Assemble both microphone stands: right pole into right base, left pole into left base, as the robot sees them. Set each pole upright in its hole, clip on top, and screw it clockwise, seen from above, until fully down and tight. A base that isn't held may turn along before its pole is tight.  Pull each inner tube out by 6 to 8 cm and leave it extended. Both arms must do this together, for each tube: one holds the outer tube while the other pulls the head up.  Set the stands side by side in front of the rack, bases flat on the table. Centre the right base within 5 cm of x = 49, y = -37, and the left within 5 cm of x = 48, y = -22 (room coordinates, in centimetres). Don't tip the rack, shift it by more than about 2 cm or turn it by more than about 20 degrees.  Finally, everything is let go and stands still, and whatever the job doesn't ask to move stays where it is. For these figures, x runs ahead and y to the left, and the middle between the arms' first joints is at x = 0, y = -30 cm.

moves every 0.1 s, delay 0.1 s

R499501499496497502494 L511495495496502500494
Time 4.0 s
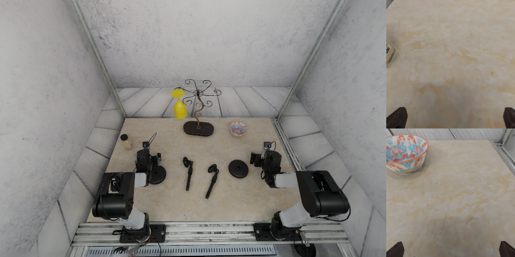C548 R598702384511547588599498489096 L434703384486551585599505513096

R498501499491494504494 L522490490493503501494
R495500499485489507485 L540479483488506502485
R494495501481485509488 L549471479484507502488
R492497498477482511483 L553476473479507503484
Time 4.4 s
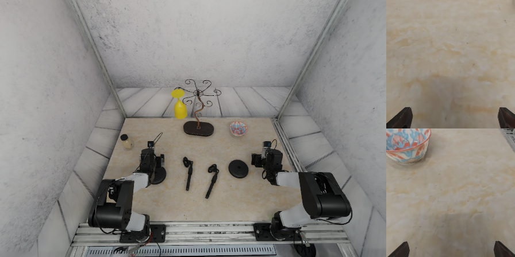C548 R599702384502557582600503495080 L446697381493557582600507503079

R488505492473480512488 L551489465474505504490
R485511486470478513483 L550507458470504506490
R483516482468478514488 L548515455469504507495
R483518480467478514483 L548519456470504507493
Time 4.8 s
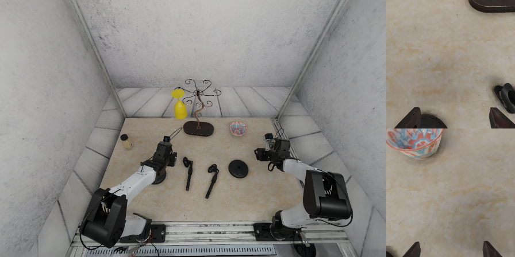C548 R598700387483573566599514510058 L468691373502573569599508488065

R483516478467478515488 L548520458471504508500
R484512478468478515482 L549518459472504508494
R484509477469478515488 L550515461473504507500
R484508475469478516483 L551514461474504506493
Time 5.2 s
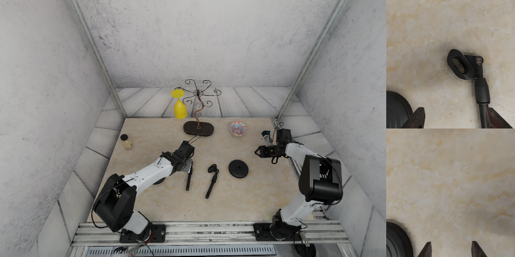C548 R596703386462586534592531524032 L491696361503590544596509473056

R484506473468478516488 L552513460473505506495
R484504472468479516483 L553513458473506506493
R485501471467479517488 L553513458473506507495
R486498470470482516482 L544511461475505507493
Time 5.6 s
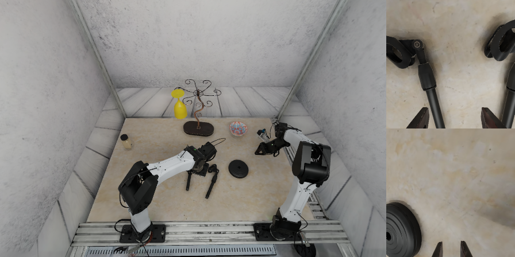C548 R594706387450587507584545530013 L509699353504597525593506463049

R487496470472484515488 L535510465478504507500
R488494470477488512500 L520508471482503506500
R489491474480491511500 L513506475485502506500
R490491478485494509500 L506504481488501505500
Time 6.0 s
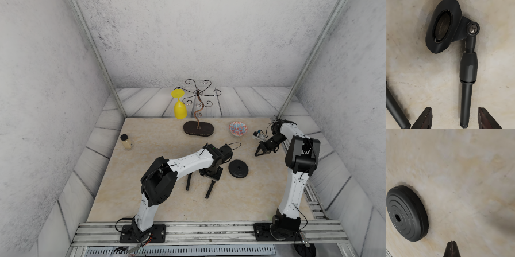C548 R593707384444582484576558531000 L522701346503600508590501457045

R491492482487495508500 L503504485491500505500
R492493484490497507500 L498503489494499505500
R493494487492498506500 L496503491495499505500
R494495488493499505500 L496503493496499504500
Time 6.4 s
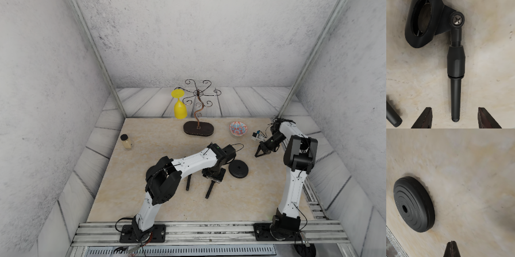C548 R593706382443579478573561531000 L523701344502600504590500456044

R494496489493500505500 L497503494497499504500
R494496490493500505500 L497504495497499504500
R494496490493500505500 L497503495497499504500
R494496490494500504500 L497503495498499503500
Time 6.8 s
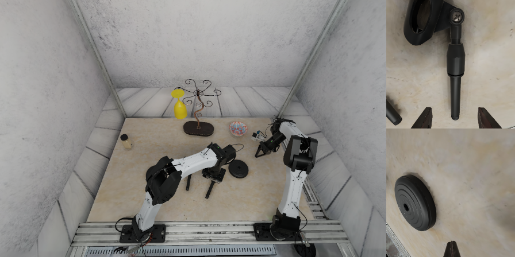C548 R593706382443579478573561530000 L523701344502600503590500456044

R494496491494500504500 L497503495498499503500
R494496491494500504500 L497503495498499503500
R494496491494500504500 L496503495497499504500
R495496491494500504500 L496503495497499504500
R495496491494500504500 L496503495497499504500
R495496491494500504500 L497503495498499503500
R495496491494500504500 L497503495498499503500
R495496491494500504500 L497503496498500503500
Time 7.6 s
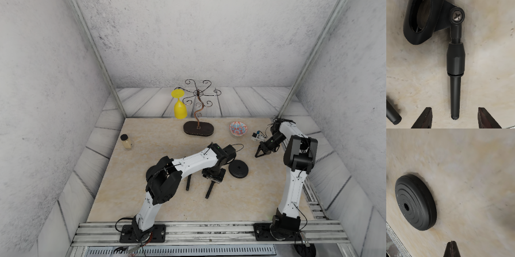C548 R593706381443579477573562530000 L523701344501600502590500456044

R496497492495500504500 L497503496498500503500
R496498494496500503500 L497503496498500503500
R497498496497500502500 L498503497498500503500
R498498497 L498503497498500503500
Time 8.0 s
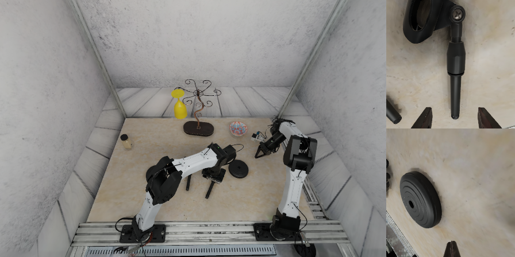C548 R592705380441576474571565528000 L523701343501600502590500456044

R499499498 L498502497
L498502497
L498502497
L498502497
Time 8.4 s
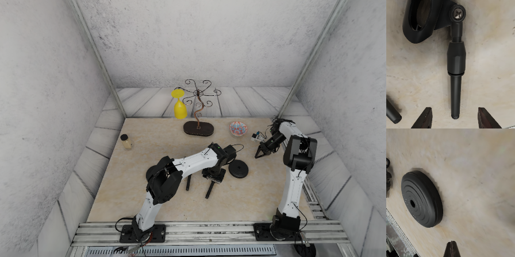C548 R592705380440576474571565527000 L523701344500600502590500457044

L498502497
L498502497
L498502497
L498502497
L498502497
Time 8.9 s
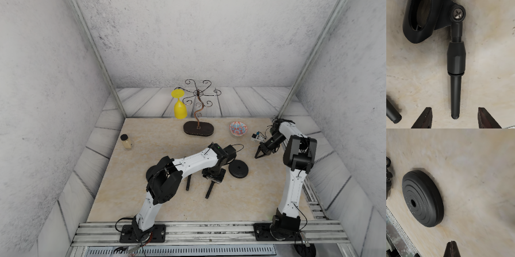C548 R592705379440575473571566527000 L523701343500600502590501457044

L498502497
L499501498
hold
hold
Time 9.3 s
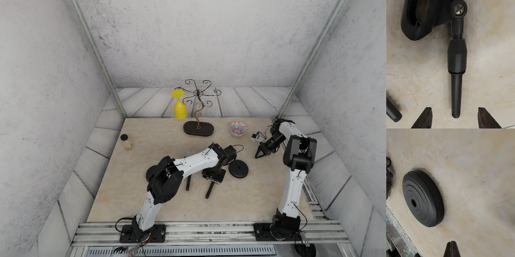C548 R591705379440575473571566527000 L523702343499600501590501456044

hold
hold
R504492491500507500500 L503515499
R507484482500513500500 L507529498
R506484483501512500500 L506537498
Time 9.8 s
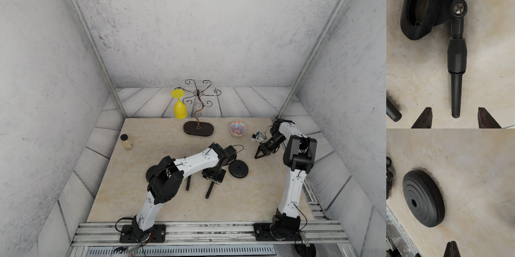C548 R591706376438573472570568522000 L524704343498600500590502456044

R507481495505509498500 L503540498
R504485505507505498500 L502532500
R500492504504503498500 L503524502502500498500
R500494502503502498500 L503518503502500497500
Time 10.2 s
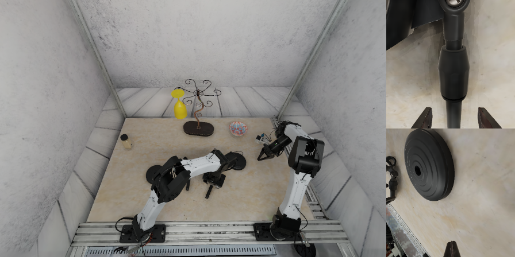C548 R593702374437574478572567518000 L524714342497600499590503456044

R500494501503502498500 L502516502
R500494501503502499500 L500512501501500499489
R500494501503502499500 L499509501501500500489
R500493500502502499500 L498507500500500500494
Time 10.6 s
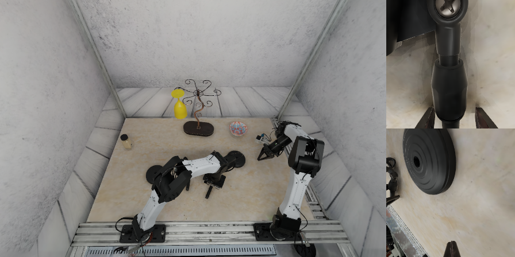C548 R593703375437574478572567518000 L525716342499600501590501456034

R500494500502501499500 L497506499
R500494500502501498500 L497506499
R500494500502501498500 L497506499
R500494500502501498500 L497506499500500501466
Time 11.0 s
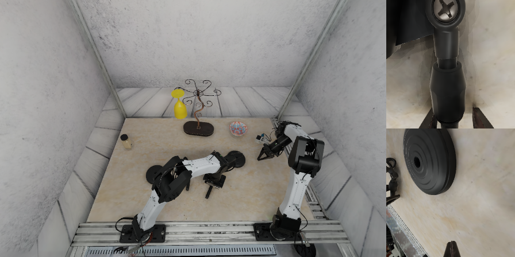C548 R593703375437574478572567518000 L525716342499600501590501456034

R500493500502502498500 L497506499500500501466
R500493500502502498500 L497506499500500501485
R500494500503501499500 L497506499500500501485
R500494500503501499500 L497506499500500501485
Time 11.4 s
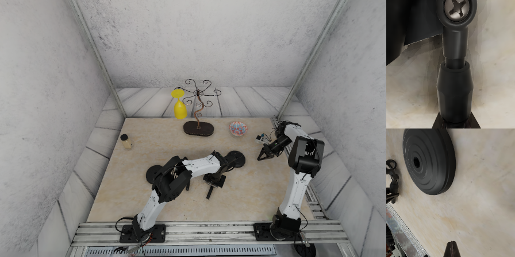C548 R593703375437574478572567517000 L525716342499600501590501456016

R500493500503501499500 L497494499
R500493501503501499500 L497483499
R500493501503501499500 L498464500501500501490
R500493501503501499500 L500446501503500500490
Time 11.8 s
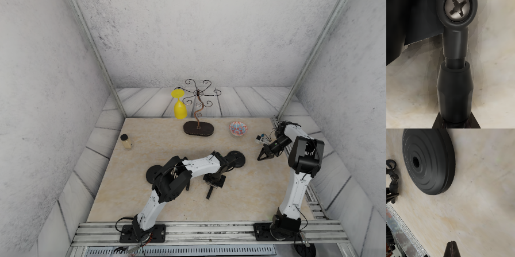C548 R593703375436574478572567517000 L525714342497600499590503456016

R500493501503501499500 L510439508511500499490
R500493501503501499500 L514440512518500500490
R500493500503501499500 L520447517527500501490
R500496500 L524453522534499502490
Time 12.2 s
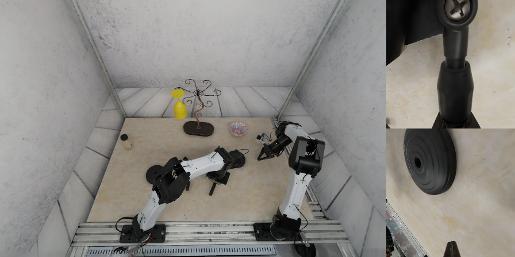C548 R593701375437575480573566519000 L531702344496599515589510455016

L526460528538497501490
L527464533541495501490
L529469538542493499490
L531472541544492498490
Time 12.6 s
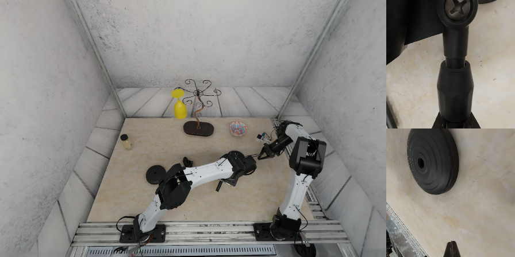C548 R593701375437575481573566519000 L539696348494590543588525460016

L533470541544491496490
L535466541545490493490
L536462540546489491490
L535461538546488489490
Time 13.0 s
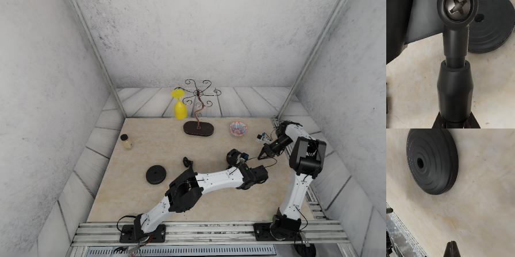C548 R593701375437575481573566519000 L550695356492569572589537475016

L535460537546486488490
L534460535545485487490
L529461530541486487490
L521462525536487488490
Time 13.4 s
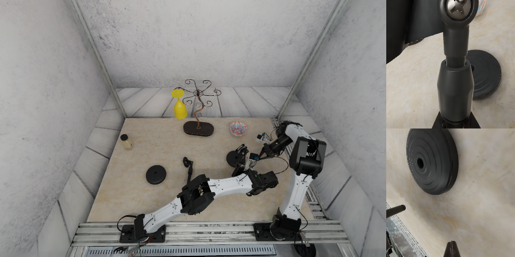C548 R593701375437575481573566519000 L562693365489539591594535497016

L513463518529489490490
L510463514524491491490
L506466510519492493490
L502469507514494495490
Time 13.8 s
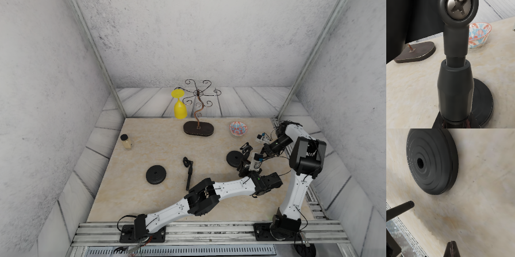C548 R593701375437575481573566519000 L567690369484521597596528510016

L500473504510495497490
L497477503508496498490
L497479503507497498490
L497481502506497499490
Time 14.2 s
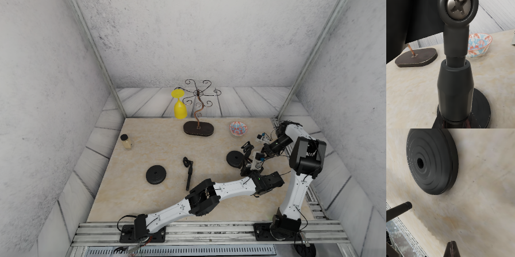C548 R593701375437575481573566519000 L567688369483517597596525512016

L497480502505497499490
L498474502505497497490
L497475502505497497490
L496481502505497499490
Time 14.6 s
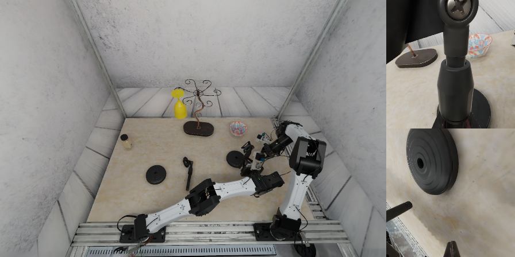C548 R593701375437575481573566519000 L568687369483516597596525512016

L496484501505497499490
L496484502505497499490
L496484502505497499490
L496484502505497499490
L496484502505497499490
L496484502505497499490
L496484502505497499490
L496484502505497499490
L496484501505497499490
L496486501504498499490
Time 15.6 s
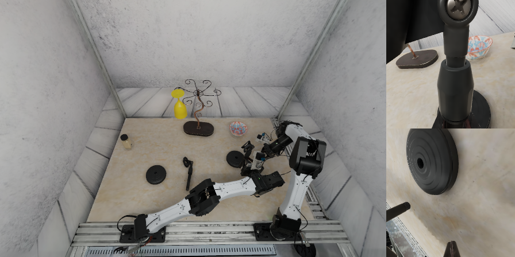C548 R593701375437575481573566519000 L567686369482515597596525514016

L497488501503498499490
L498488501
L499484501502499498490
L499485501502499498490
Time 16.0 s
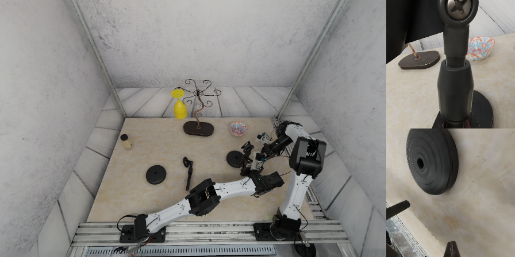C548 R593701375437575481573566519000 L567687369482514597596525514016

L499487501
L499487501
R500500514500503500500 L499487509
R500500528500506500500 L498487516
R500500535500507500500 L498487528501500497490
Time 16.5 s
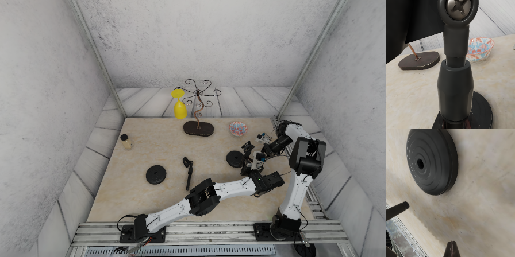C548 R594700378437576483574565518000 L568687370482513597596526514016

R498502533498507500500 L497486539501500497490
R496502522496506501500 L497479543501501494490
R495502516496505501500 L500474540501502492490
R496501510497503501500 L503475528501503493490
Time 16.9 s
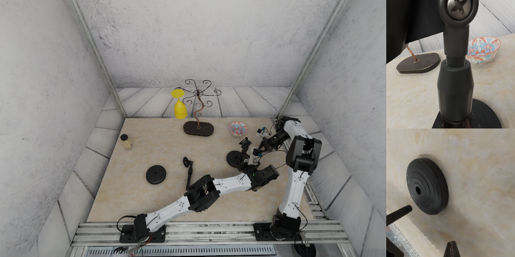C548 R594701387437576488575565514000 L565690381479513597595528516016

R497501507497502501500 L507474519501504493490
R497502504 L508476512501504494490
R497502503 L507478510501503494490
R497503501 L506479508501503493490
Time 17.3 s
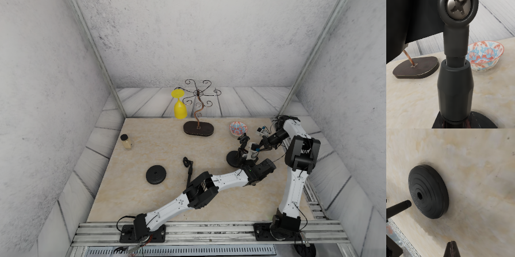C548 R594700388436576488575565511000 L566688385481513597595528515016

R497503502 L505480508501502493490
R497503502 L504482507501502494490
R497503502 L503482507501502494490
R497503502 L503483507501501494490
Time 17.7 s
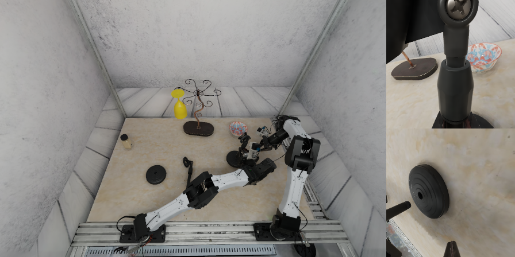C548 R594700388436576488575565511000 L566687385482513597595527514016

R497503502 L502483507500501495490
R497503502 L502484507500501495490
R498503502 L501487507500501496490
R499502501 L501491507500501496490
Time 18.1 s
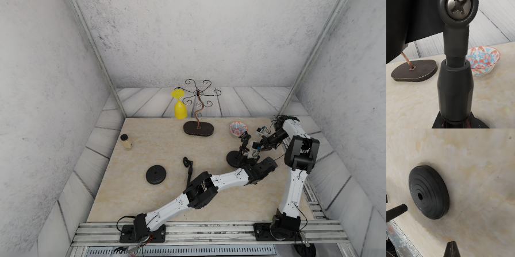C548 R593701389436576487575565511000 L566685385482513598596525514016

L501492506500501496490
L501492506500501496490
L501492506500501496490
L500492507500501496490
L501492507500501496490
L501492506500501496490
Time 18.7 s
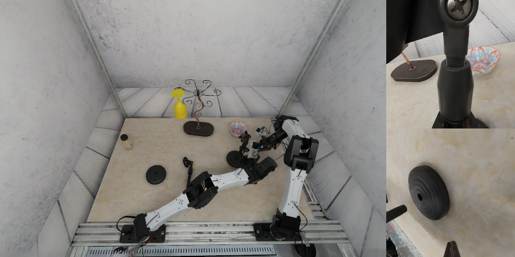C548 R593701389436575487575566511000 L566685385482513598596525514016

L501492505500501496490
L502491504500501496490
L502491504500501496490
L502491504500501496490
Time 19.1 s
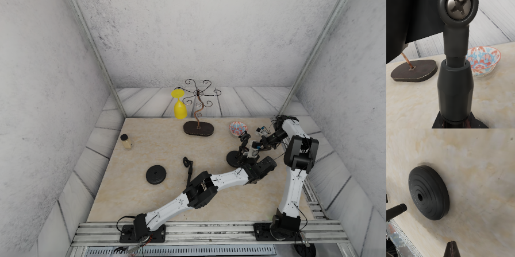C548 R593701389436575487575566511000 L566685386482513598596525514016

L502492504500501497490
L501493504500501497490
L501494503
L501496503
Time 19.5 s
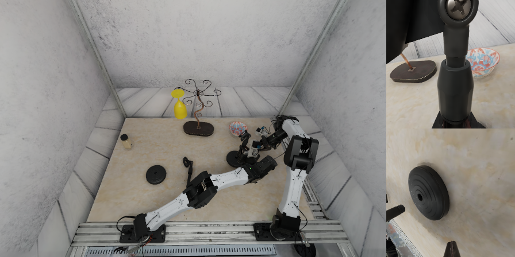C548 R593701389436575487575566511000 L566684386483513598596524514016

L501496502
L501496502
L498502504
L495508506499500498490
L495515506
L496515505500500497490
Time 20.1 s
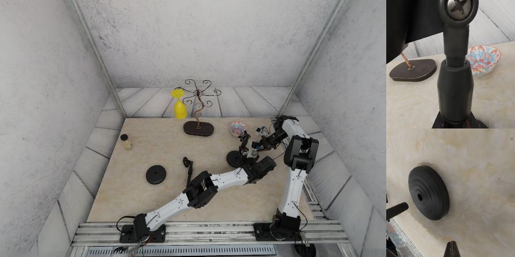C548 R593701389436575487575566511000 L565688386482514597596526514016

L499514504500500496490
L500514502500501497490
L502515502500501498490
L501521501498502500490
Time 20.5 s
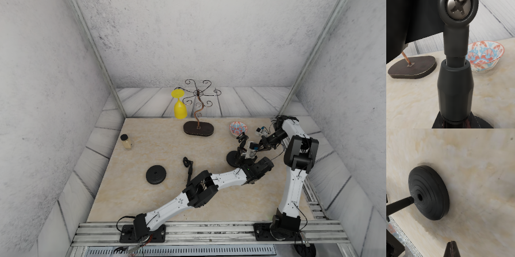C548 R593701389436575487575566511000 L565691387482514597596525514016

L503521503498502501490
L505521504497502502490
L506522506497502503490
L507523506496502504490
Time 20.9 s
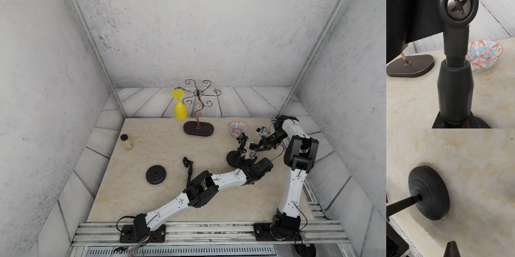C548 R593701389436575487575566511000 L567692388483514598597522514016

L506524507496502506490
L506525507495502506490
L501525503498500504490
L498526500500498502490
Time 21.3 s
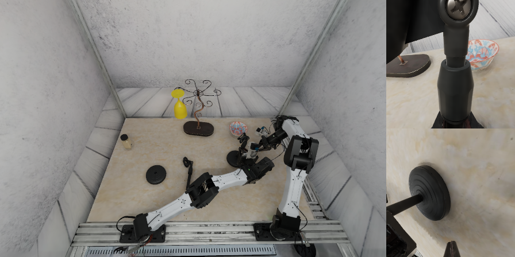C548 R593701389436575487575566511000 L568694389483514597596522514016

L492528496504496499490
L488531492507493496490
L486534490507493495490
L486536491506493497490
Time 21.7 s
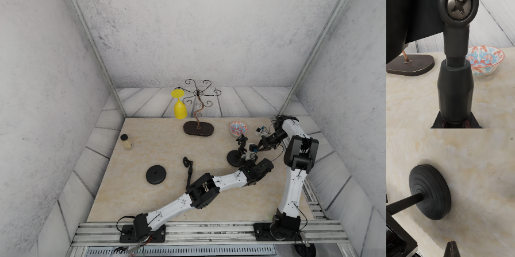C548 R593701389436575487575566511000 L565693387475505597597508525016

L490537493502496501490
L493536496498499506490
L496537497495501509490
L497537498495502510490
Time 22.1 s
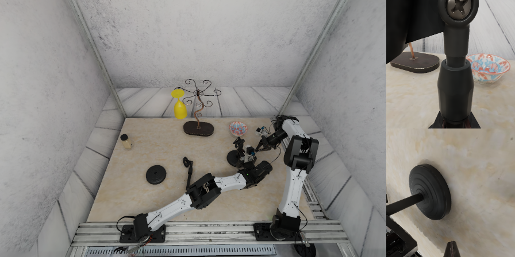C548 R593701389436575487575566511000 L564694386471502596596500529016

L497537498494502511490
L498537498494503512490
L498537499494503512490
L498537499494503512490
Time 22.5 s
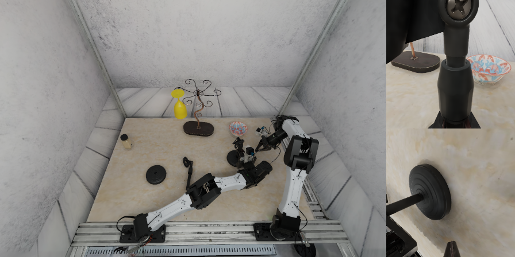C548 R593701389436575487575566511000 L564694386470502596596498530016

L498537499493503513490
L499537499493503513490
L499537499493503513490
R492502499 L499537499493504514490
R484504498 L499537499493504514490
R471509496 L499537499493504513490
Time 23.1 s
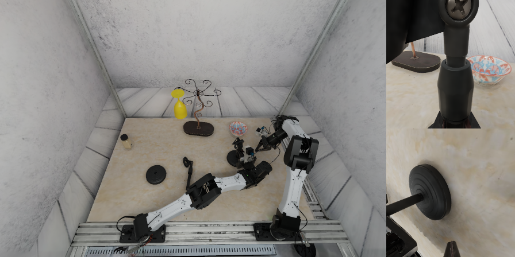C548 R592702388435575486575566509000 L563694386470501595595497530016

R460509495 L499537499492503514490
R455504497505500499500 L499537499492503514490
R456498502508501499500 L499536499492503514490
R466497506509502499500 L499537499493504513490
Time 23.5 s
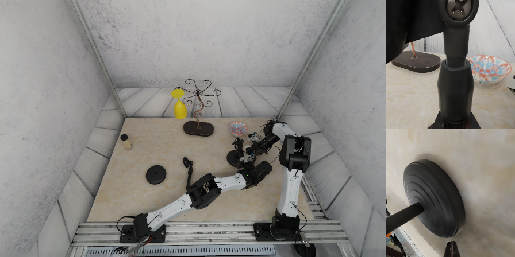C548 R579709383436574480574567507000 L564694386470502595595498530016

R476501509509503499500 L499537499493504513490
R488508507507503498500 L504536501493509513490
R495513504505502496500 L508534503494515513490
R502524501504499491500 L511533504494523513490
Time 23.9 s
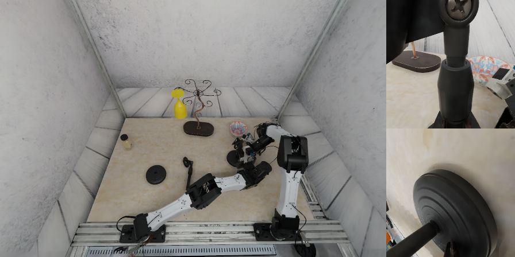C548 R573710384435574484574567506000 L563694386472501596596497528016

R508534498502497487500 L513532504495528513490
R511541495500496485500 L514534503495532513490
R514547494499495483500 L513536501495533513490
R515549493498494482500 L513537500494534513490
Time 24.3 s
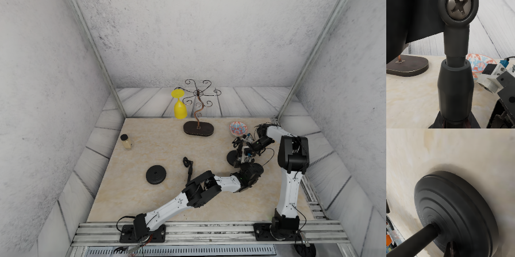C548 R573710384434574485574567506000 L564694386493501600600499507016

R516550493498494482500 L512539498494535513490
R516550493498494482500 L512539496493535513490
R516550493498494482500 L512539495493535513490
R516550493498494482500 L512540493493535513490
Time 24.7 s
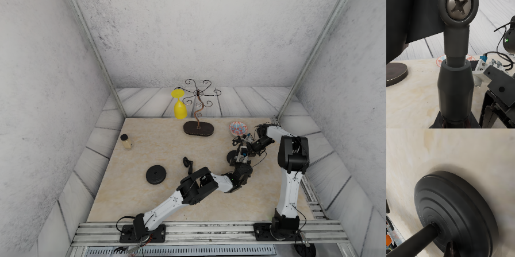C548 R573710384434574485574567506000 L565694387520501598598500480016

R516550493498494482500 L511540491493535512490
R516550493498494482500 L510540490493535511490
R516550493498494482500 L510540488492535511490
R516550493498494482500 L509540487492535511490
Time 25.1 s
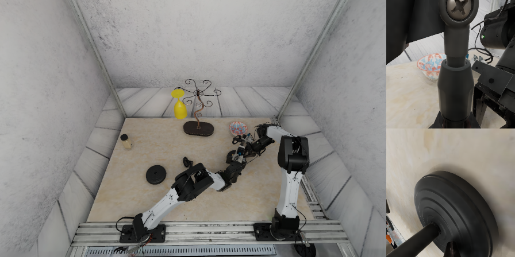C548 R573710384434574485574567506000 L566694387547501588588502453016

R516550493498494482500 L509540485492536511490
R516550492498494482500 L508542483491536510490
R516550492498494482500 L507543482491535511490
R516550492498494482500 L506546480489535511490
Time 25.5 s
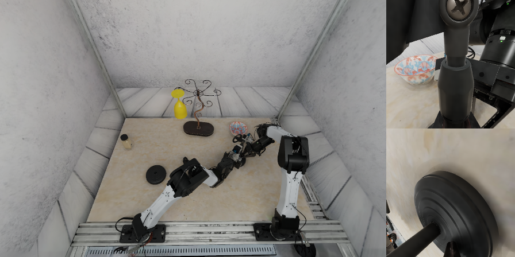C548 R573710384434574485574567506000 L566694387567501574574501433016

R516550492498494482500 L505549479488535512490
R516550492497494482500 L503551477487535513490
R515550491497494482500 L502554475487535513490
R516550491497494482500 L501554474486535513490
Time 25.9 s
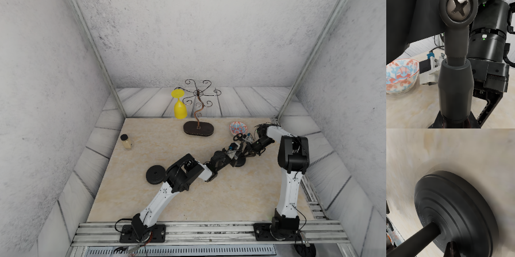C548 R573710384434574485574567506000 L567694387584502554554500416016

R516550491497494482500 L499554473486535513490
R516550492498494482500 L498554472486535512490
R516550492498494482500 L497554472486535511490
R517550492497494482500 L495554472485535511490
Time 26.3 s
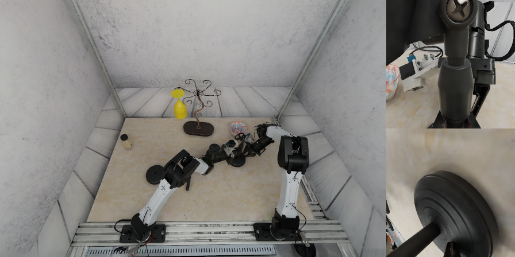C548 R572710384434574485574567506000 L567694387595503530530500405016

R517550492497494482500 L494554471485535511490
R517550492498494482500 L493553472485534510490
R517550492498494482500 L491553472484534510490
R517550492498494482500 L490552472484534510490
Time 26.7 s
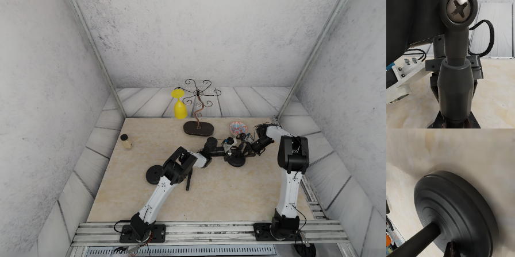C548 R572710384434574485574567506000 L568694386600503504504500400016

R517550492498494482500 L489552473483534510490
R517550492498494482500 L488550474483533510490
R517550492498494482500 L487548475483533509490
R517550492497495482500 L489545477484531508490
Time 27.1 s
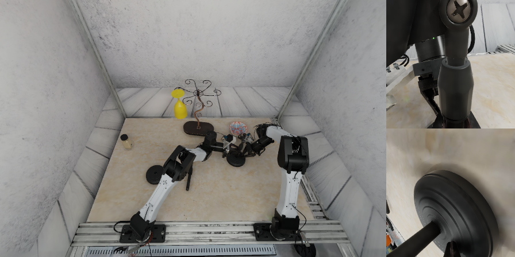C548 R572710384434574485574567507000 L568694386598503479479500402016

R518550491497495482500 L490543479485530507490
R518550491497494482500 L493539481487528506490
R518550491497494482500 L494537483489524506490
R518550490497494481500 L495535485490519505490
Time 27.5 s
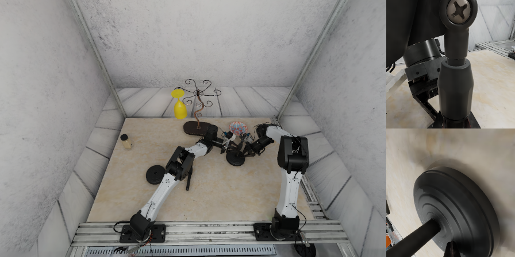C548 R572710384434574486574567507000 L567694387590502457457500410016

R518550490497494482500 L495538486489512507490
R518550490497494482500 L496541487489507507490
R518550490496494482500 L497544487488504508490
R518550490496494482500 L498546488487503509490
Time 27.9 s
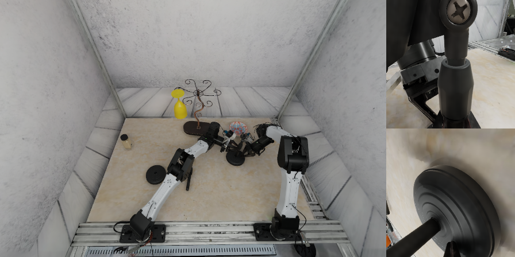C548 R572710384434574486574567507000 L567694387588502453453500412016

R518550490497494482500 L498547488487503509490
R518550490497494482500 L498547488487503509490
R518550490496494482500 L498546488487503509490
R518550490496494482500 L498546488487502509490
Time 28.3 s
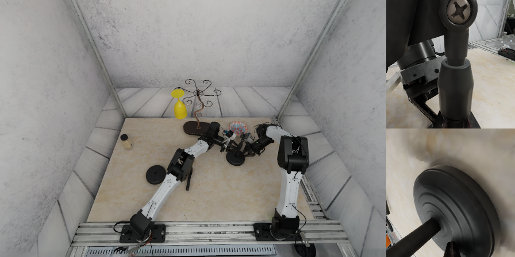C548 R572710385434574486574567507000 L567694387588503453453500412016

R518550490497494482500 L498547488487502509490
R518550490496494482500 L498547488487502509490
R518550490496494482500 L498547488487502509490
R518550490496494482500 L498547488487502509490
R518550490497494482500 L498547488487502509490
R521551490495495482500 L499523494494501504490
R523552490494496482500 L500499500501500499490
R523552490494496482500 L504497504502497498515
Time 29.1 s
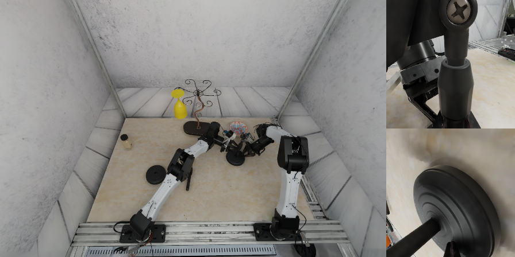C548 R572710385434574486574567507000 L567694387588503453453500412016

R523552489494495482500 L507494506504494497515
R523552490495495482500 L512489507505486496519
R523552490495495482500 L512486507505479495507
R523552489495495482500 L509481508503469494509
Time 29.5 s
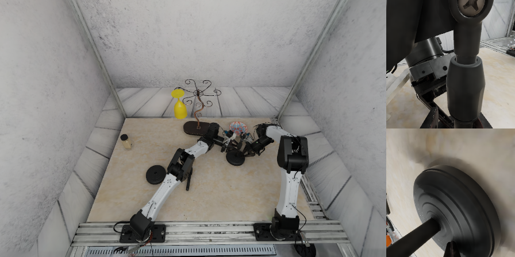C548 R572710385434574485574567506000 L568699389593504463463499407035

R523552489495495482500 L507466510506463492506
R523552490495495482500 L503458511507460491500
R523552490495495482500 L500456513508460490500
R523552489495495482500 L498461513507459491500
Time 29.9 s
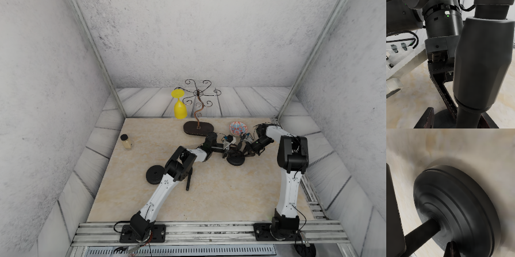C548 R572710385434574485574567506000 L568699390600506500500498400041

R523552490496495482500 L495469513505459492500
R523552490496495482500 L493474512503458493500
R523552490496495482500 L491474511503458494500
R523552489495495482500 L489474510503457494500
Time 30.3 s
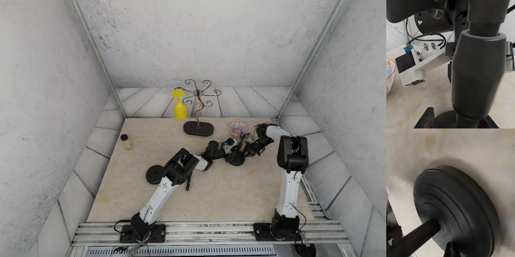C548 R572710385434574485574567506000 L567700391592507539539498408041

R523552490496495482500 L487474509503457495500
R523552490496495482500 L486480508503458496500
R523552490496495482500 L486486506502459498500
R523552490496495482500 L490486502502465498500
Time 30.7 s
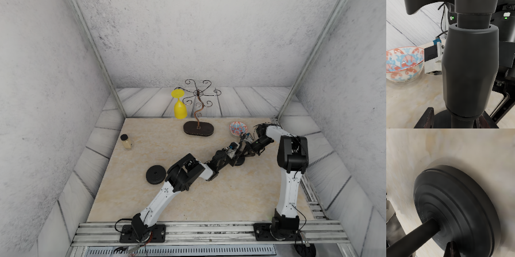C548 R572710385434574485574567506000 L566700391570508571571501430041

R523552489496495482500 L495485498502472498500
R523552489496495482500 L499484498503481498493
R523552490496495482500 L501483500503487497493
R523552490495495482500 L500487502502493497500
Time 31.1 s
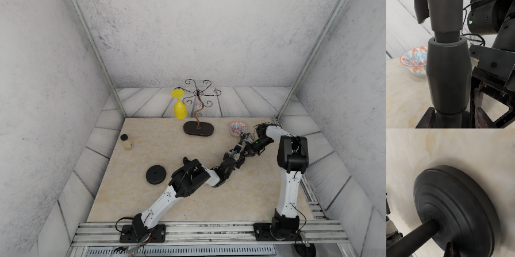C548 R572710385434574485574567506000 L566697389551506586586502448035

R523552490496495482500 L500489502502498497500
R523552489496495482500 L501492501
R523552490496495482500 L502493499
R523552489496495482500 L502493499
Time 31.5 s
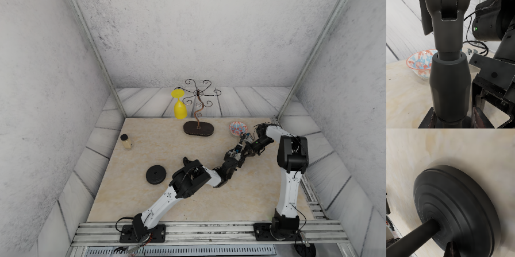C548 R572710385434574485574567506000 L566696390550505587587502450035

R523552489496495482500 L502493499
R523552490496495482500 L502493500
R523552490496495482500 L502493500
R523552490496495482500 L502493499
R523552489496495482500 L502493500
R523552489496495482500 L502493499
R523552490496495482500 L502493500
R523552490496495482500 L502493500
R523552490496495482500 L502493499
R523552490496495482500 L502493499
R523552490496495482500 L502493499
R523552489496495482500 L502493499
R523552489496495482500 L502493500
R523552490496495482500 L502493500
R523552490496495482500 L502494500
R523552490496495482500 L501494500
R523552490496495482500 L501493500
R523552489496495482500 L501494500
R523552489496495482500 L501494500
R523552489496495482500 L501494500
R523552490496495482500 L501494500
R523552490496495482500 L501494500
R523552489496495482500 L501495500
R523552490496495482500 L501493500501501499495
R523552490496495482500 L501491500501501499495
R523552490496495482500 L501493500501500500494
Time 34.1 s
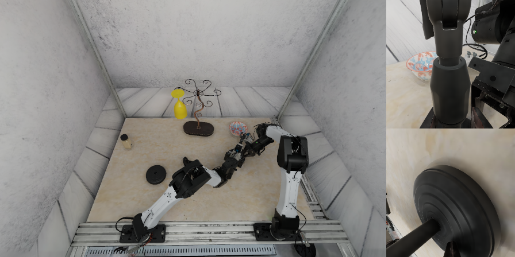C548 R572710385434574485574567506000 L566695389550504586586501450030

R523552490496495482500 L501493500
R523552489496495482500 L500493500500500500482
R523552490496495482500 L500493500500500499484
R523552489496495482500 L501493500500500499491
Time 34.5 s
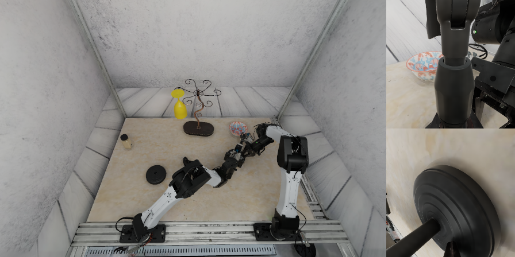C548 R572710385434574485574567506000 L565695390550504587587501450016

R523552489496495482500 L502494499501501500495
R523552489496495482500 L502494499501501500495
R523552490496495482500 L502493499501501500495
R523552490496495482500 L505488494505509497505
R523552490496495482500 L508483489509517494500
R523552489496495482500 L509485488506525493500
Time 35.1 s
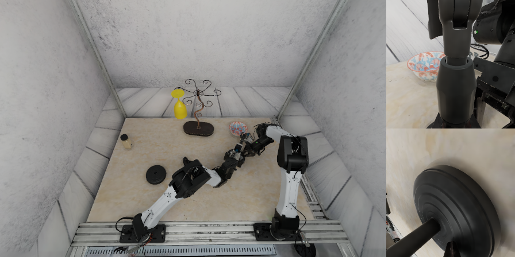C548 R572710385434574485574567506000 L566695390553502585585501447016

R523552490496495482500 L511486488502529492500
R523552490496495482500 L509488486505530494500
R523552489496495482500 L507489483508530496500
R523552489496495482500 L509495480508530502500
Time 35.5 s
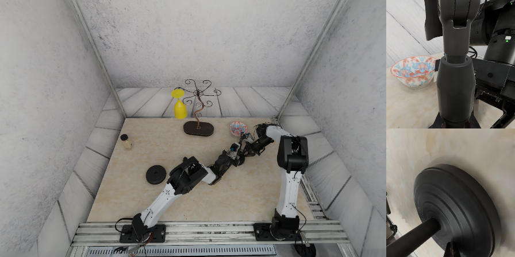C548 R572710385434573485574567506000 L566695390570499571571499430016

R523552490496495482500 L512501479507530507500
R523552490496495481500 L513503480500531507500
R524552491496495481500 L513505480492532506500
R524552491497495481500 L511497481493533500500
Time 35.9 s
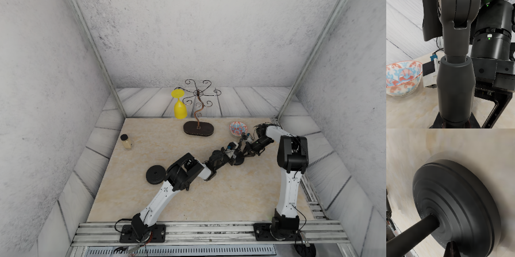C548 R572710384433573484573568505000 L566695390584500554554502416016

R524552491497495481500 L508488480496533494500
R524552491497495481500 L505495477501533495500
R524552492497495481500 L505501474507533496500
R525552492497495481500 L507507472506533501500
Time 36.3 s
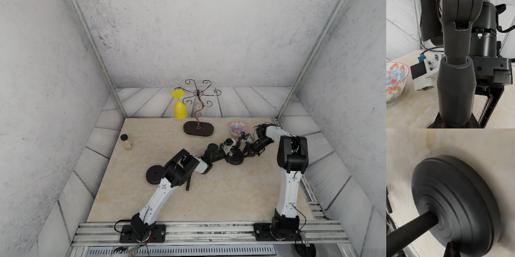C548 R572710384433573484573568504000 L565695390595499532532499405016

R525552493498495481500 L508512470505533506500
R525552494498495481500 L508509473498534507500
R525552494498495481500 L508505475490534506500
R525552494498495480500 L504499476492535500500
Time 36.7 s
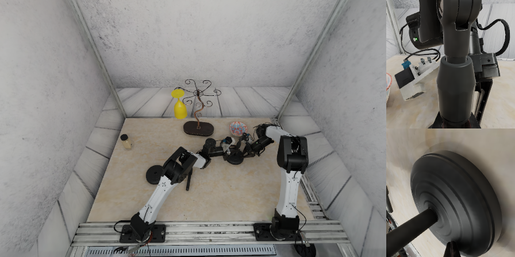C548 R571710383433572483573568504000 L566695391599502513513500401016

R525552494498495480500 L499492476495535494500
R525552494498495480500 L497499475499534494500
R525552494499495480500 L496506472502534496500
R525552495499495480500 L499506473502533501500
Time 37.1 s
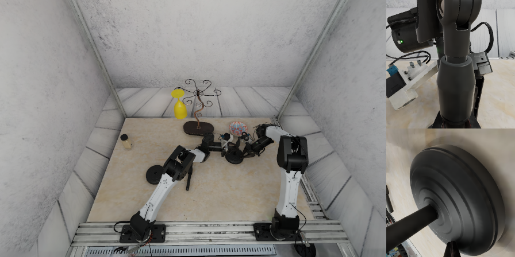C548 R571710383433572483573569503000 L566695391599497487487500401016

R525552495499494480500 L501506475501532504500
R526552496499494480500 L503502481500522504500
R526552496499494480500 L505497485500512501500
R525552496499494480500 L504497485500508500490
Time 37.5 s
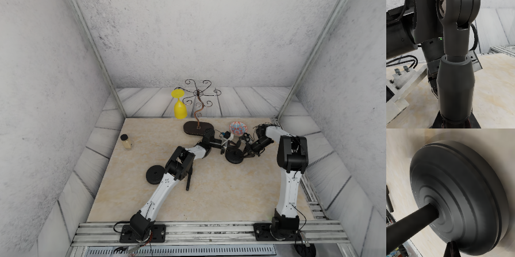C548 R571710383433572483573569503000 L567695390597499475475501403016

R526552496500494480500 L504497485500507500490
R525552496500494480500 L504497485500507500490
R525552496499494480500 L504497485500508500490
R526552496499494480500 L504497485500507500490
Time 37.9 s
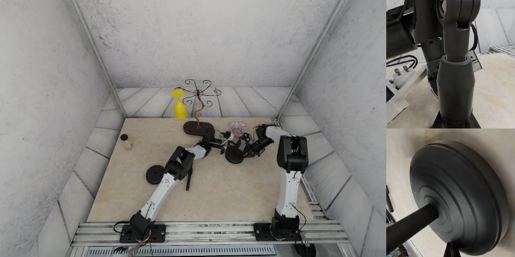C548 R571710383433572483573569503000 L567695390597499475475501403016

R526552496500494480500 L504497486500507500490
R526552496500494480500 L504497485500508500490
R525552496499494480500 L502515483495508504490
R525552496499494480500 L501534481489508508490
R526552496500494480500 L500542480486508509490
R526552496499494480500 L499550479484508511490
R525552496499494480500 L499550479484508511490
R525552496500494480500 L500549479484508511490
R526552496500494480500 L500549479484508511490
R526552496500494480500 L499549479484508511490
R525552496499494480500 L499549479484508511490
R525552496499494480500 L499549479484508511490
R526552496499494480500 L499549479484508511490
R525552496500494480500 L500549479484508511490
R516537500503495485500 L500530489491504506490
R507522503506496489500 L500511499498500502490
R511506507507497493500 L500501500500500500490
R515490511509498497500 L501492500503500498490
R534483514509498497500 L499479500504501497490
R550477516509497497500 L497465501506502496490
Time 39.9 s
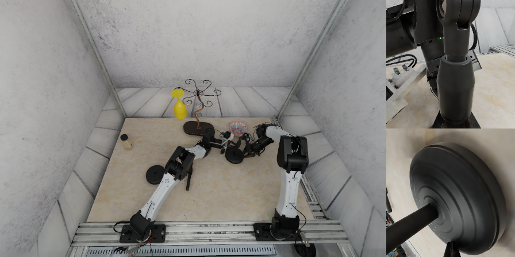C548 R573709385434573485573568507000 L567695390597499475475501403016

R545476511512498497514 L489463505506498496490
R529481502514498498507 L481460510506493496490
R501484496520496498507 L472460517506486495490
R482476500529495498500 L467460522507480494490
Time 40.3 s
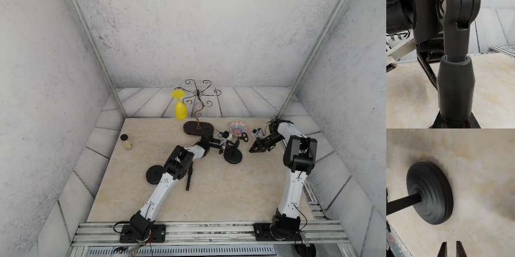C548 R586705388433574494574567510007 L562694391598499479479498402016

R476467510539496499508 L466462525509476493490
R474465519544497501505 L466464525509475494490
R475470524544498503508 L468464525509475493490
R476475525543498504506 L468463525510474493490
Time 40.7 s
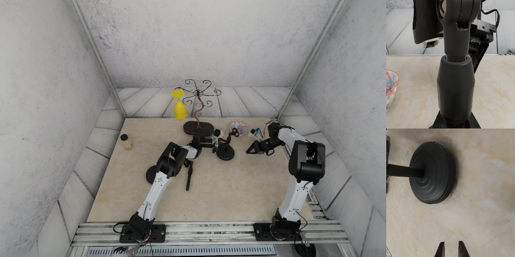C548 R578699385433573513572561532017 L550694398600500502502497400016

R476477525543498505509 L471464524511477493490
R475474525544497505506 L473466522511480494490
R475472526545496506508 L481474517510487495490
R475470526546495506506 L487482511508493496490
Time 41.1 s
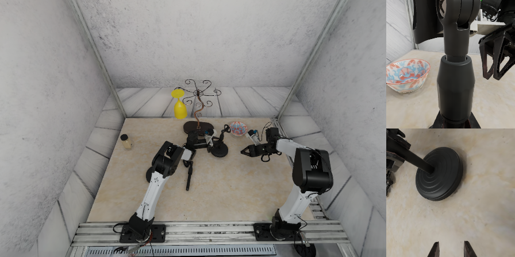C548 R570700386429562532568552551027 L541694404598500521521498402016

R474472525546494507508 L493491506507499497490
R474472523547493507506 L495501503505502498490
R474471522547492508508 L497510501502503500490
R474474520547491508506 L498517500499502501490
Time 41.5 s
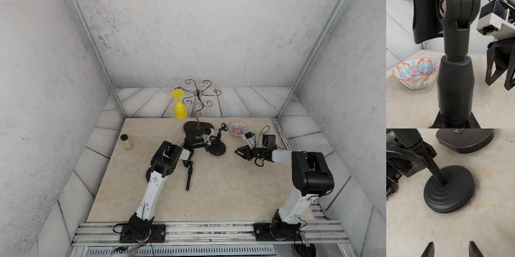C548 R563699389422543545561536570038 L539695406597499523523498403016

R477479516542492507508 L499520498497502502490
R480479512538492506506 L499528497493501504490
R484474510533494505500 L499531497492501505490
R488473508529496504500 L499534496491501505490
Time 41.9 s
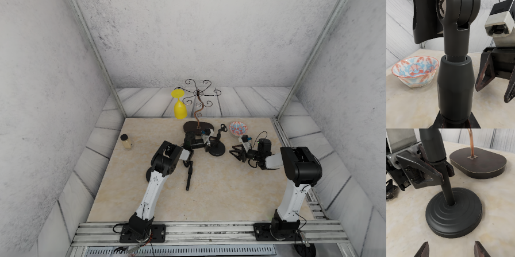C548 R556701392416525548553519583046 L539695405598499522522499402016

R491476504522497503500 L499529497492501504490
R493480501517498502500 L499525498494501504490
R496483500513499501500 L500521498495501503518
R497486499510500501500 L500517499496501502518
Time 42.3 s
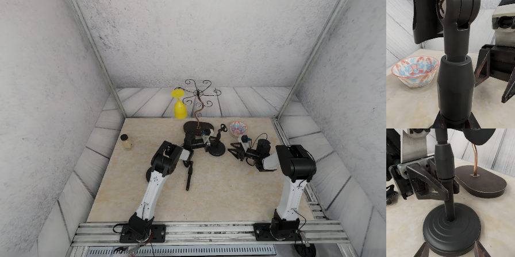C548 R555698394414516549550509586046 L539695405598499522522499402025

R498489499508500501500 L499510499496501503525
R498491499506501501500 L498503499496501503512
R498492498506501501500 L498494500498500502506
R498492498506501500500 L498484500501500500500
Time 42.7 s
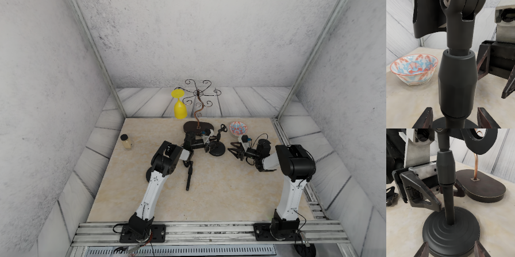C548 R554697394414515549550507586046 L539697405598500521521497402043

R498492498505501500500 L498482500
R498493498505501500500 L498483500
R499493498505501500500 L498489500
R499493498505501500500 L499493499
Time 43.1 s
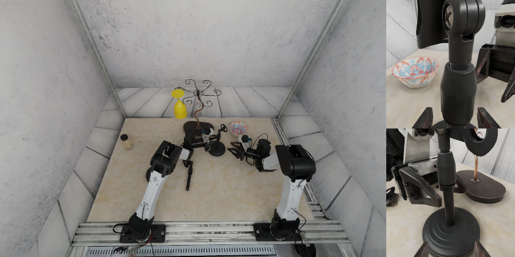C548 R554697394414515548550507586046 L539694406598499522522499402043

R499493499505501500500 L499494499
R499493498505501500500 L499494499
R499493498505501500500 L499494499
R499493498505501500500 L499494499
R499493498505501500500 L499494499
R499493498505501500500 L499496499
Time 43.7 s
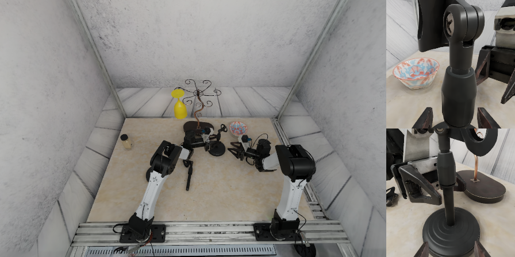C548 R554697393414515548550507586046 L539692406598499521521499402043

R499492499505501500500
R499492501505501500500 L499504499
R500493502504501500500 L500506499
R501494502 L500504499
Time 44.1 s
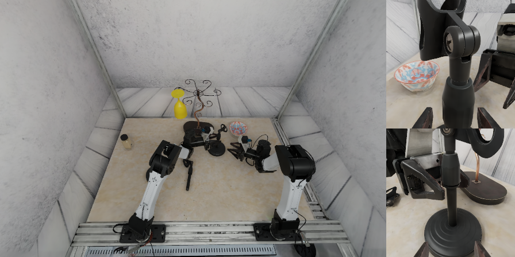C548 R554697393414514548549505587046 L539691406598499521521499402043

R501495502 L500503499
R501496502 L500502499
R501496502
R501496502
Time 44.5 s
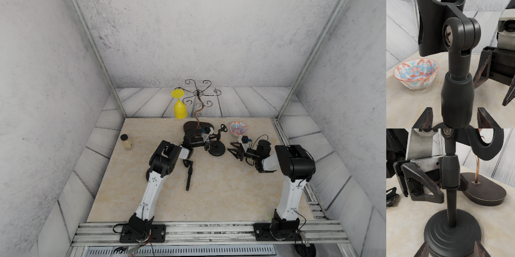C548 R554696393414513549549504587046 L538692405598500521521498402043

R501496502
R501496502
R501496502
R501497502
R501497501
R500497501
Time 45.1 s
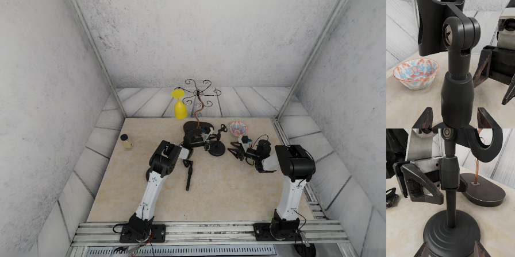C548 R554696393414513549550504587046 L538692405598500521521499402043

R500498501
R500498501 L499496499500494503500
R500498501 L497491498500489505500
R500498501 L494481497499480507500
R500498501 L493469499499473508500
R495499505501501501500 L496467499498472508500
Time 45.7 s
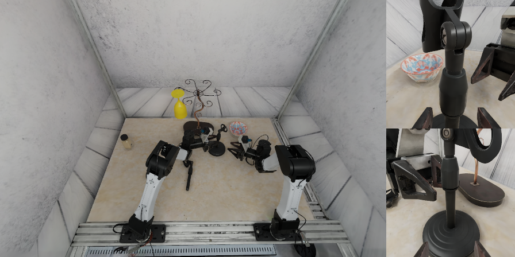C548 R554696393414513549550504587046 L535688403594506535535498406043

R489499509 L497469502497472507500
R480501515502500503500 L497477507496474505494
R474504520502499504500 L496485509495476504495
R473504522502500505500 L499493511495482503500
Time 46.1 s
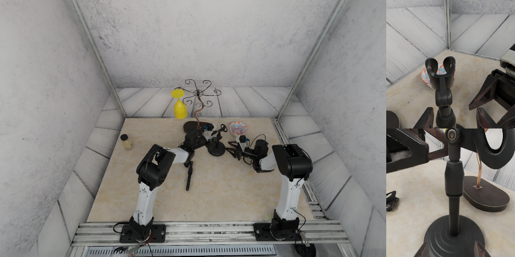C548 R547697396412510547548504588046 L535674402582509557557502418039

R474502522503500505500 L503496512496486502500
R479498520504501505496 L507498513496491501500
R482497519504502505500 L511495515497494500500
R485498516503502505494 L511494512499496499500
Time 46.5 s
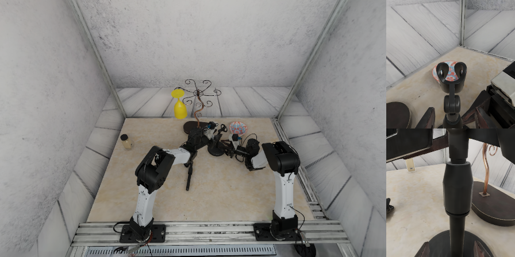C548 R539698400411506546546504589043 L536673404577512563563502422039

R485498516503502504500 L508501508498497499500
R491499512502502503500 L506510504497499500500
R497500508501501501500 L506512503
R501501505 L506511503
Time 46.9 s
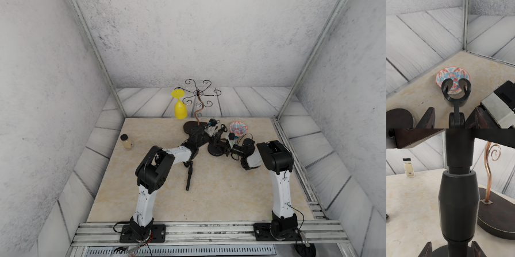C548 R535698402411502546546504589040 L536670405576511564564502423039

R502501505 L506511503
R502501505 L506511503
R502501505 L506511503
R502501505 L506509503
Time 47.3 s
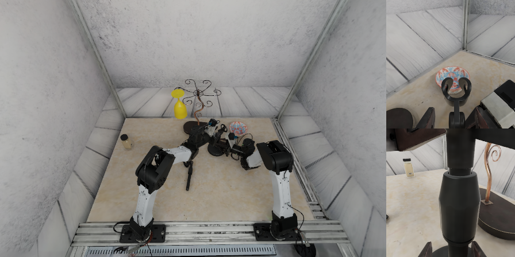C548 R535698402411502546546504589040 L537672406576512564564502423039

R502501505 L505505501
R502502505 L503500501
R501503503 L501497501
R501503501 L500497502
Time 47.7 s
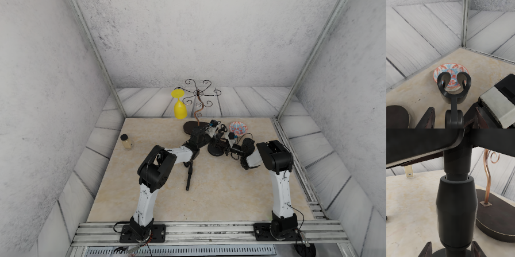C548 R535698403411502546546503589040 L538674406576513563564501423039

R501502501 L501498501
R501502501 L501497501
R501502501 L500497501
R501502501 L501498501
R501502501 L501498501
R501502501 L501498501
R500502501 L501498501
L501498501
L501498501
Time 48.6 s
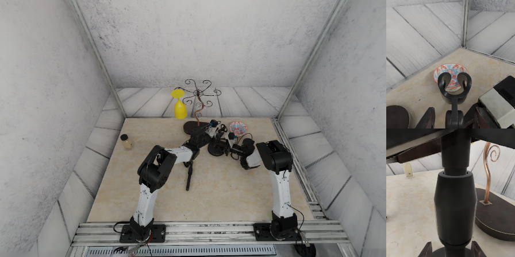C548 R535698403411502546546504589040 L538673406576513564564501423039

hold
hold
hold
hold
R500500500500500500487 L500499500501501500487
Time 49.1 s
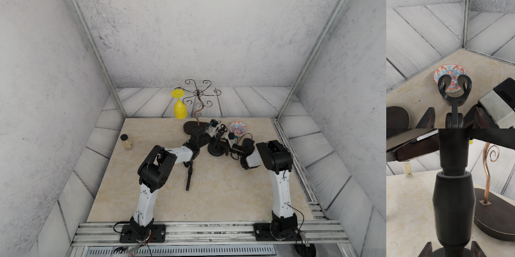C548 R535698403411502546547503588040 L538673406576513564564500423039

R500500500500500500487 L500498500501500500487
R500500500500500500467 L500498500501500500467
R500500500500500500474 L500498500501500500474
R500500500500500500485 L500498499501501500486
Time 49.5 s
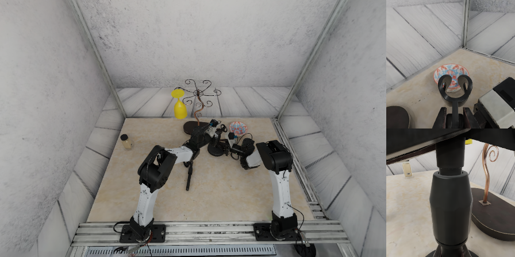C548 R535698404412502547547503588016 L538673406576513564564500423015

R500500500500500500486 L500497499501501500486
R500500500500500500486 L500498499501501500486
R500517496493500499490 L500482500503500498490
R501534493486500497490 L500467501506500496490
R501539492483500497490 L500456500506500496490
R502544491481500497490 L500445499506501496490
R502544490482500496490 L499435498507501496490
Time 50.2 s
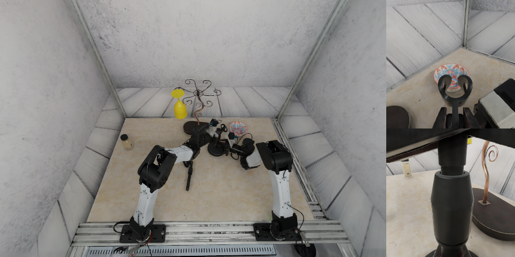C548 R535698404412502547547504588016 L538672407576515564564500424015

R502544490482499496490 L498425496508501495490
R502543490483499496490 L497426495508500495490
R501542490483499496490 L497430495508500495490
R501542489483499496490 L497439495508500495490
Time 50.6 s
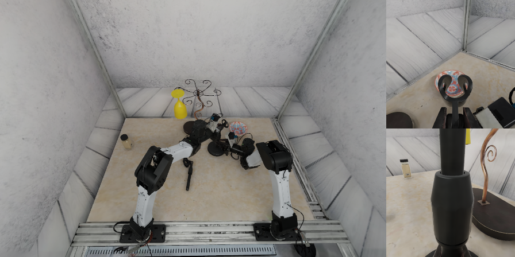C548 R535698404412502547547504588016 L539661407576515564565500424015

R501542489483499496490 L497446495508501495490
R501542489483499496490 L497453494508501495490
R501542489483499496490 L497457494508501495490
R501542489483499496490 L497471495505500497490
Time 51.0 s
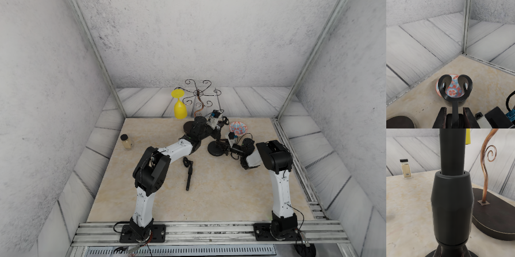C548 R536698404412502547547504588016 L539659407576515564565500424015

R501542489483499496490 L497484496502500498490
R501542489483499496490 L497483496
R501542489483499496490 L497483496
R501542489483499496490 L497483496502501498490
R501542489483499496490 L497483496
R501542489483499496490 L497483496
R501542489483499496490 L497483496502500498490
R501542489483499496490 L497483496
R501542489483499496490 L497483496
R501542489483499496490 L497483496
R501542489483499496490 L497483496
R501542489483499496490 L497484496
R502542490483499496490 L498487497
R502542490482500497490 L498492498
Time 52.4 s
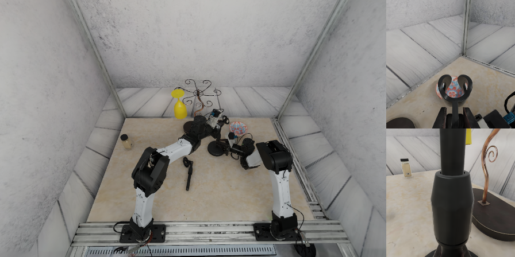C548 R535698404412502547547502588016 L538656406576513564565500424015

R502542490482500497490 L499496499
R501542490481500497490 L499496499
R502542490481500497490 L499496499
R502542490481500497490 L499497499
R502542490481500497490 L499497499
R502542490481500497490 L499497499
R502542490481500497490 L499496499
R502542490481500497490 L499497499
R501542490481500497490 L499497499
R501542490481500497490 L499497500
R502542490481500497490 L499497499
R502542490481500497490 L499497499
R500525491489499498490 L499498500501500499528
R498508491497499499490 L499500499501500499528
R498509492496499499530 L499500499501500499522
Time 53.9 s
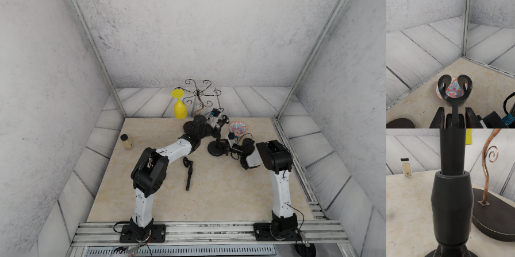C548 R535698404412502547547502588016 L538655406576513564565500424042

R499511492496499499530 L500503500
R499511492496499499523 L500506501
R498508493497499499500 L500508501
R499507493497499499500 L500508501
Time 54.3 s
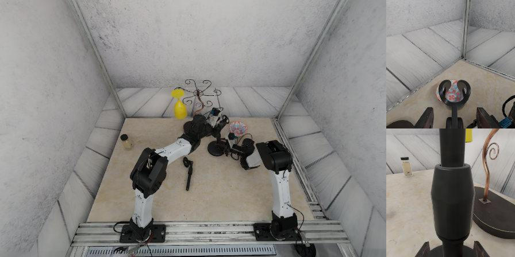C548 R535699403412503547547503588044 L538654406576512564565500424042

R499507493497499499500 L500508501
R499507493 L490509491499498503500
R498506494 L479510482497496504500
R509502488497499496500 L460513469494492508500
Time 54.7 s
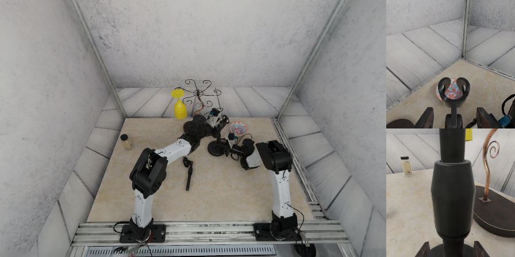C548 R536700403412503547547504588044 L536655403575514564565499424042

R519498484496499493500 L448513462492489510500
R532489476495501489500 L437524464486486515494
R542474473497502486500 L433537469481485519494
R535470470496508485500 L428552476475484522492
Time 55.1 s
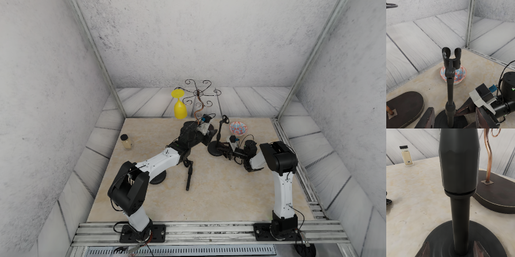C548 R546698396415517550551507585044 L517652389565526571574499433036

R523479466493513486500 L424566477470484524495
R511493464489520487500 L423572474467486524493
R505501464487525487500 L423572470465487522495
R505499467487529488500 L422569466464489519493
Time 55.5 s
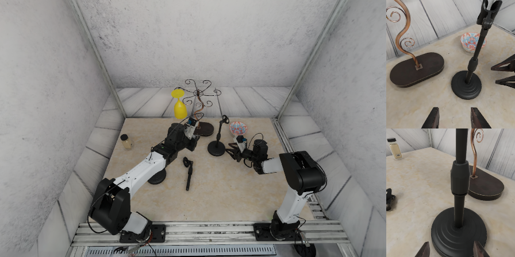C548 R548693384428532561566506575044 L494664383547553570584496447027

R509495471488533488500 L423566464463490516495
R509495475486533490500 L424564462462491512493
R508499476483532491500 L428562459461493508495
R500505478477527493500 L431558459461494503493
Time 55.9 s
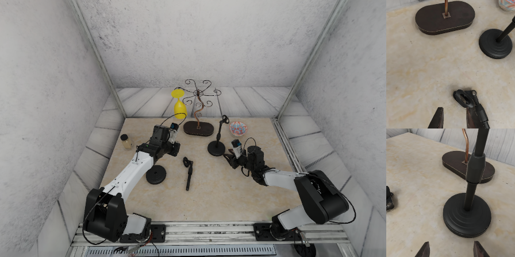C548 R545690376445544571581505559044 L471675377532574559592491462019

R491506481472522496500 L434554459462495500495
R480501484470518499500 L437551462462496495493
R473502483467515501500 L440547463464497491495
R468510478464513500500 L441543464466497487495
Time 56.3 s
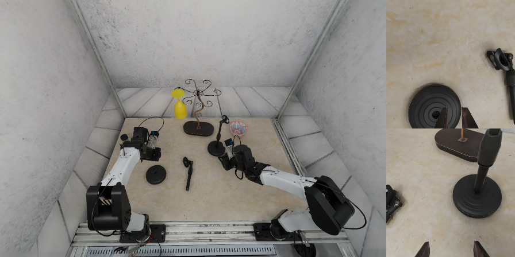C548 R535688371457563565589516544044 L446689369527589536596479480010

R467516474462513499500 L444541464467497483500
R466516471463514496500 L454535467472498482492
R466514471464515495500 L465530470476499482495
R465514471465516492500 L481521473481501484500
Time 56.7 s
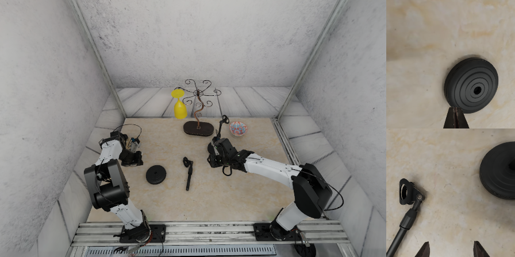C548 R518692366465584541593527525044 L423701363536592515593464500000

R466514470466517489500 L489515478484502486500
R465516467467518486500 L498510481488503487500
R467516465468519484500 L502509482489502489500
R475515466472518483500 L507507483491502490500
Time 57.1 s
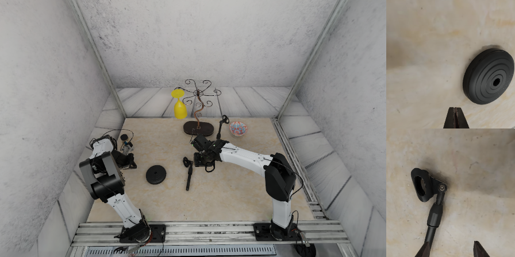C548 R500696362478596519598522504044 L418703361540591510592460502000

R485513467475517483500 L509506486492502491500
R497509471480514484500 L509506487493502491500
R502505475484511486500 L509506488493502492500
R507502478487508488500 L509506488493502492500
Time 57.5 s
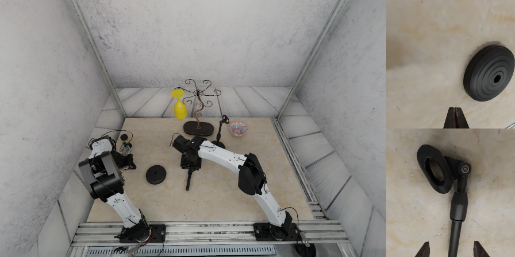C548 R493699358489599507599511490044 L418703360540591509591459502000

R509501481490506491500 L509506488493502492500
R511500484492503493500 L509506488493501492500
R510499487494502494500 L509506489493501492500
R507498490496501496500 L509506489493501492500
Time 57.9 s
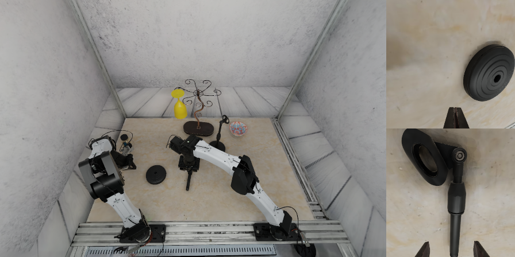C548 R493700356494600502599506485044 L418703360541591509591459502000

R505499492497501497500 L509506488492501492500
R506500491497500497500 L509506488493501492500
R505500492497500497500 L509506489493501492500
R505500492497500497500 L509507488493501492500
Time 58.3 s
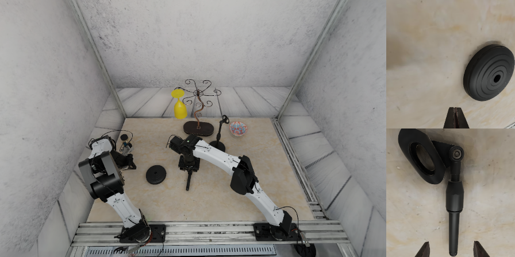C548 R494700356495600502599505485044 L418703360541591509591459502000

R505500492497500497500 L509507488493501492500
R505500492497500498500 L509507489493501492500
R504500492497500498500 L509506489493501492500
R503500493 L509507488493501492500
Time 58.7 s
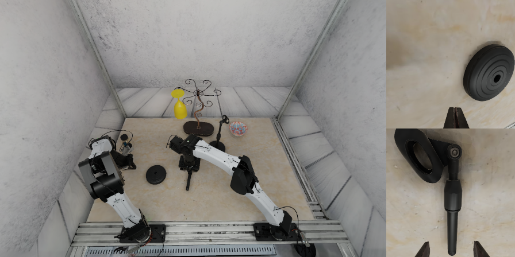C548 R494700355495600501599505485044 L418703360541591509591459502000

R504500494 L508506489493501492500
R503500494 L509507488493501492500
R503500495 L509506489493501492500
R503500495 L509507489493501492500
R503499495 L509507489493501492500
R503500495 L509507489493501492500
R503500495 L509507488493501492500
R503500495 L509507488493501492500
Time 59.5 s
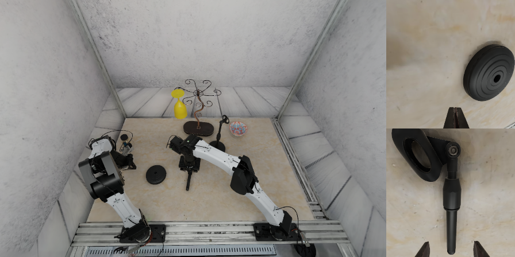C548 R494700355496600500599504485044 L418703360541591509591458502000

R503500495 L507505489493501493500
R503500495 L507503491494501494500
R503500495 L506503491495501494500
R503500495 L506503491495501494500
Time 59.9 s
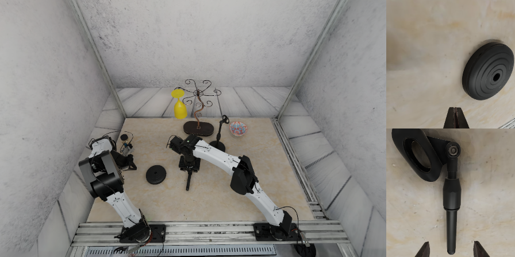C548 R494700355495600500599504485044 L419704360543590507590457503000

R503500495 L506503491495501494500
R502500496 L506503491495501495500
R502500497 L506503492495501495500
R502500498 L506504492495501495500
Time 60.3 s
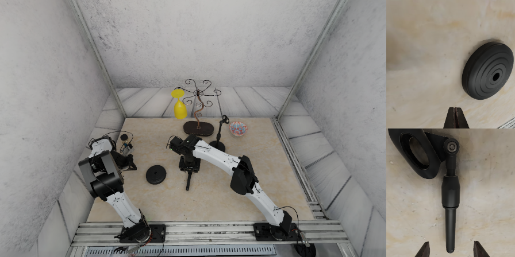C548 R494700354496600499599504485044 L419703359543590507590457503000

L506503492495501495500
L506503492495501495500
R499513496500500498500 L506503492495501495500
R496526494500501496500 L506503492495501495500
R496533495 L507507492495501498500
R494533500 L507510493496501501500
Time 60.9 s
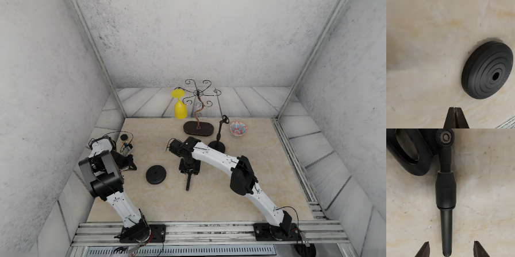C548 R494705351500600497599500485044 L419704359544590505590456503000

R497530505 L507515495497501507500
R496522509503501502500 L507520496497500512500
R495516510504501502500 L506521498497500515500
R496513509503500502500 L502518501499499518500
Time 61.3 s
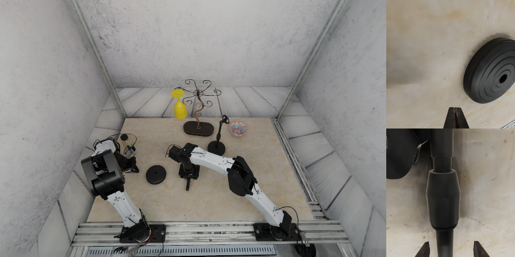C548 R494713350501600496599499485044 L422710357539592501592461502000

R497509508503500502489 L500515503501498517500
R499507507502500501489 L501515502501497514500
R500504507502500500461 L502513502501497510500
R499501507502500500466 L504512502501497507500
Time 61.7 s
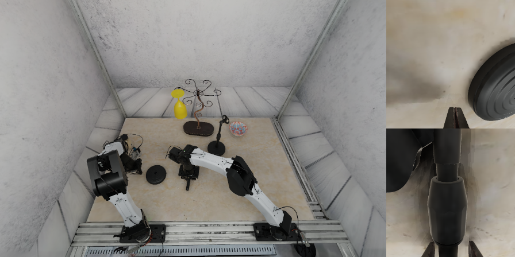C548 R494715351500600497599500484016 L424714358529596500596471502000

R500490506502500501486 L508507502501498506500
R500478506502500501486 L512504501501498505500
R500459507502499503486 L519501500501498504500
R498443507503498505490 L524499500501498503500
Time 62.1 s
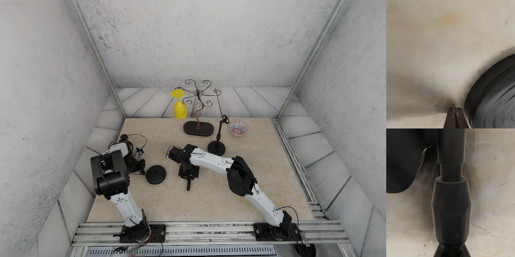C548 R494711351499600497599500484016 L429717359526596500596474502000

R494445506501493510490 L528498500501497503500
R492451504500488514490 L530498500501497502500
R486462504499481520490 L521499499501497502500
R480463508499477527490 L510499499501496501500
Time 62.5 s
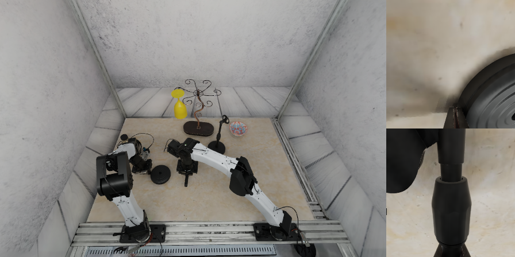C548 R490702350490599493599510495016 L438716359525597500597475501000

R474461511502474533490 L500496501500498498500
R468459513504472537490 L495493502500501495500
R464460512507470538490 L492487507500506490500
R461460512510469540490 L488484509499510485500
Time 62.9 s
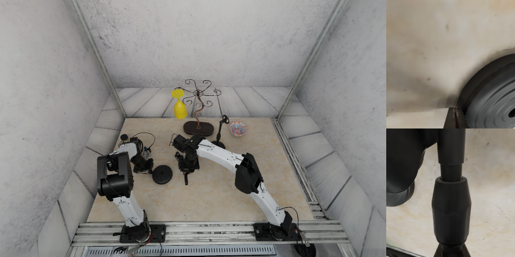C548 R487699352470594485594532512016 L437714361528596501596472501000

R461460511512469540490 L488484507497514482500
R461458512514470541490 L491484502495516480500
R461455513516471542490 L494482498495517479500
R462453513518471543490 L496481497495518479500
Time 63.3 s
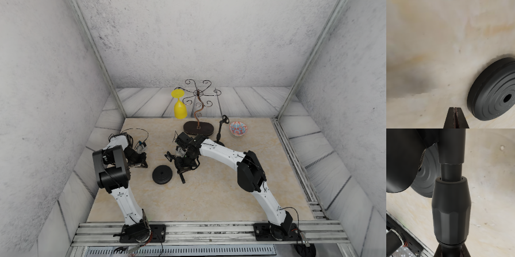C548 R479698353449583477575556535016 L430710368543590497590457491000

R463451513520471543490 L499482494495516480500
R464450512521471544490 L501483492494514482500
R465452512522472544490 L504486489494511485500
R467459511523473543490 L504488489494509487500
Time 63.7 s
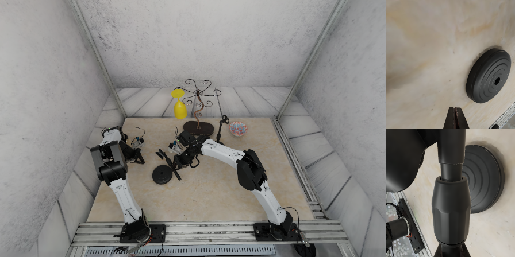C548 R469691355429564470538571559016 L427705370555583489580444479000

R469465510523473541490 L505491489495506490500
R470472509523474540490 L504493490495504492500
R471478509524474539490 L505496490496503494500
R472475510525475540490 L504497492496502495500
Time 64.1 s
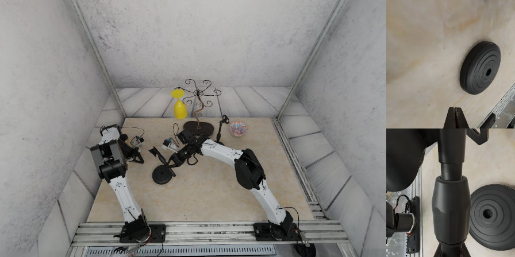C548 R463690356421548462507569572016 L427704370559580486576440477000

R472467511527476542490 L504499493496501496500
R474463511528476543490 L503499494496500496500
R479463510526479540490 L503500494497500497500
R483467508523481536490 L503500494497500497500
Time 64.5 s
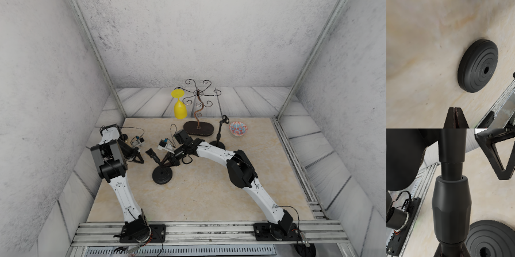C548 R454688358417529452470549582016 L427703369559579485575439476000

R490472505519485529490 L503500494497500497500
R493475505516487524490 L503500494497500497500
R497477504513490519490 L503500494497500497500
R499478504511492516490 L503500494497500497500
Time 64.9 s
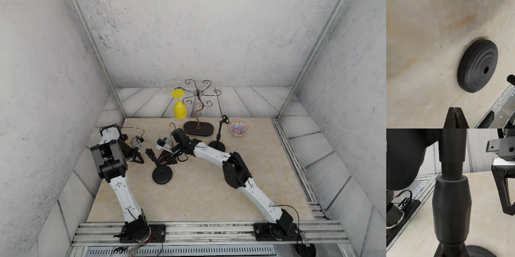C548 R451686359418521447455533583016 L427703369560579485575439476000

R502482502507494512490 L503500494497500497500
R502485503506496510490 L503500494497500497500
R502486504505497509490 L502501495497500498500
R502487504505497508490 L502501496
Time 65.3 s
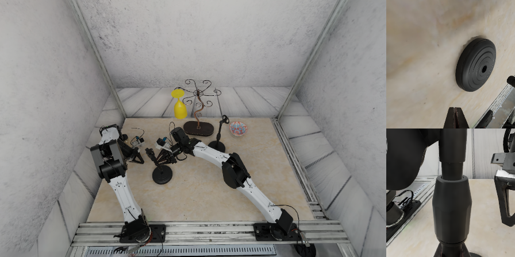C548 R451685358418519446452531582016 L427703369561578484574437477000

R502488504505497508490 L502501497
R502488504504497507490 L501501497
R502488504504497507490 L501501498
R502488504504498507490 L501501498
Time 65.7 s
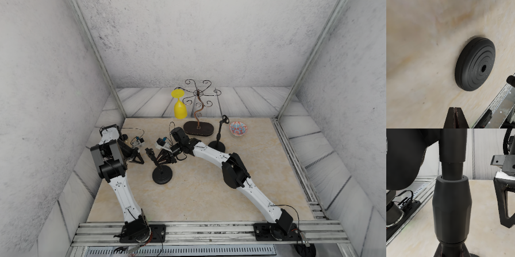C548 R451685359418519445452530582016 L428703368561578484574437477000

R503488504504498507490 L501501498
R503488504504498507490 L501501498
R503487504504498507490 L501501498
R503485504505498508490 L501501498
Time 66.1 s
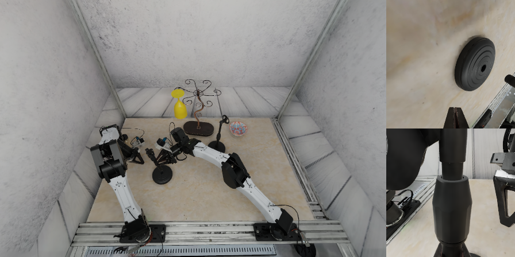C548 R451685358418519445452530582016 L428703368561577484574437477000

R503486504504498507490 L501501498
R503485504504498507490
R503483504504498507490
R503483504505498507490
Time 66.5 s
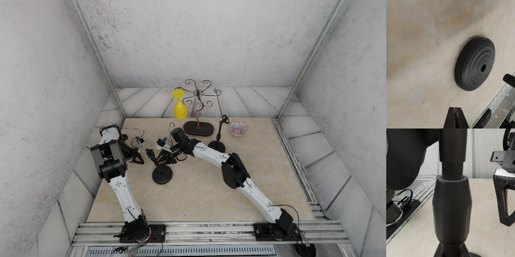C548 R451686358418519445452530582016 L428703368561577483574437477000

R503483504505498508490
R503483504504498507490
R503483504504498507490
R503483504504498507490
R503483504504498507490
R503482504504498507490
R503483504504498507490
R503483504504498507490
R503482504504498507490
R506493502503495509490
R510503500502493511490
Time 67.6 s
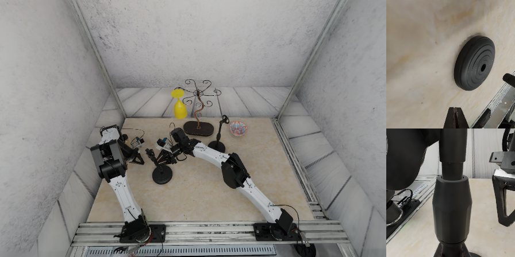C548 R451686358419519445452530582016 L428703368561577483574436478000

R509509500502493510490
R507510502502495509490
R504501505504496509490
R504501505504497508490
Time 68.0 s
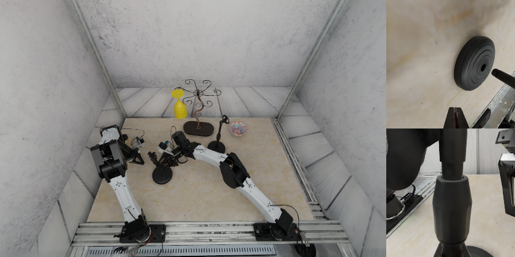C548 R452693357420516442448531580016 L428703368561577483574436478000

R504506505503498506490
R504511505502499504490
R502512506502499504490
R499513508501500503490
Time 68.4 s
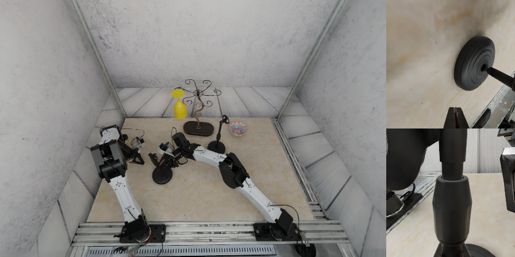C548 R452694357420515441447530579016 L428703368561577483574436478000

R497515510
R495516511500500500490
R495517510
R496518508497501497490
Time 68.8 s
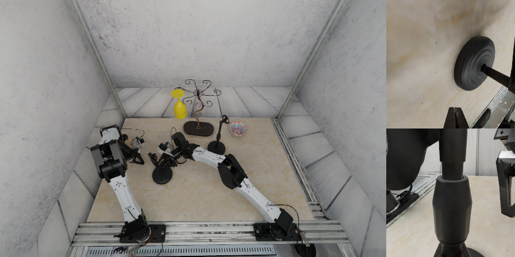C548 R450696359420514442446527580016 L428703368561577483574436478000

R501520504498499500490
R504522503500498504490
R510524500502495509490
R514527496503493513490
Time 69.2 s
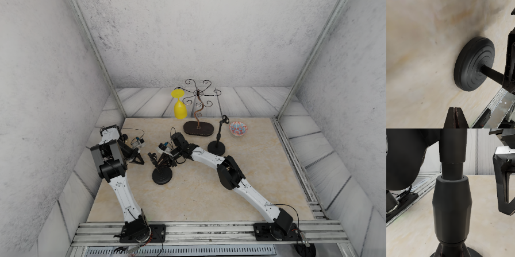C548 R450696359422510438442524578016 L428703368561577483574436478000

R517529494503492512490
R518530493502492511490
R514530495499494504490
R510531496496496499490
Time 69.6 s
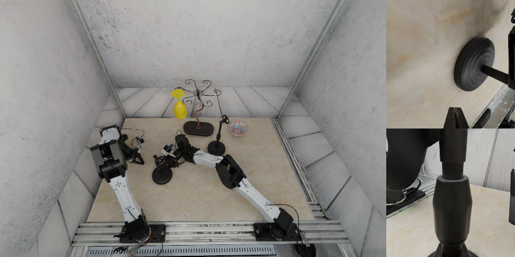C548 R454696357426502433433505574016 L428703368561577483574436478000

R508531498495497496490
R507532498493498494490
R507532499493498494490
R507531499493498494490
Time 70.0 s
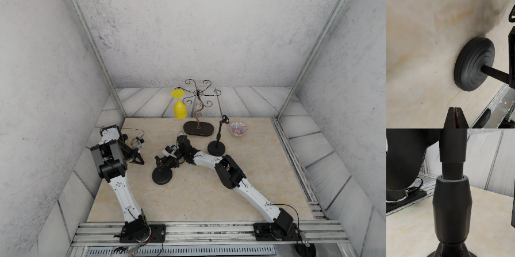C548 R454696357426501432433504574016 L428703368561577483574436478000

R507531499493499493490
R507531499493499493490
R506532499493499493490
R506531499493499493490
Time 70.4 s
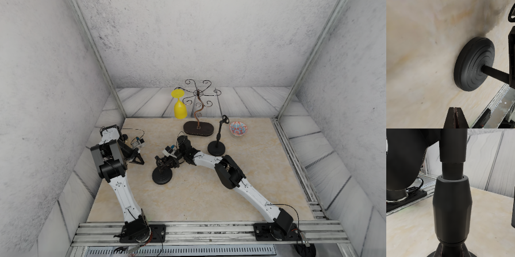C548 R454696357426501432432503574016 L428703368561577483574436478000

R506532499493499493490 L508502498
R507532500493499493490 L516504495
R507532500493499493490 L528507492
R507532499493499493490 L536504495504499502500
R506532499493499493490 L528499502507499503500
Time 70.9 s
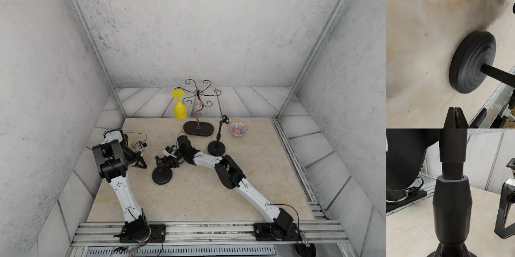C548 R454696357426501432432503574016 L435708361563574477572433482000

R506532499493499493490 L528499505508498503500
R507532499493499493490 L530503504508497502500
R506531499493499493490 L525504502506497501500
R507532499493499493490 L521506506506498501500
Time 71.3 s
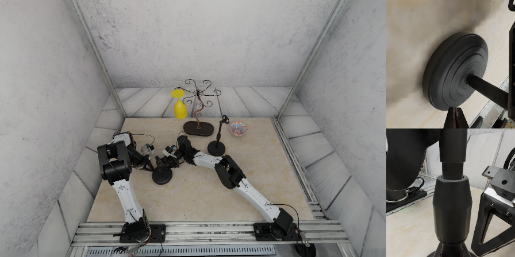C548 R454696357426501432432503574016 L445709358562575477573434481000

R507532499493499493490 L516508510507498502500
R507532500493499493490 L510513508507499503500
R506532499492499493490 L506515509507500505500
R502532501493505493490 L497519512508501508500
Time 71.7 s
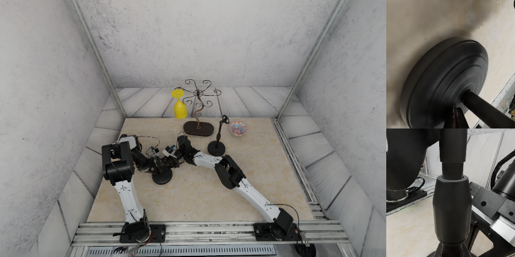C548 R454696357426501432432503574016 L449712357562575478573434481000

R499532503495511494490 L490528512508503511500
R497532506495519494490 L485536512507505514500
R496532510494524494490 L480544513508506517500
R497533511494528493490 L479547513508507518500
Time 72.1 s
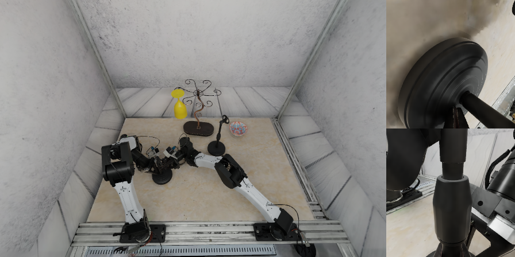C548 R454696357418500443443502582016 L449712357562576480574435482000

R497534512494530493490 L477550513508507519500
R499536513494532492490 L477549513508507519500
R500537513494532491490 L477549513507507519500
R501537514494532491490 L477549513507507519500
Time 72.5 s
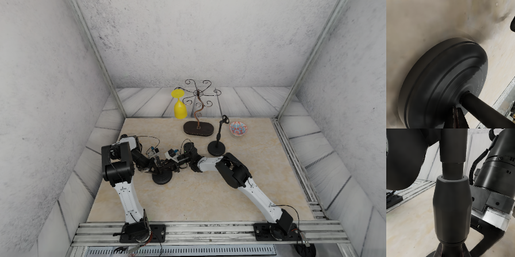C548 R454697357406500466466502594016 L449712357562576480574435481000

R502537515494532490490 L477549513507507519500
R504537516495533490490 L477549513507507519500
R505536516495534490490 L477549513507507519500
R506536517495534489490 L477549513507507519500
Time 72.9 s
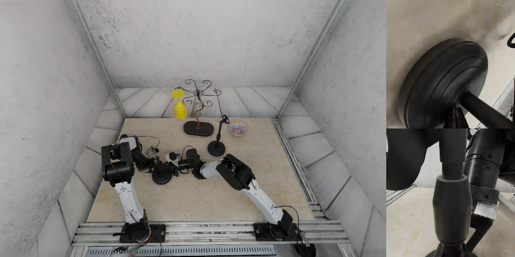C548 R454697358400500491491503600016 L449712357562576480574435481000

R508536518495534489490 L477549513507507519500
R510536517496534489490 L477549513507507519500
R512536518496534489490 L477549513507507519500
R513537518496534488490 L477549513507507519500
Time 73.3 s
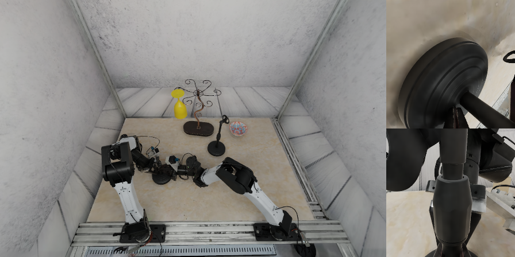C548 R454697358401500514514503599016 L449712357562576480574435481000

R515539518496534487490 L477549513507507519500
R516542518496535486490 L477549513507507519500
R518544518496535485490 L477549513507507519500
R519547517496535483490 L477549513507507519500
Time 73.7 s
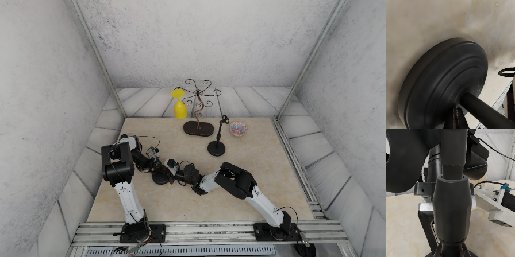C548 R454697358408500539539503592016 L449712357562576480574435481000

R521549517495535482490 L477549513507507519500
R522550516496535481490 L477549513507507519500
R524552515496535480490 L477549513507507519500
R525552514496534480490 L477549513507507519500
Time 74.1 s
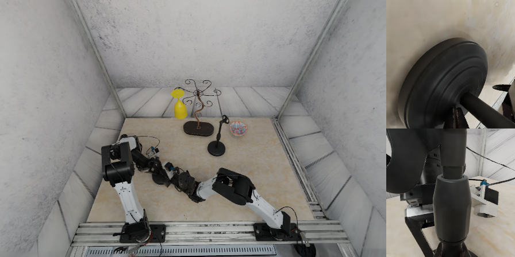C548 R454697358422502562562502578016 L449712357562576480574435481000

R527551513497534481490 L477549513507507519500
R528551512498535481490 L477549513507507519500
R529551511499535481490 L477549513507507519500
R530551510499536480490 L477549514507507519500
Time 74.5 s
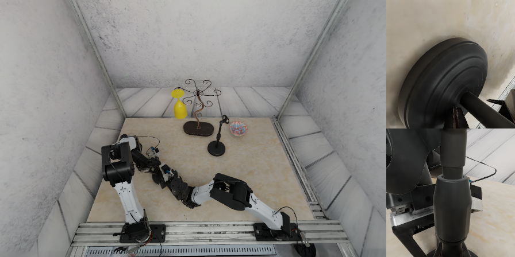C548 R454697359440502580580502560016 L449712357562576480574435481000

R531550509499536480490 L477549514507507519500
R530550508499535479490 L477549513507507519500
R531549506499535479490 L477549513507507519500
R527547505499533480490 L477549513507507519500
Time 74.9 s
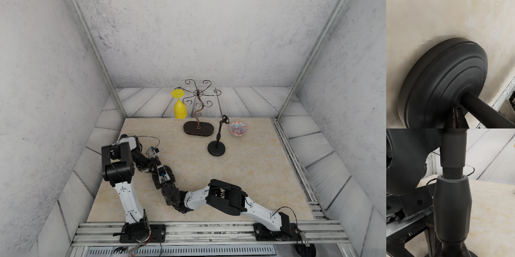C548 R454697359465502594594501535016 L449712357562576480574435481000

R524544503499532482490 L477549514507507519500
R522541503499530484490 L477549514507507519500
R520540503499527485490 L477549513507507519500
R519539503499521486490 L477549513507507519500
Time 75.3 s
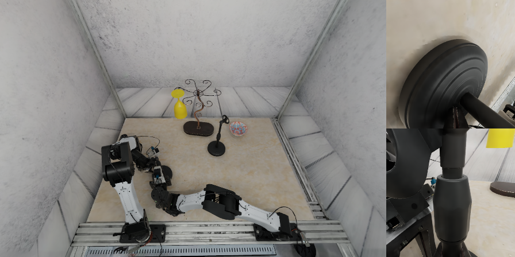C548 R454697358486501599599501514016 L449712357562576480574435481000

R500500500500500500490 L500500500500500500500
R500500500500500500490 L500500500500500500500
R501503501 L499500500
R501503501 L499502501
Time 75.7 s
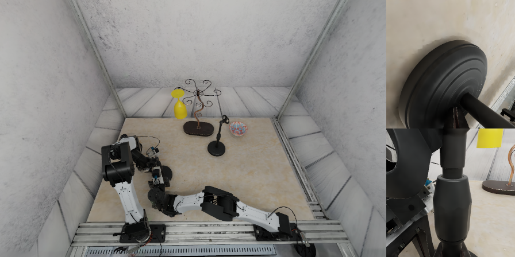C548 R454697358489501599599502511016 L449712357562576480574435481000

R501503501 L499502501
R500503501 L499502501
R500494502501501501490 L496507502501501503500
R499486502502501504490 L493512502502502505500
R495482502502498506516 L488521504502504509500
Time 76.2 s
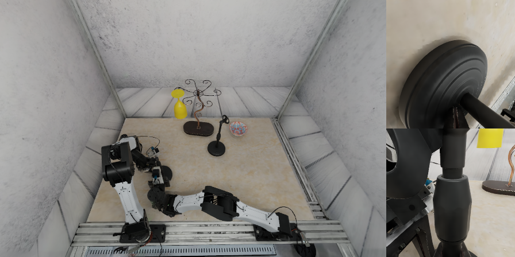C548 R454697358489501599599501511016 L449712357562576480574435481000

R491478503503495507516 L483530505503505512500
R488474503505486508520 L479536507504506515500
R486470502507477510507 L474543507505507517500
R488470498507467511509 L474543507504507517500
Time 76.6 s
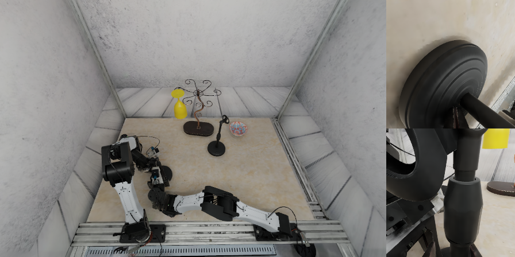C548 R452699357479501598598500521036 L449712357562576480574435481000

R487458496507461514506 L475542507504506517500
R485450495507456514500 L475542507504507517500
R484448492508454514500 L475542507504507517500
R487450489508454513500 L475542507504506517500
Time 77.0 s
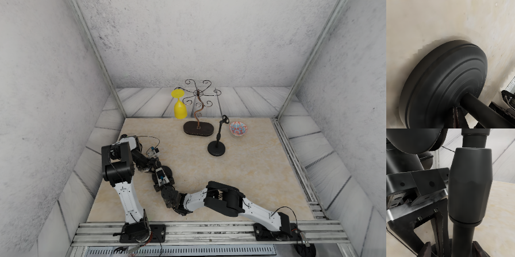C548 R452701356445502584584500555042 L449712357562576480574435481000

R490451487508454512500 L475542507504507517500
R492454485508455511500 L475542507504507517500
R494456484508455510500 L475542507504507517500
R495463484506455508500 L475542507504506517500
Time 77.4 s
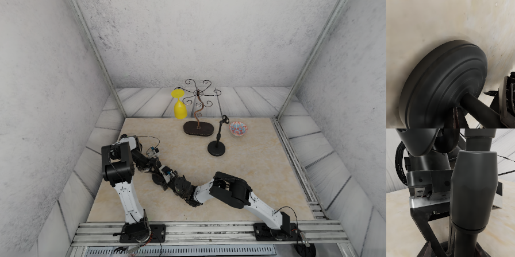C548 R452700356416503555555501584042 L449712357562576480574435481000

R496471484505454505500 L475542507504506517500
R499473484504454505500 L475542507504506517500
R502474483504454504500 L475542507504507517500
R502476484503455504500 L475542507504507517500
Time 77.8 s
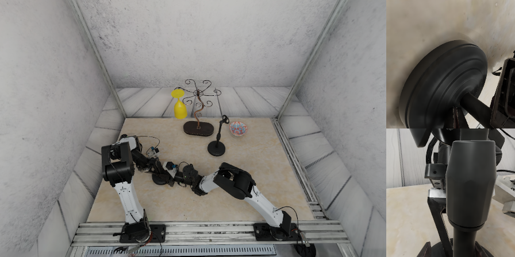C548 R453700355401504512512503599042 L449712357562576480574435481000

R503482484502455503500 L475542507504506517500
R506494485500455501500 L475542507504506517500
R509507485497455498500 L475542507504507517500
R512513488495456496500 L475542507504507517500
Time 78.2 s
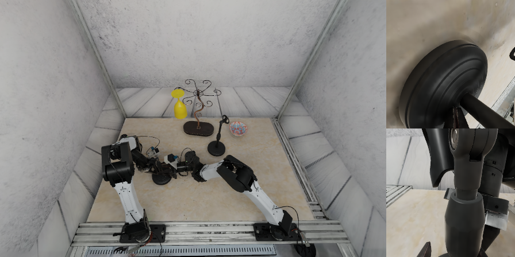C548 R453697355404502472472504596042 L449712357562576480574435481000

R513511490494458496500 L475542507504507517500
R510504494497464498500 L475542507504506517500
R507500498499470500500 L475542507505506517500
R505501498500478500493 L475542507504506517500
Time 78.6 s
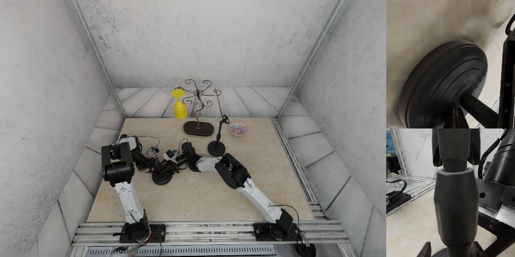C548 R453698355417502444444508583042 L449712357562576480574435481000

R504503499500484501493 L475542507504507517500
R504503501502492502500 L475542507504507517500
R502499504504497504500 L475542507504507517500
R502497505504500504500 L475542507504506517500
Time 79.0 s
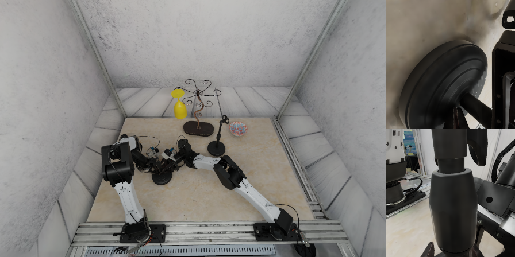C548 R453699354424501435435509576036 L449712357562576480574435481000

R502495505504500504500 L475542507504506517500
R502495505505500504500 L475542507504506517500
R501495505505500504500 L475542507505507517500
R502494505504500504500 L475542507504507517500
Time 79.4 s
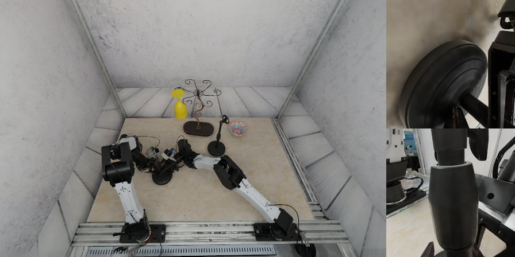C548 R453700354424502435435509576036 L449712357562576480574435481000

R502492505504500505500 L475542507504507517500
R501492505505500505500 L475542507504507517500
R501492505505500505500 L475542507504506517500
R502493505504500505500 L475542507504506517500
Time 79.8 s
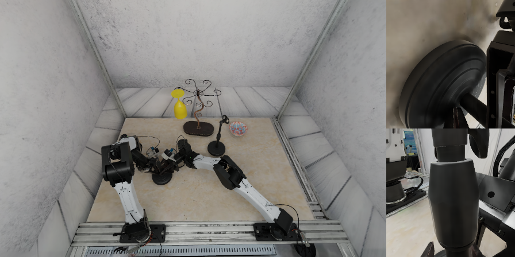C548 R453700354424501435435509576036 L449712357562576480574435481000

R502493505504500505500 L475542507504506517500
R502493505504500505500 L475542507504507517500
R502494505504500504500 L475542507504507517500
R502495505504500504500 L475542507505507517500
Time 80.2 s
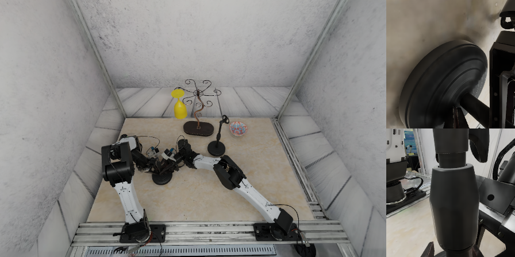C548 R453699354424501435435508576036 L449712357562576480574435481000

R502495505504500504500 L475542507504506517500
R502495505504500504500 L475542507504506517500
R502495505504500504500 L475542507504507517500
R502495505504500504500 L475542507504507517500
R502495505504500504500 L475542507504507517500
R502495505504500504500 L475542507504506517500
R502495505504500504500 L475542507504506517500
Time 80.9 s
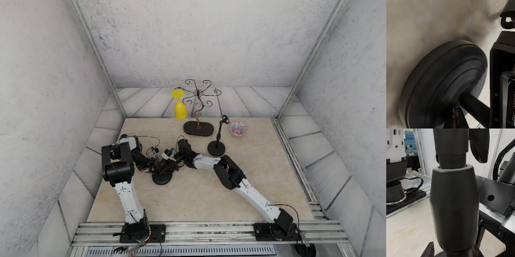C548 R453699354424501435435507575036 L449712357562576480574435481000

R501497505503501503500 L475542507504506517500
R501500503 L475542507504507517500
R501501502 L475542507504507517500
L475542507504507517500
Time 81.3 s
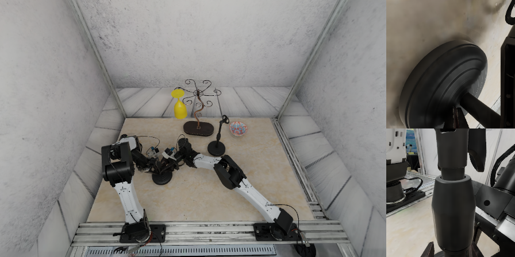C548 R453697355424501435435505576036 L449712357562576480574435481000

L475542507504506517500
R500501501501500501475 L475542507504506517500
R500501501501500501475 L475542507504506517500
R500501501501500501487 L475542507504507517500
R502502499499499500495 L475542507505507517500
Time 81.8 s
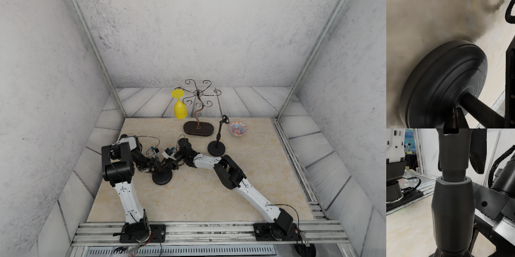C548 R453697356423501436436503577016 L449712357562576480574435481000

R502502499499499500495 L475542507505507517500
R502502499499499499495 L475542507505507517500
R497497503500507501505 L475542507505507517500
R493493508501515503500 L475542507505507517500
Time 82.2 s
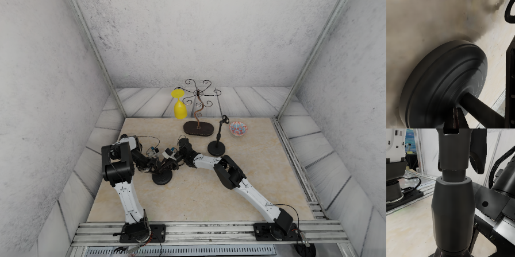C548 R453697355424500436436501576016 L449712357562576480574435481000

R493494509501522503500 L475542507505507517500
R492496511500527503500 L475542507505507517500
R491495512503530500500 L475542507505507517500
R491495513505531498500 L475542507505507517500
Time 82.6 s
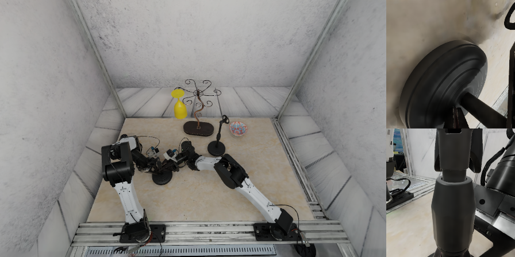C548 R453697356414500450450500586016 L449712357562576480574435481000

R495490513504531502500 L475542507505507517500
R498484512502531507500 L475542507505507517500
R501487514498531508500 L475542507504507517500
R504490516494531508500 L475542507504506517500
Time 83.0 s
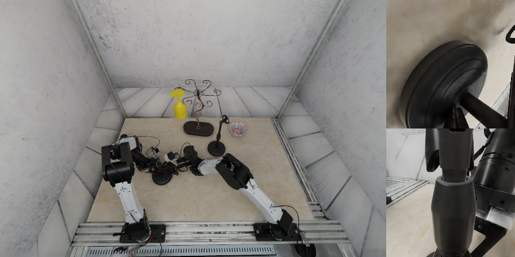C548 R453698356404500473473501596016 L449712357562576480574435481000

R503499518495531501500 L475542507505506517500
R502509520495531493500 L475542507504506517500
R501501517500531493500 L475542507504507517500
R501492515506532494500 L475542507504507517500
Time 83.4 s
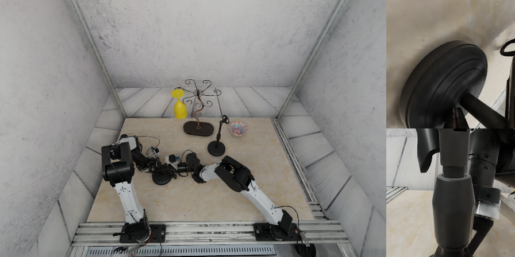C548 R452698357400499495495502600016 L449712357562576480574435481000

R506491515504534500500 L475542507504507517500
R510491514501534505500 L475542507504506517500
R512498516496534505500 L475542507505506517500
R514506517491533502500 L475542507505507517500
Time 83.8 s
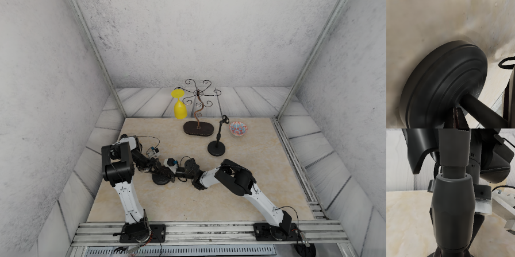C548 R452698357403498523523500597016 L449712357562576480573435481000

R513507518492532496500 L475542507504507517500
R512509519494532491500 L475542507504507517500
R511502516499533491500 L475542507505506517500
R511495514504534494500 L475542507505506517500
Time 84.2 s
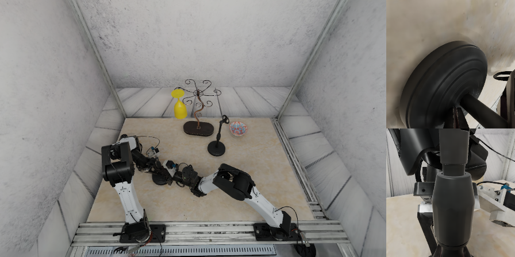C548 R452698358411501545545501589016 L449712357562576480573435481000

R515496511504534499500 L475542507505507517500
R517497509502533504500 L475542507505507517500
R515502509498530502500 L475542507505507517500
R512507508495528499500 L475542508505507518500
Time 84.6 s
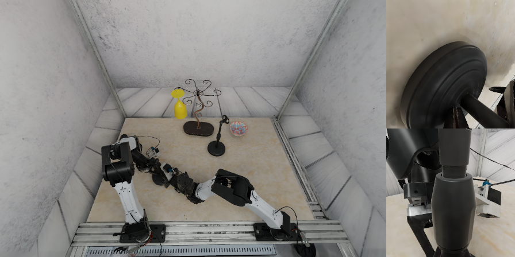C548 R453698358422500563563500578016 L450712357562576480573435481000

R508504506496518499500 L475542508505507518500
R504501503499509499500 L474542508505506518500
R504500503500504500490 L474542508505506518500
R504500502500504500490 L474542508505506518500
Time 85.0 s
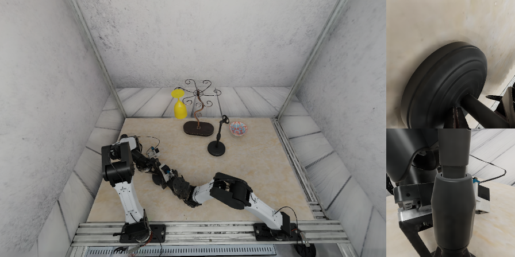C548 R453698358429502570570500571016 L450712357562576480573435481000

R504500502500504500490 L474542508505506518500
R503500502500503500490 L474542508505506518500
R504500502500504500490 L474542508505506518500
R504500502500503500490 L474542508505506518500
R504500502500503500490 L474542508505506518500
R508528501497504491490 L474542508505506518500
R512556499493504482490 L474542508505506518500
R512555499493504483490 L474542508505506518500
R512554499494504483490 L474542508505506518500
R512552499494504484490 L474542508505506518500
R512552500494504484490 L474542508505506518500
R512553500494504484490 L474542508505506518500
R512553499494504483490 L474542508505506518500
R512553499494504483490 L474542508505506518500
R512553500494504483490 L474542508505507518500
R512553500494504484490 L474542508505506518500
R512552499494504484490 L474542508505506518500
R506523501497502493490 L483530509505505513500
R500494502499501503490 L492518510506503509500
R499481502501501507490 L488504512505502505500
R498467501503501511490 L485491514505500502500
R502456504503502512490 L467484520505501502500
R506446508504503513490 L453478522505501501500
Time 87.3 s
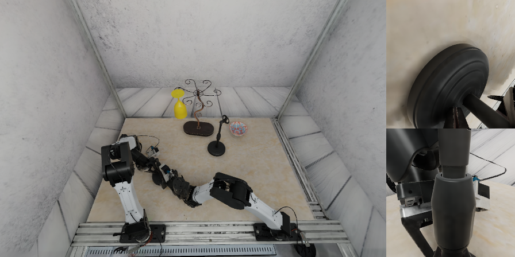C548 R453698358429502570570500571016 L446711360561577482574436479000

R515443518504507513490 L461478520509501500514
R525441527503511513490 L478479514512501498507
R538441540503516513490 L504480513518502496506
R547442548504520514490 L519477521527501494500
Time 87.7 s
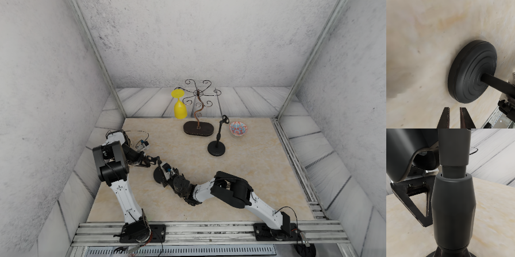C548 R457697364433503574574500567016 L436706366562578490574437477006

R551444550505521515490 L526474528534500493507
R552446549505522515490 L529473535538500492505
R551446546506522515490 L529476540540501491508
R550442544506521516490 L529478541540502489505
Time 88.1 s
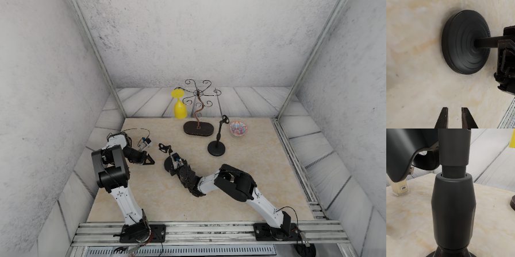C548 R473697382452504588588499548016 L446701371569571513569441458016

R550442544507521516490 L528479541540503488508
R551442545508521516490 L528478543540504488505
R547444542508521516490 L528477542540506487508
R542445538508520516490 L528476542541508487505
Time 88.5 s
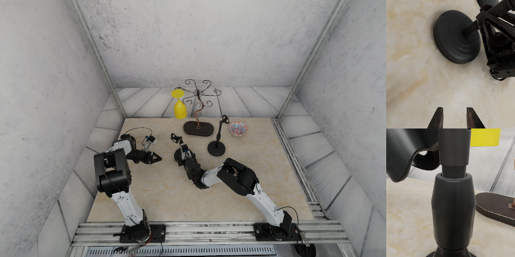C548 R488696397471503596596499529016 L454701378577557529561448440026

R527454525508516514490 L528477541541510486507
R516467514507512513490 L528479539540512486505
R509483506505509510490 L529484537538514486508
R505498503503508507490 L529489533537515486505
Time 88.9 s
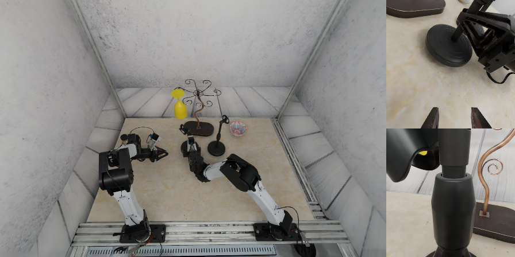C548 R494694403483501599599501517016 L463699388586537535548463420035

R504506501501506504490 L529490530536517486507
R503506499500504503490 L528489528536518487505
R502504498499503501490 L524487526534517488508
R503513498497502498490 L521483525532515490505
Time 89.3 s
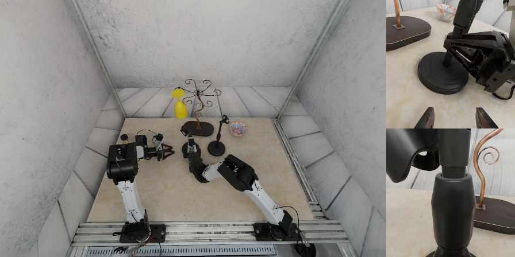C548 R494698404485502599599501515016 L470703393594520529533475409043

R503516497496502497490 L515480520528513492500
R503519497495502496490 L512481516524511494500
R503514497497502497490 L509483512520508496500
R502509498498502499490 L507486509516506497500
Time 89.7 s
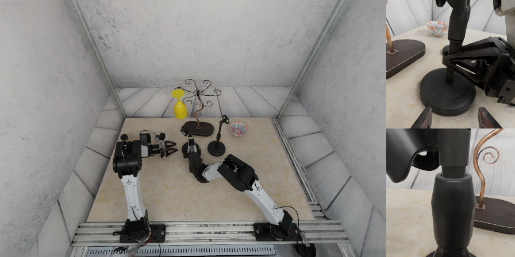C548 R494698404486502599599501514016 L474701397597509522523490403045

R502505498499502500519 L506488507512504498500
R501501498500502501519 L504490506510503499500
R501493497500502501526 L503490506509503499500
R501484496502502501512 L503491505508503499500
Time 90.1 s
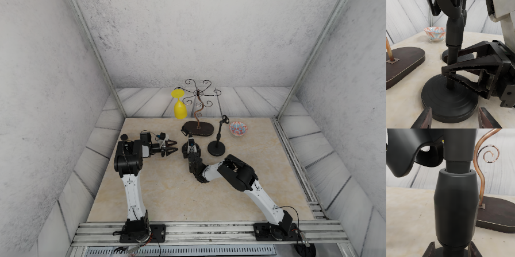C548 R495699404486503599599500514039 L475700398597507521522493403045

R501485496501502500506 L503492505508502499500
R501486495501502499500 L503492505507502500500
R501486495 L503493504507502500500
R500485495 L503494504507502500500
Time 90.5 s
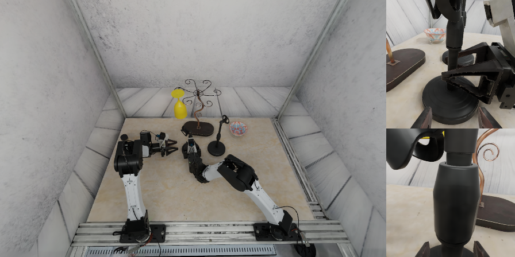C548 R495700404487504599599497513044 L475700398598507521521493403045

R500484495 L503493504507502500500
R500483495 L503493505508502500500
R500483495 L503493505508502500500
R499483495 L503493505508502500500
R500483495 L503493505508502500500
R500483495 L503493505508502500500
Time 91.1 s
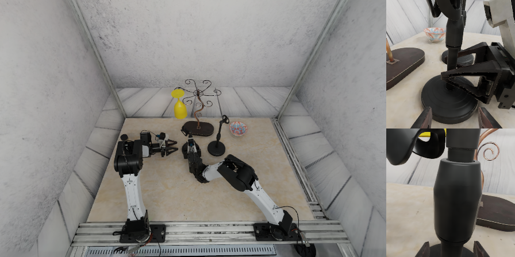C548 R495700404487504599599497513044 L475700398598507521521493402045

R500483495 L502493504507502500500
R500483495 L502495502506501500500
R500483495 L500497501503501500500
R500483495
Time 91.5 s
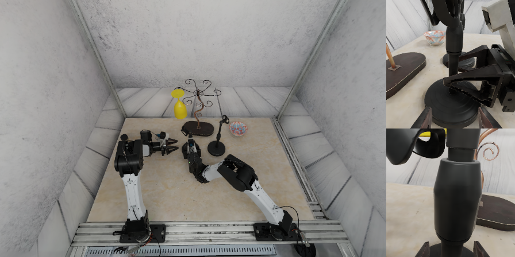C548 R495699403487504599599497513044 L475698399598506520520499402045

R500484497
R500488499
R501494500
R501496500
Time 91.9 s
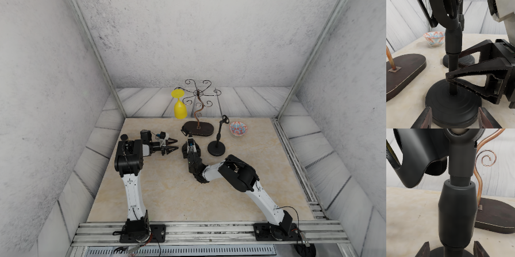C548 R495696402488503599599498512044 L475698399598506519519500402045

R501496500
R501496500
R501496500
R501496500
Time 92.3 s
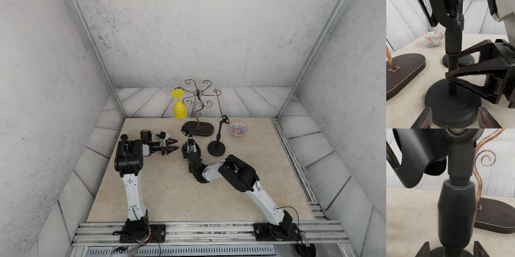C548 R495697402488503599599498512044 L475698399598506519519499402045

R501496500
R500496500
R500497500
hold
hold
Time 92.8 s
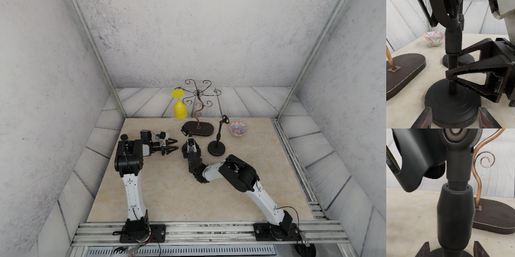C548 R495696402488503599599498512044 L475698399598506519519499402045

hold
R500496499498493500500
R501492499497487499500
R502485497495478499500
R500479497494471499500
R501479497492467498500
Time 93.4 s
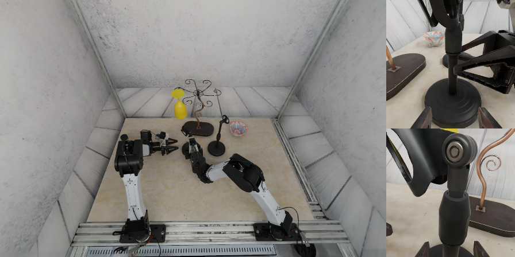C548 R497691400473506596596497528044 L475698399598506519519499402045

R497482494491463497500
R492485492491462497500 L508499501501494500500
R491486491492462497500 L515499502501489500500
R489487492493463497500 L527499501500481500500
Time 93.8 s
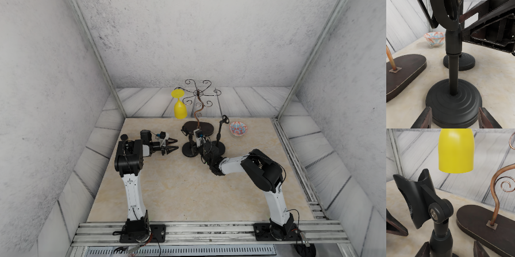C548 R499679401445510583583499555044 L477699398598506521521499402045

R489488492494464496500 L534493505502475500500
R485492494495470496500 L534489509503471499500
R482491497496476497500 L530483513505468498500
R480494499497483498500 L521479521507473497500
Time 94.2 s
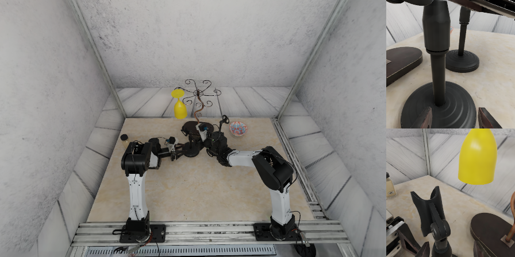C548 R499674401425514565566500575044 L491703395592510537538495408045

R481499503497489499500 L514478525509479495500
R486506503497493498500 L509478527509485494492
R491512504497496498500 L509484525508489494492
R494520503495498498500 L506490517505492495500
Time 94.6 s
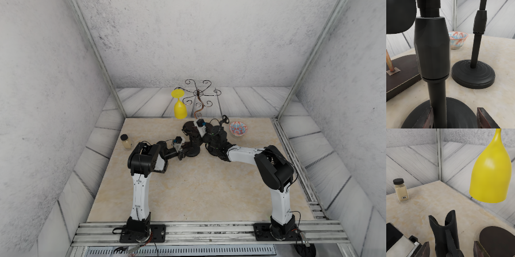C548 R495669401421512560560500580044 L497700401587504550550499413038

R495521504495499498500 L503492509504495497500
R495520504495499498500 L498492505503496498500
R495521504496499498500 L496492505503496498500
R495520504496499498500 L496493505502496499500
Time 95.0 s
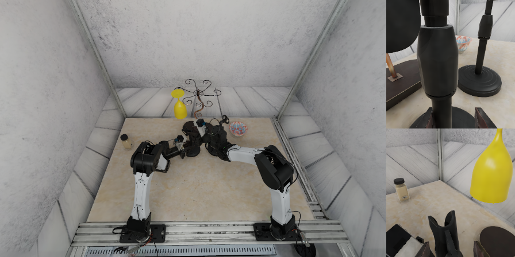C548 R495669401421512560560500580044 L498700401587503550550499413038

R495520504496499498500 L497493505502496499500
R495520504496498498500 L496494505502496499500
R495520503496498498500 L496494505502496499500
R495520504496498498500 L496493505502496499500
R495520504496499498500 L497493505502496499500
R495520504496499498500 L497494505502496499500
R495520504496499498500 L496494505502496499500
R495520504496499498500 L496494505502496499500
R495520504496499498500 L496493506502496499500
R495518503496499499500 L497494505502496499500
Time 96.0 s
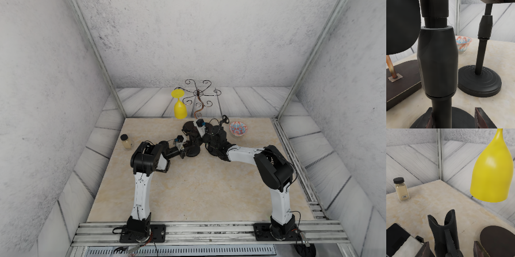C548 R495671402421514559560500580044 L498700401587503550550499413038

R496513503497499499500 L496494505502496499500
R496511502497499499500 L496494505502496499500
R496511502497499499500 L496494505502496499500
R496511503497499499500 L497494505502496499500
R496511503497499499500 L497494505502496499500
R496511503 L497494504502496499500
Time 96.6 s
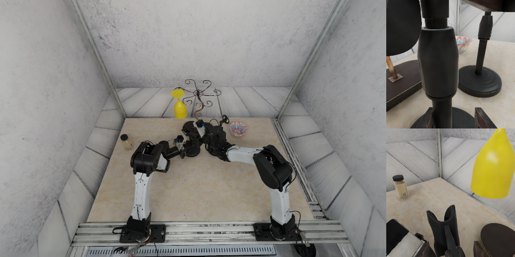C548 R495671402421514559560500580044 L498700402586503550550499414038

R496511502 L497494504502497499500
R496511502 L497494504502497499500
R496511503 L497494503502497499500
R496511502 L497494503502497499500
R496511502 L497494503502497499500
R496511502 L497494503502497499500
R496511502 L497494503502497499500
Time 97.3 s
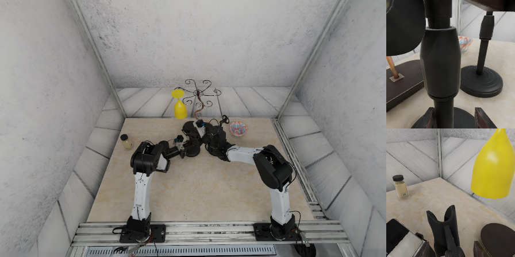C548 R495671402421514559560500580044 L498699402586502551551500414038

R496511502 L498495502502498499500
R497510502 L498496501
R498508501 L499497500
R499503500
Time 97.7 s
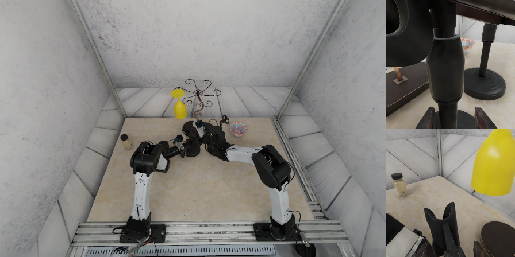C548 R494674402421516559560501580044 L497698402585501552552501415038

hold
hold
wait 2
R500500500500499501482 L500501499500500500488
R501502500500499501482 L500503499500500500488
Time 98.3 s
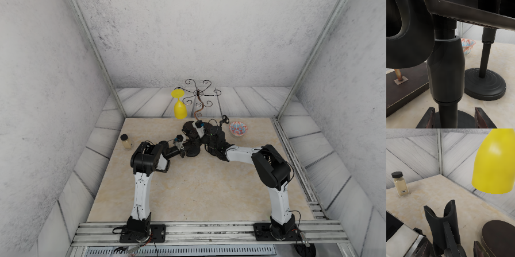C548 R494674402421516559560502580037 L497698403585501552552501415032

R501502500500500501464 L500503499499500500468
R502502501500500500473 L500503499499500500473
R502502501501500500486 L501504498499501500486
R502502501501500500486 L501504498499501500486
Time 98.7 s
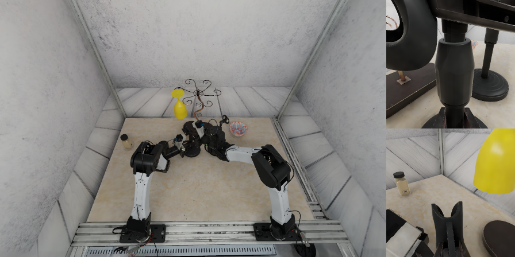C548 R494674402420516558559502581015 L497698403584500554554501416015

R502502501500500500486 L501504498499501500486
R502486502503500502490 L500521495492501501490
R501470502506500504490 L499538492485500503490
R501459502506500504490 L498543491483500503490
R501447501506500504490 L498548489481501504490
R502436500506500504490 L498548489481501504490
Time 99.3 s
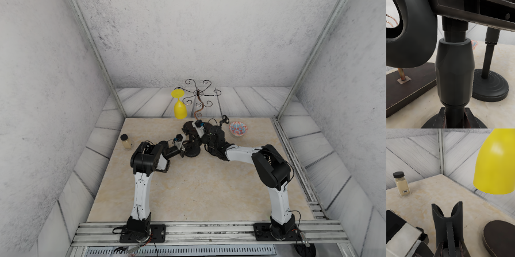C548 R494673403420518558559502581015 L496698404584500555555499416015

R503426499507500505490 L499548488482502505490
R504425498507501505490 L500548488483502505490
R504428497508501505490 L500548487483502505490
R505438497508501505490 L501548487483502505490
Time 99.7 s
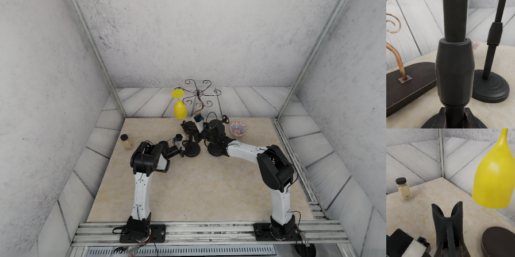C548 R493663403420519557558503581015 L496698404583500555555498417015

R505445497508501506490 L500548487483502505490
R505453497508501506490 L500548488483502505490
R505456497508501506490 L500548488483502505490
R505470498505501504490 L500548487483502505490
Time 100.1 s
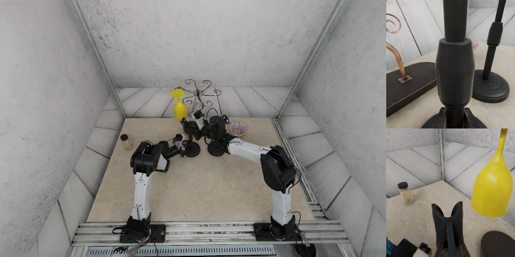C548 R493660403420519557558503581015 L496698404583500555555498417015

R505483498502501502490 L500548488483502505490
R505482498503501502490 L500548487483502505490
R505481498503501502490 L500548488483502505490
R505481498503501502490 L500548488483502505490
R505481498503501502490 L500548488483502505490
R505481498503501502490 L500548487483502505490
R505481498503501502490 L500548488483502505490
R505482499503501502490 L500548488483502505490
R504483498503501502490 L500548488483502505490
R503486499 L499548488483502505490
R503489499 L499548488482502505490
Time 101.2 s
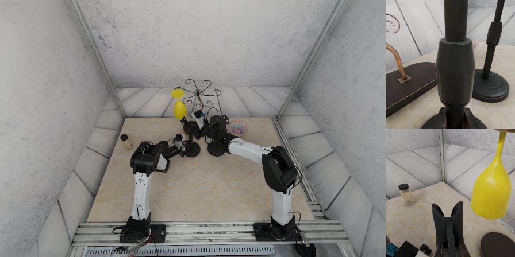C548 R493657403420518557558502581015 L496698404584500555555499416015

R503491500 L499548488482502505490
R502491500 L500548488482502505490
R502491500 L500548488482502505490
R502491500 L500548488482502505490
R502491500 L500548488482502505490
R502491500 L500548488482502505490
R502491500 L500548488482502505490
R502492500 L499548488482502505490
R501493500 L499547488482501505490
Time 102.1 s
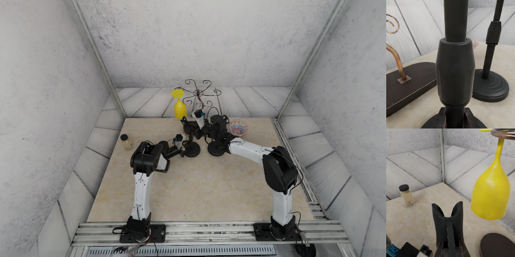C548 R493656402420517557558502581015 L497698403584500554554499416016

R501495500 L500547488482501504490
R501495500 L500547488482501504490
R501495500 L499548489482501504490
R500495500 L499547489482501504490
R500495500 L499547489482501504490
R500495500 L499547489482501505490
R501497500501500501532 L500534490487501503490
R501498500501500501532 L501520492493501502490
R501499500501500501525 L501520492493501502533
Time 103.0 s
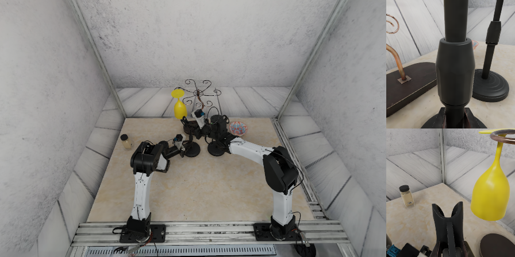C548 R494655402420516557558502581046 L496698403584500554554500416016

R500503500 L501521493492501502533
R499508501 L501520494492501502525
R499510501 L502517496494501502500
R499511501 L502515496495501502500
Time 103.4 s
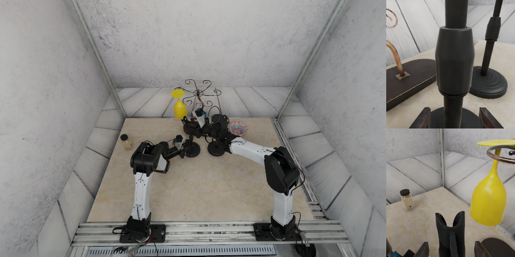C548 R494653402419514558558501581046 L496700403584502554555498416047

R499511501 L502514496495501502500
R499510501 L502514496495501502500
R508511494498502498505 L502514496495501501500
R516511487497503497505 L502513496496501501500
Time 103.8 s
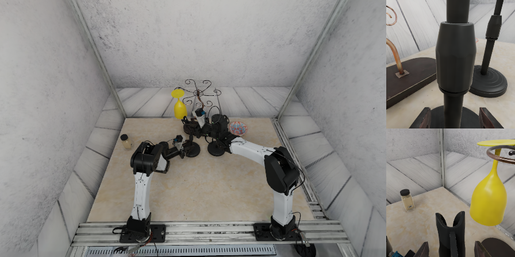C548 R494653402420514558558501581048 L496700402584503554555497416047

R530512475496505496512 L495509492496501503500
R538511468496506495510 L489505488496501504500
R538513470495506495515 L479497482496501507510
R533516475495506495510 L471483480498502508510
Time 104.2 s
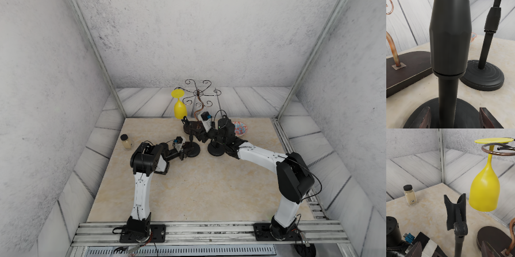C548 R504650391422516560561501579065 L494704399584508554555493416052

R525522485494506494505 L465473480501502509512
R520530490493505493500 L465475477500503510507
R514531496493504493500 L472487476498504509510
R511531498493503494500 L478496476495505508507
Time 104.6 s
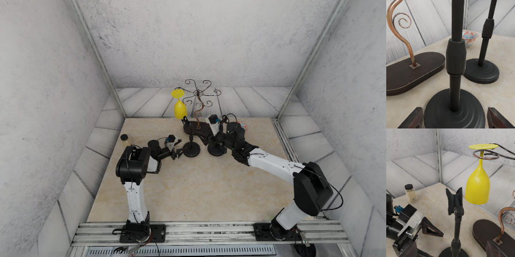C548 R510649385424517563564501577070 L482691395582512556557501418066

R508527501494503495500 L486503479495505507500
R506526502495502495500 L489505481495504505500
R505525502495502495500 L493504484496504504500
R504525502495502495500 L495503487497504503500
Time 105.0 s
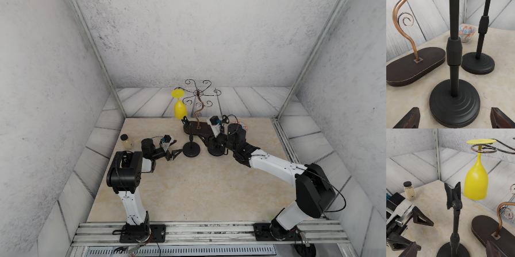C548 R511650385425518563565501576070 L477691391582518555555501417070

R504524502495502495500 L498502490498503502500
R504524502495502495500 L500501492498503501500
R504524501495501496500 L500500493499503501500
R504523501495501496500 L500499493
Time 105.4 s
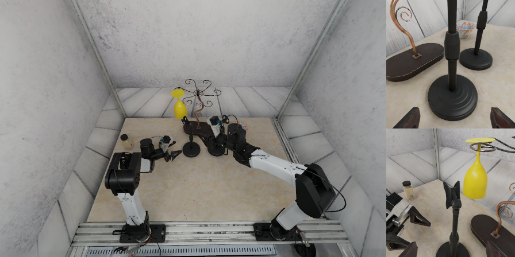C548 R511650385425518564565501576070 L477692390582520554555500416070

R503523501495501496500 L500498494
R503522502495501496500 L500497495
R503523502495501496500 L500496495
R503523502495501496500 L500496495
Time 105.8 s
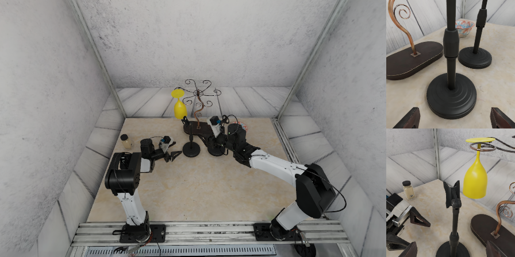C548 R511650385425519564565501576070 L477692390582521553555500416070

R503523502495501496500 L500496495
R503523502495501496500 L500496495
R503523502495501496500 L500496495
R503521501496501496500 L500497496
R501518501497501497500 L500499497
R500512501498500498500 L500501498
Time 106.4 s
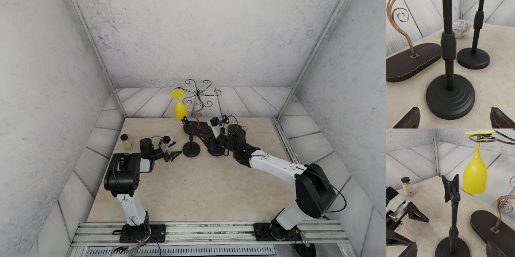C548 R512653385426522564566502575070 L477691389583520552553501415070

R499508502
R499507502
R499507502
R499508502
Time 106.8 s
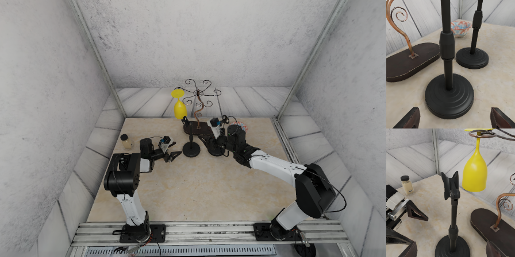C548 R512654385426522564566502575070 L477691389583521552553501415070

R499508502
R499507502
R498507501
R498507501
R498507501
R498507501
R498507501
R498507501
R498507501
R499505501
R499502500
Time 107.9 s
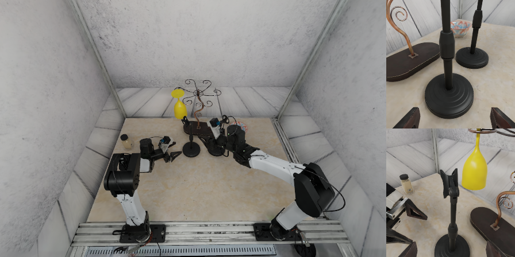C548 R512655385427523564566502575070 L477691389583521552553500415070

hold
hold
hold
hold
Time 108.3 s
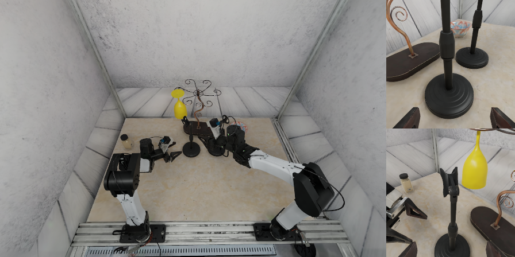C548 R512656385427523564566502575070 L477691389583521552553500415070

hold
hold
hold
hold
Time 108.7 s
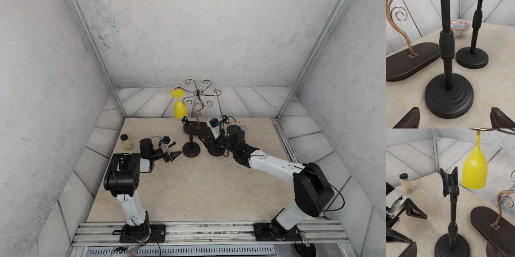C548 R512656385427523564566502575070 L477691389583521552553500415070

done
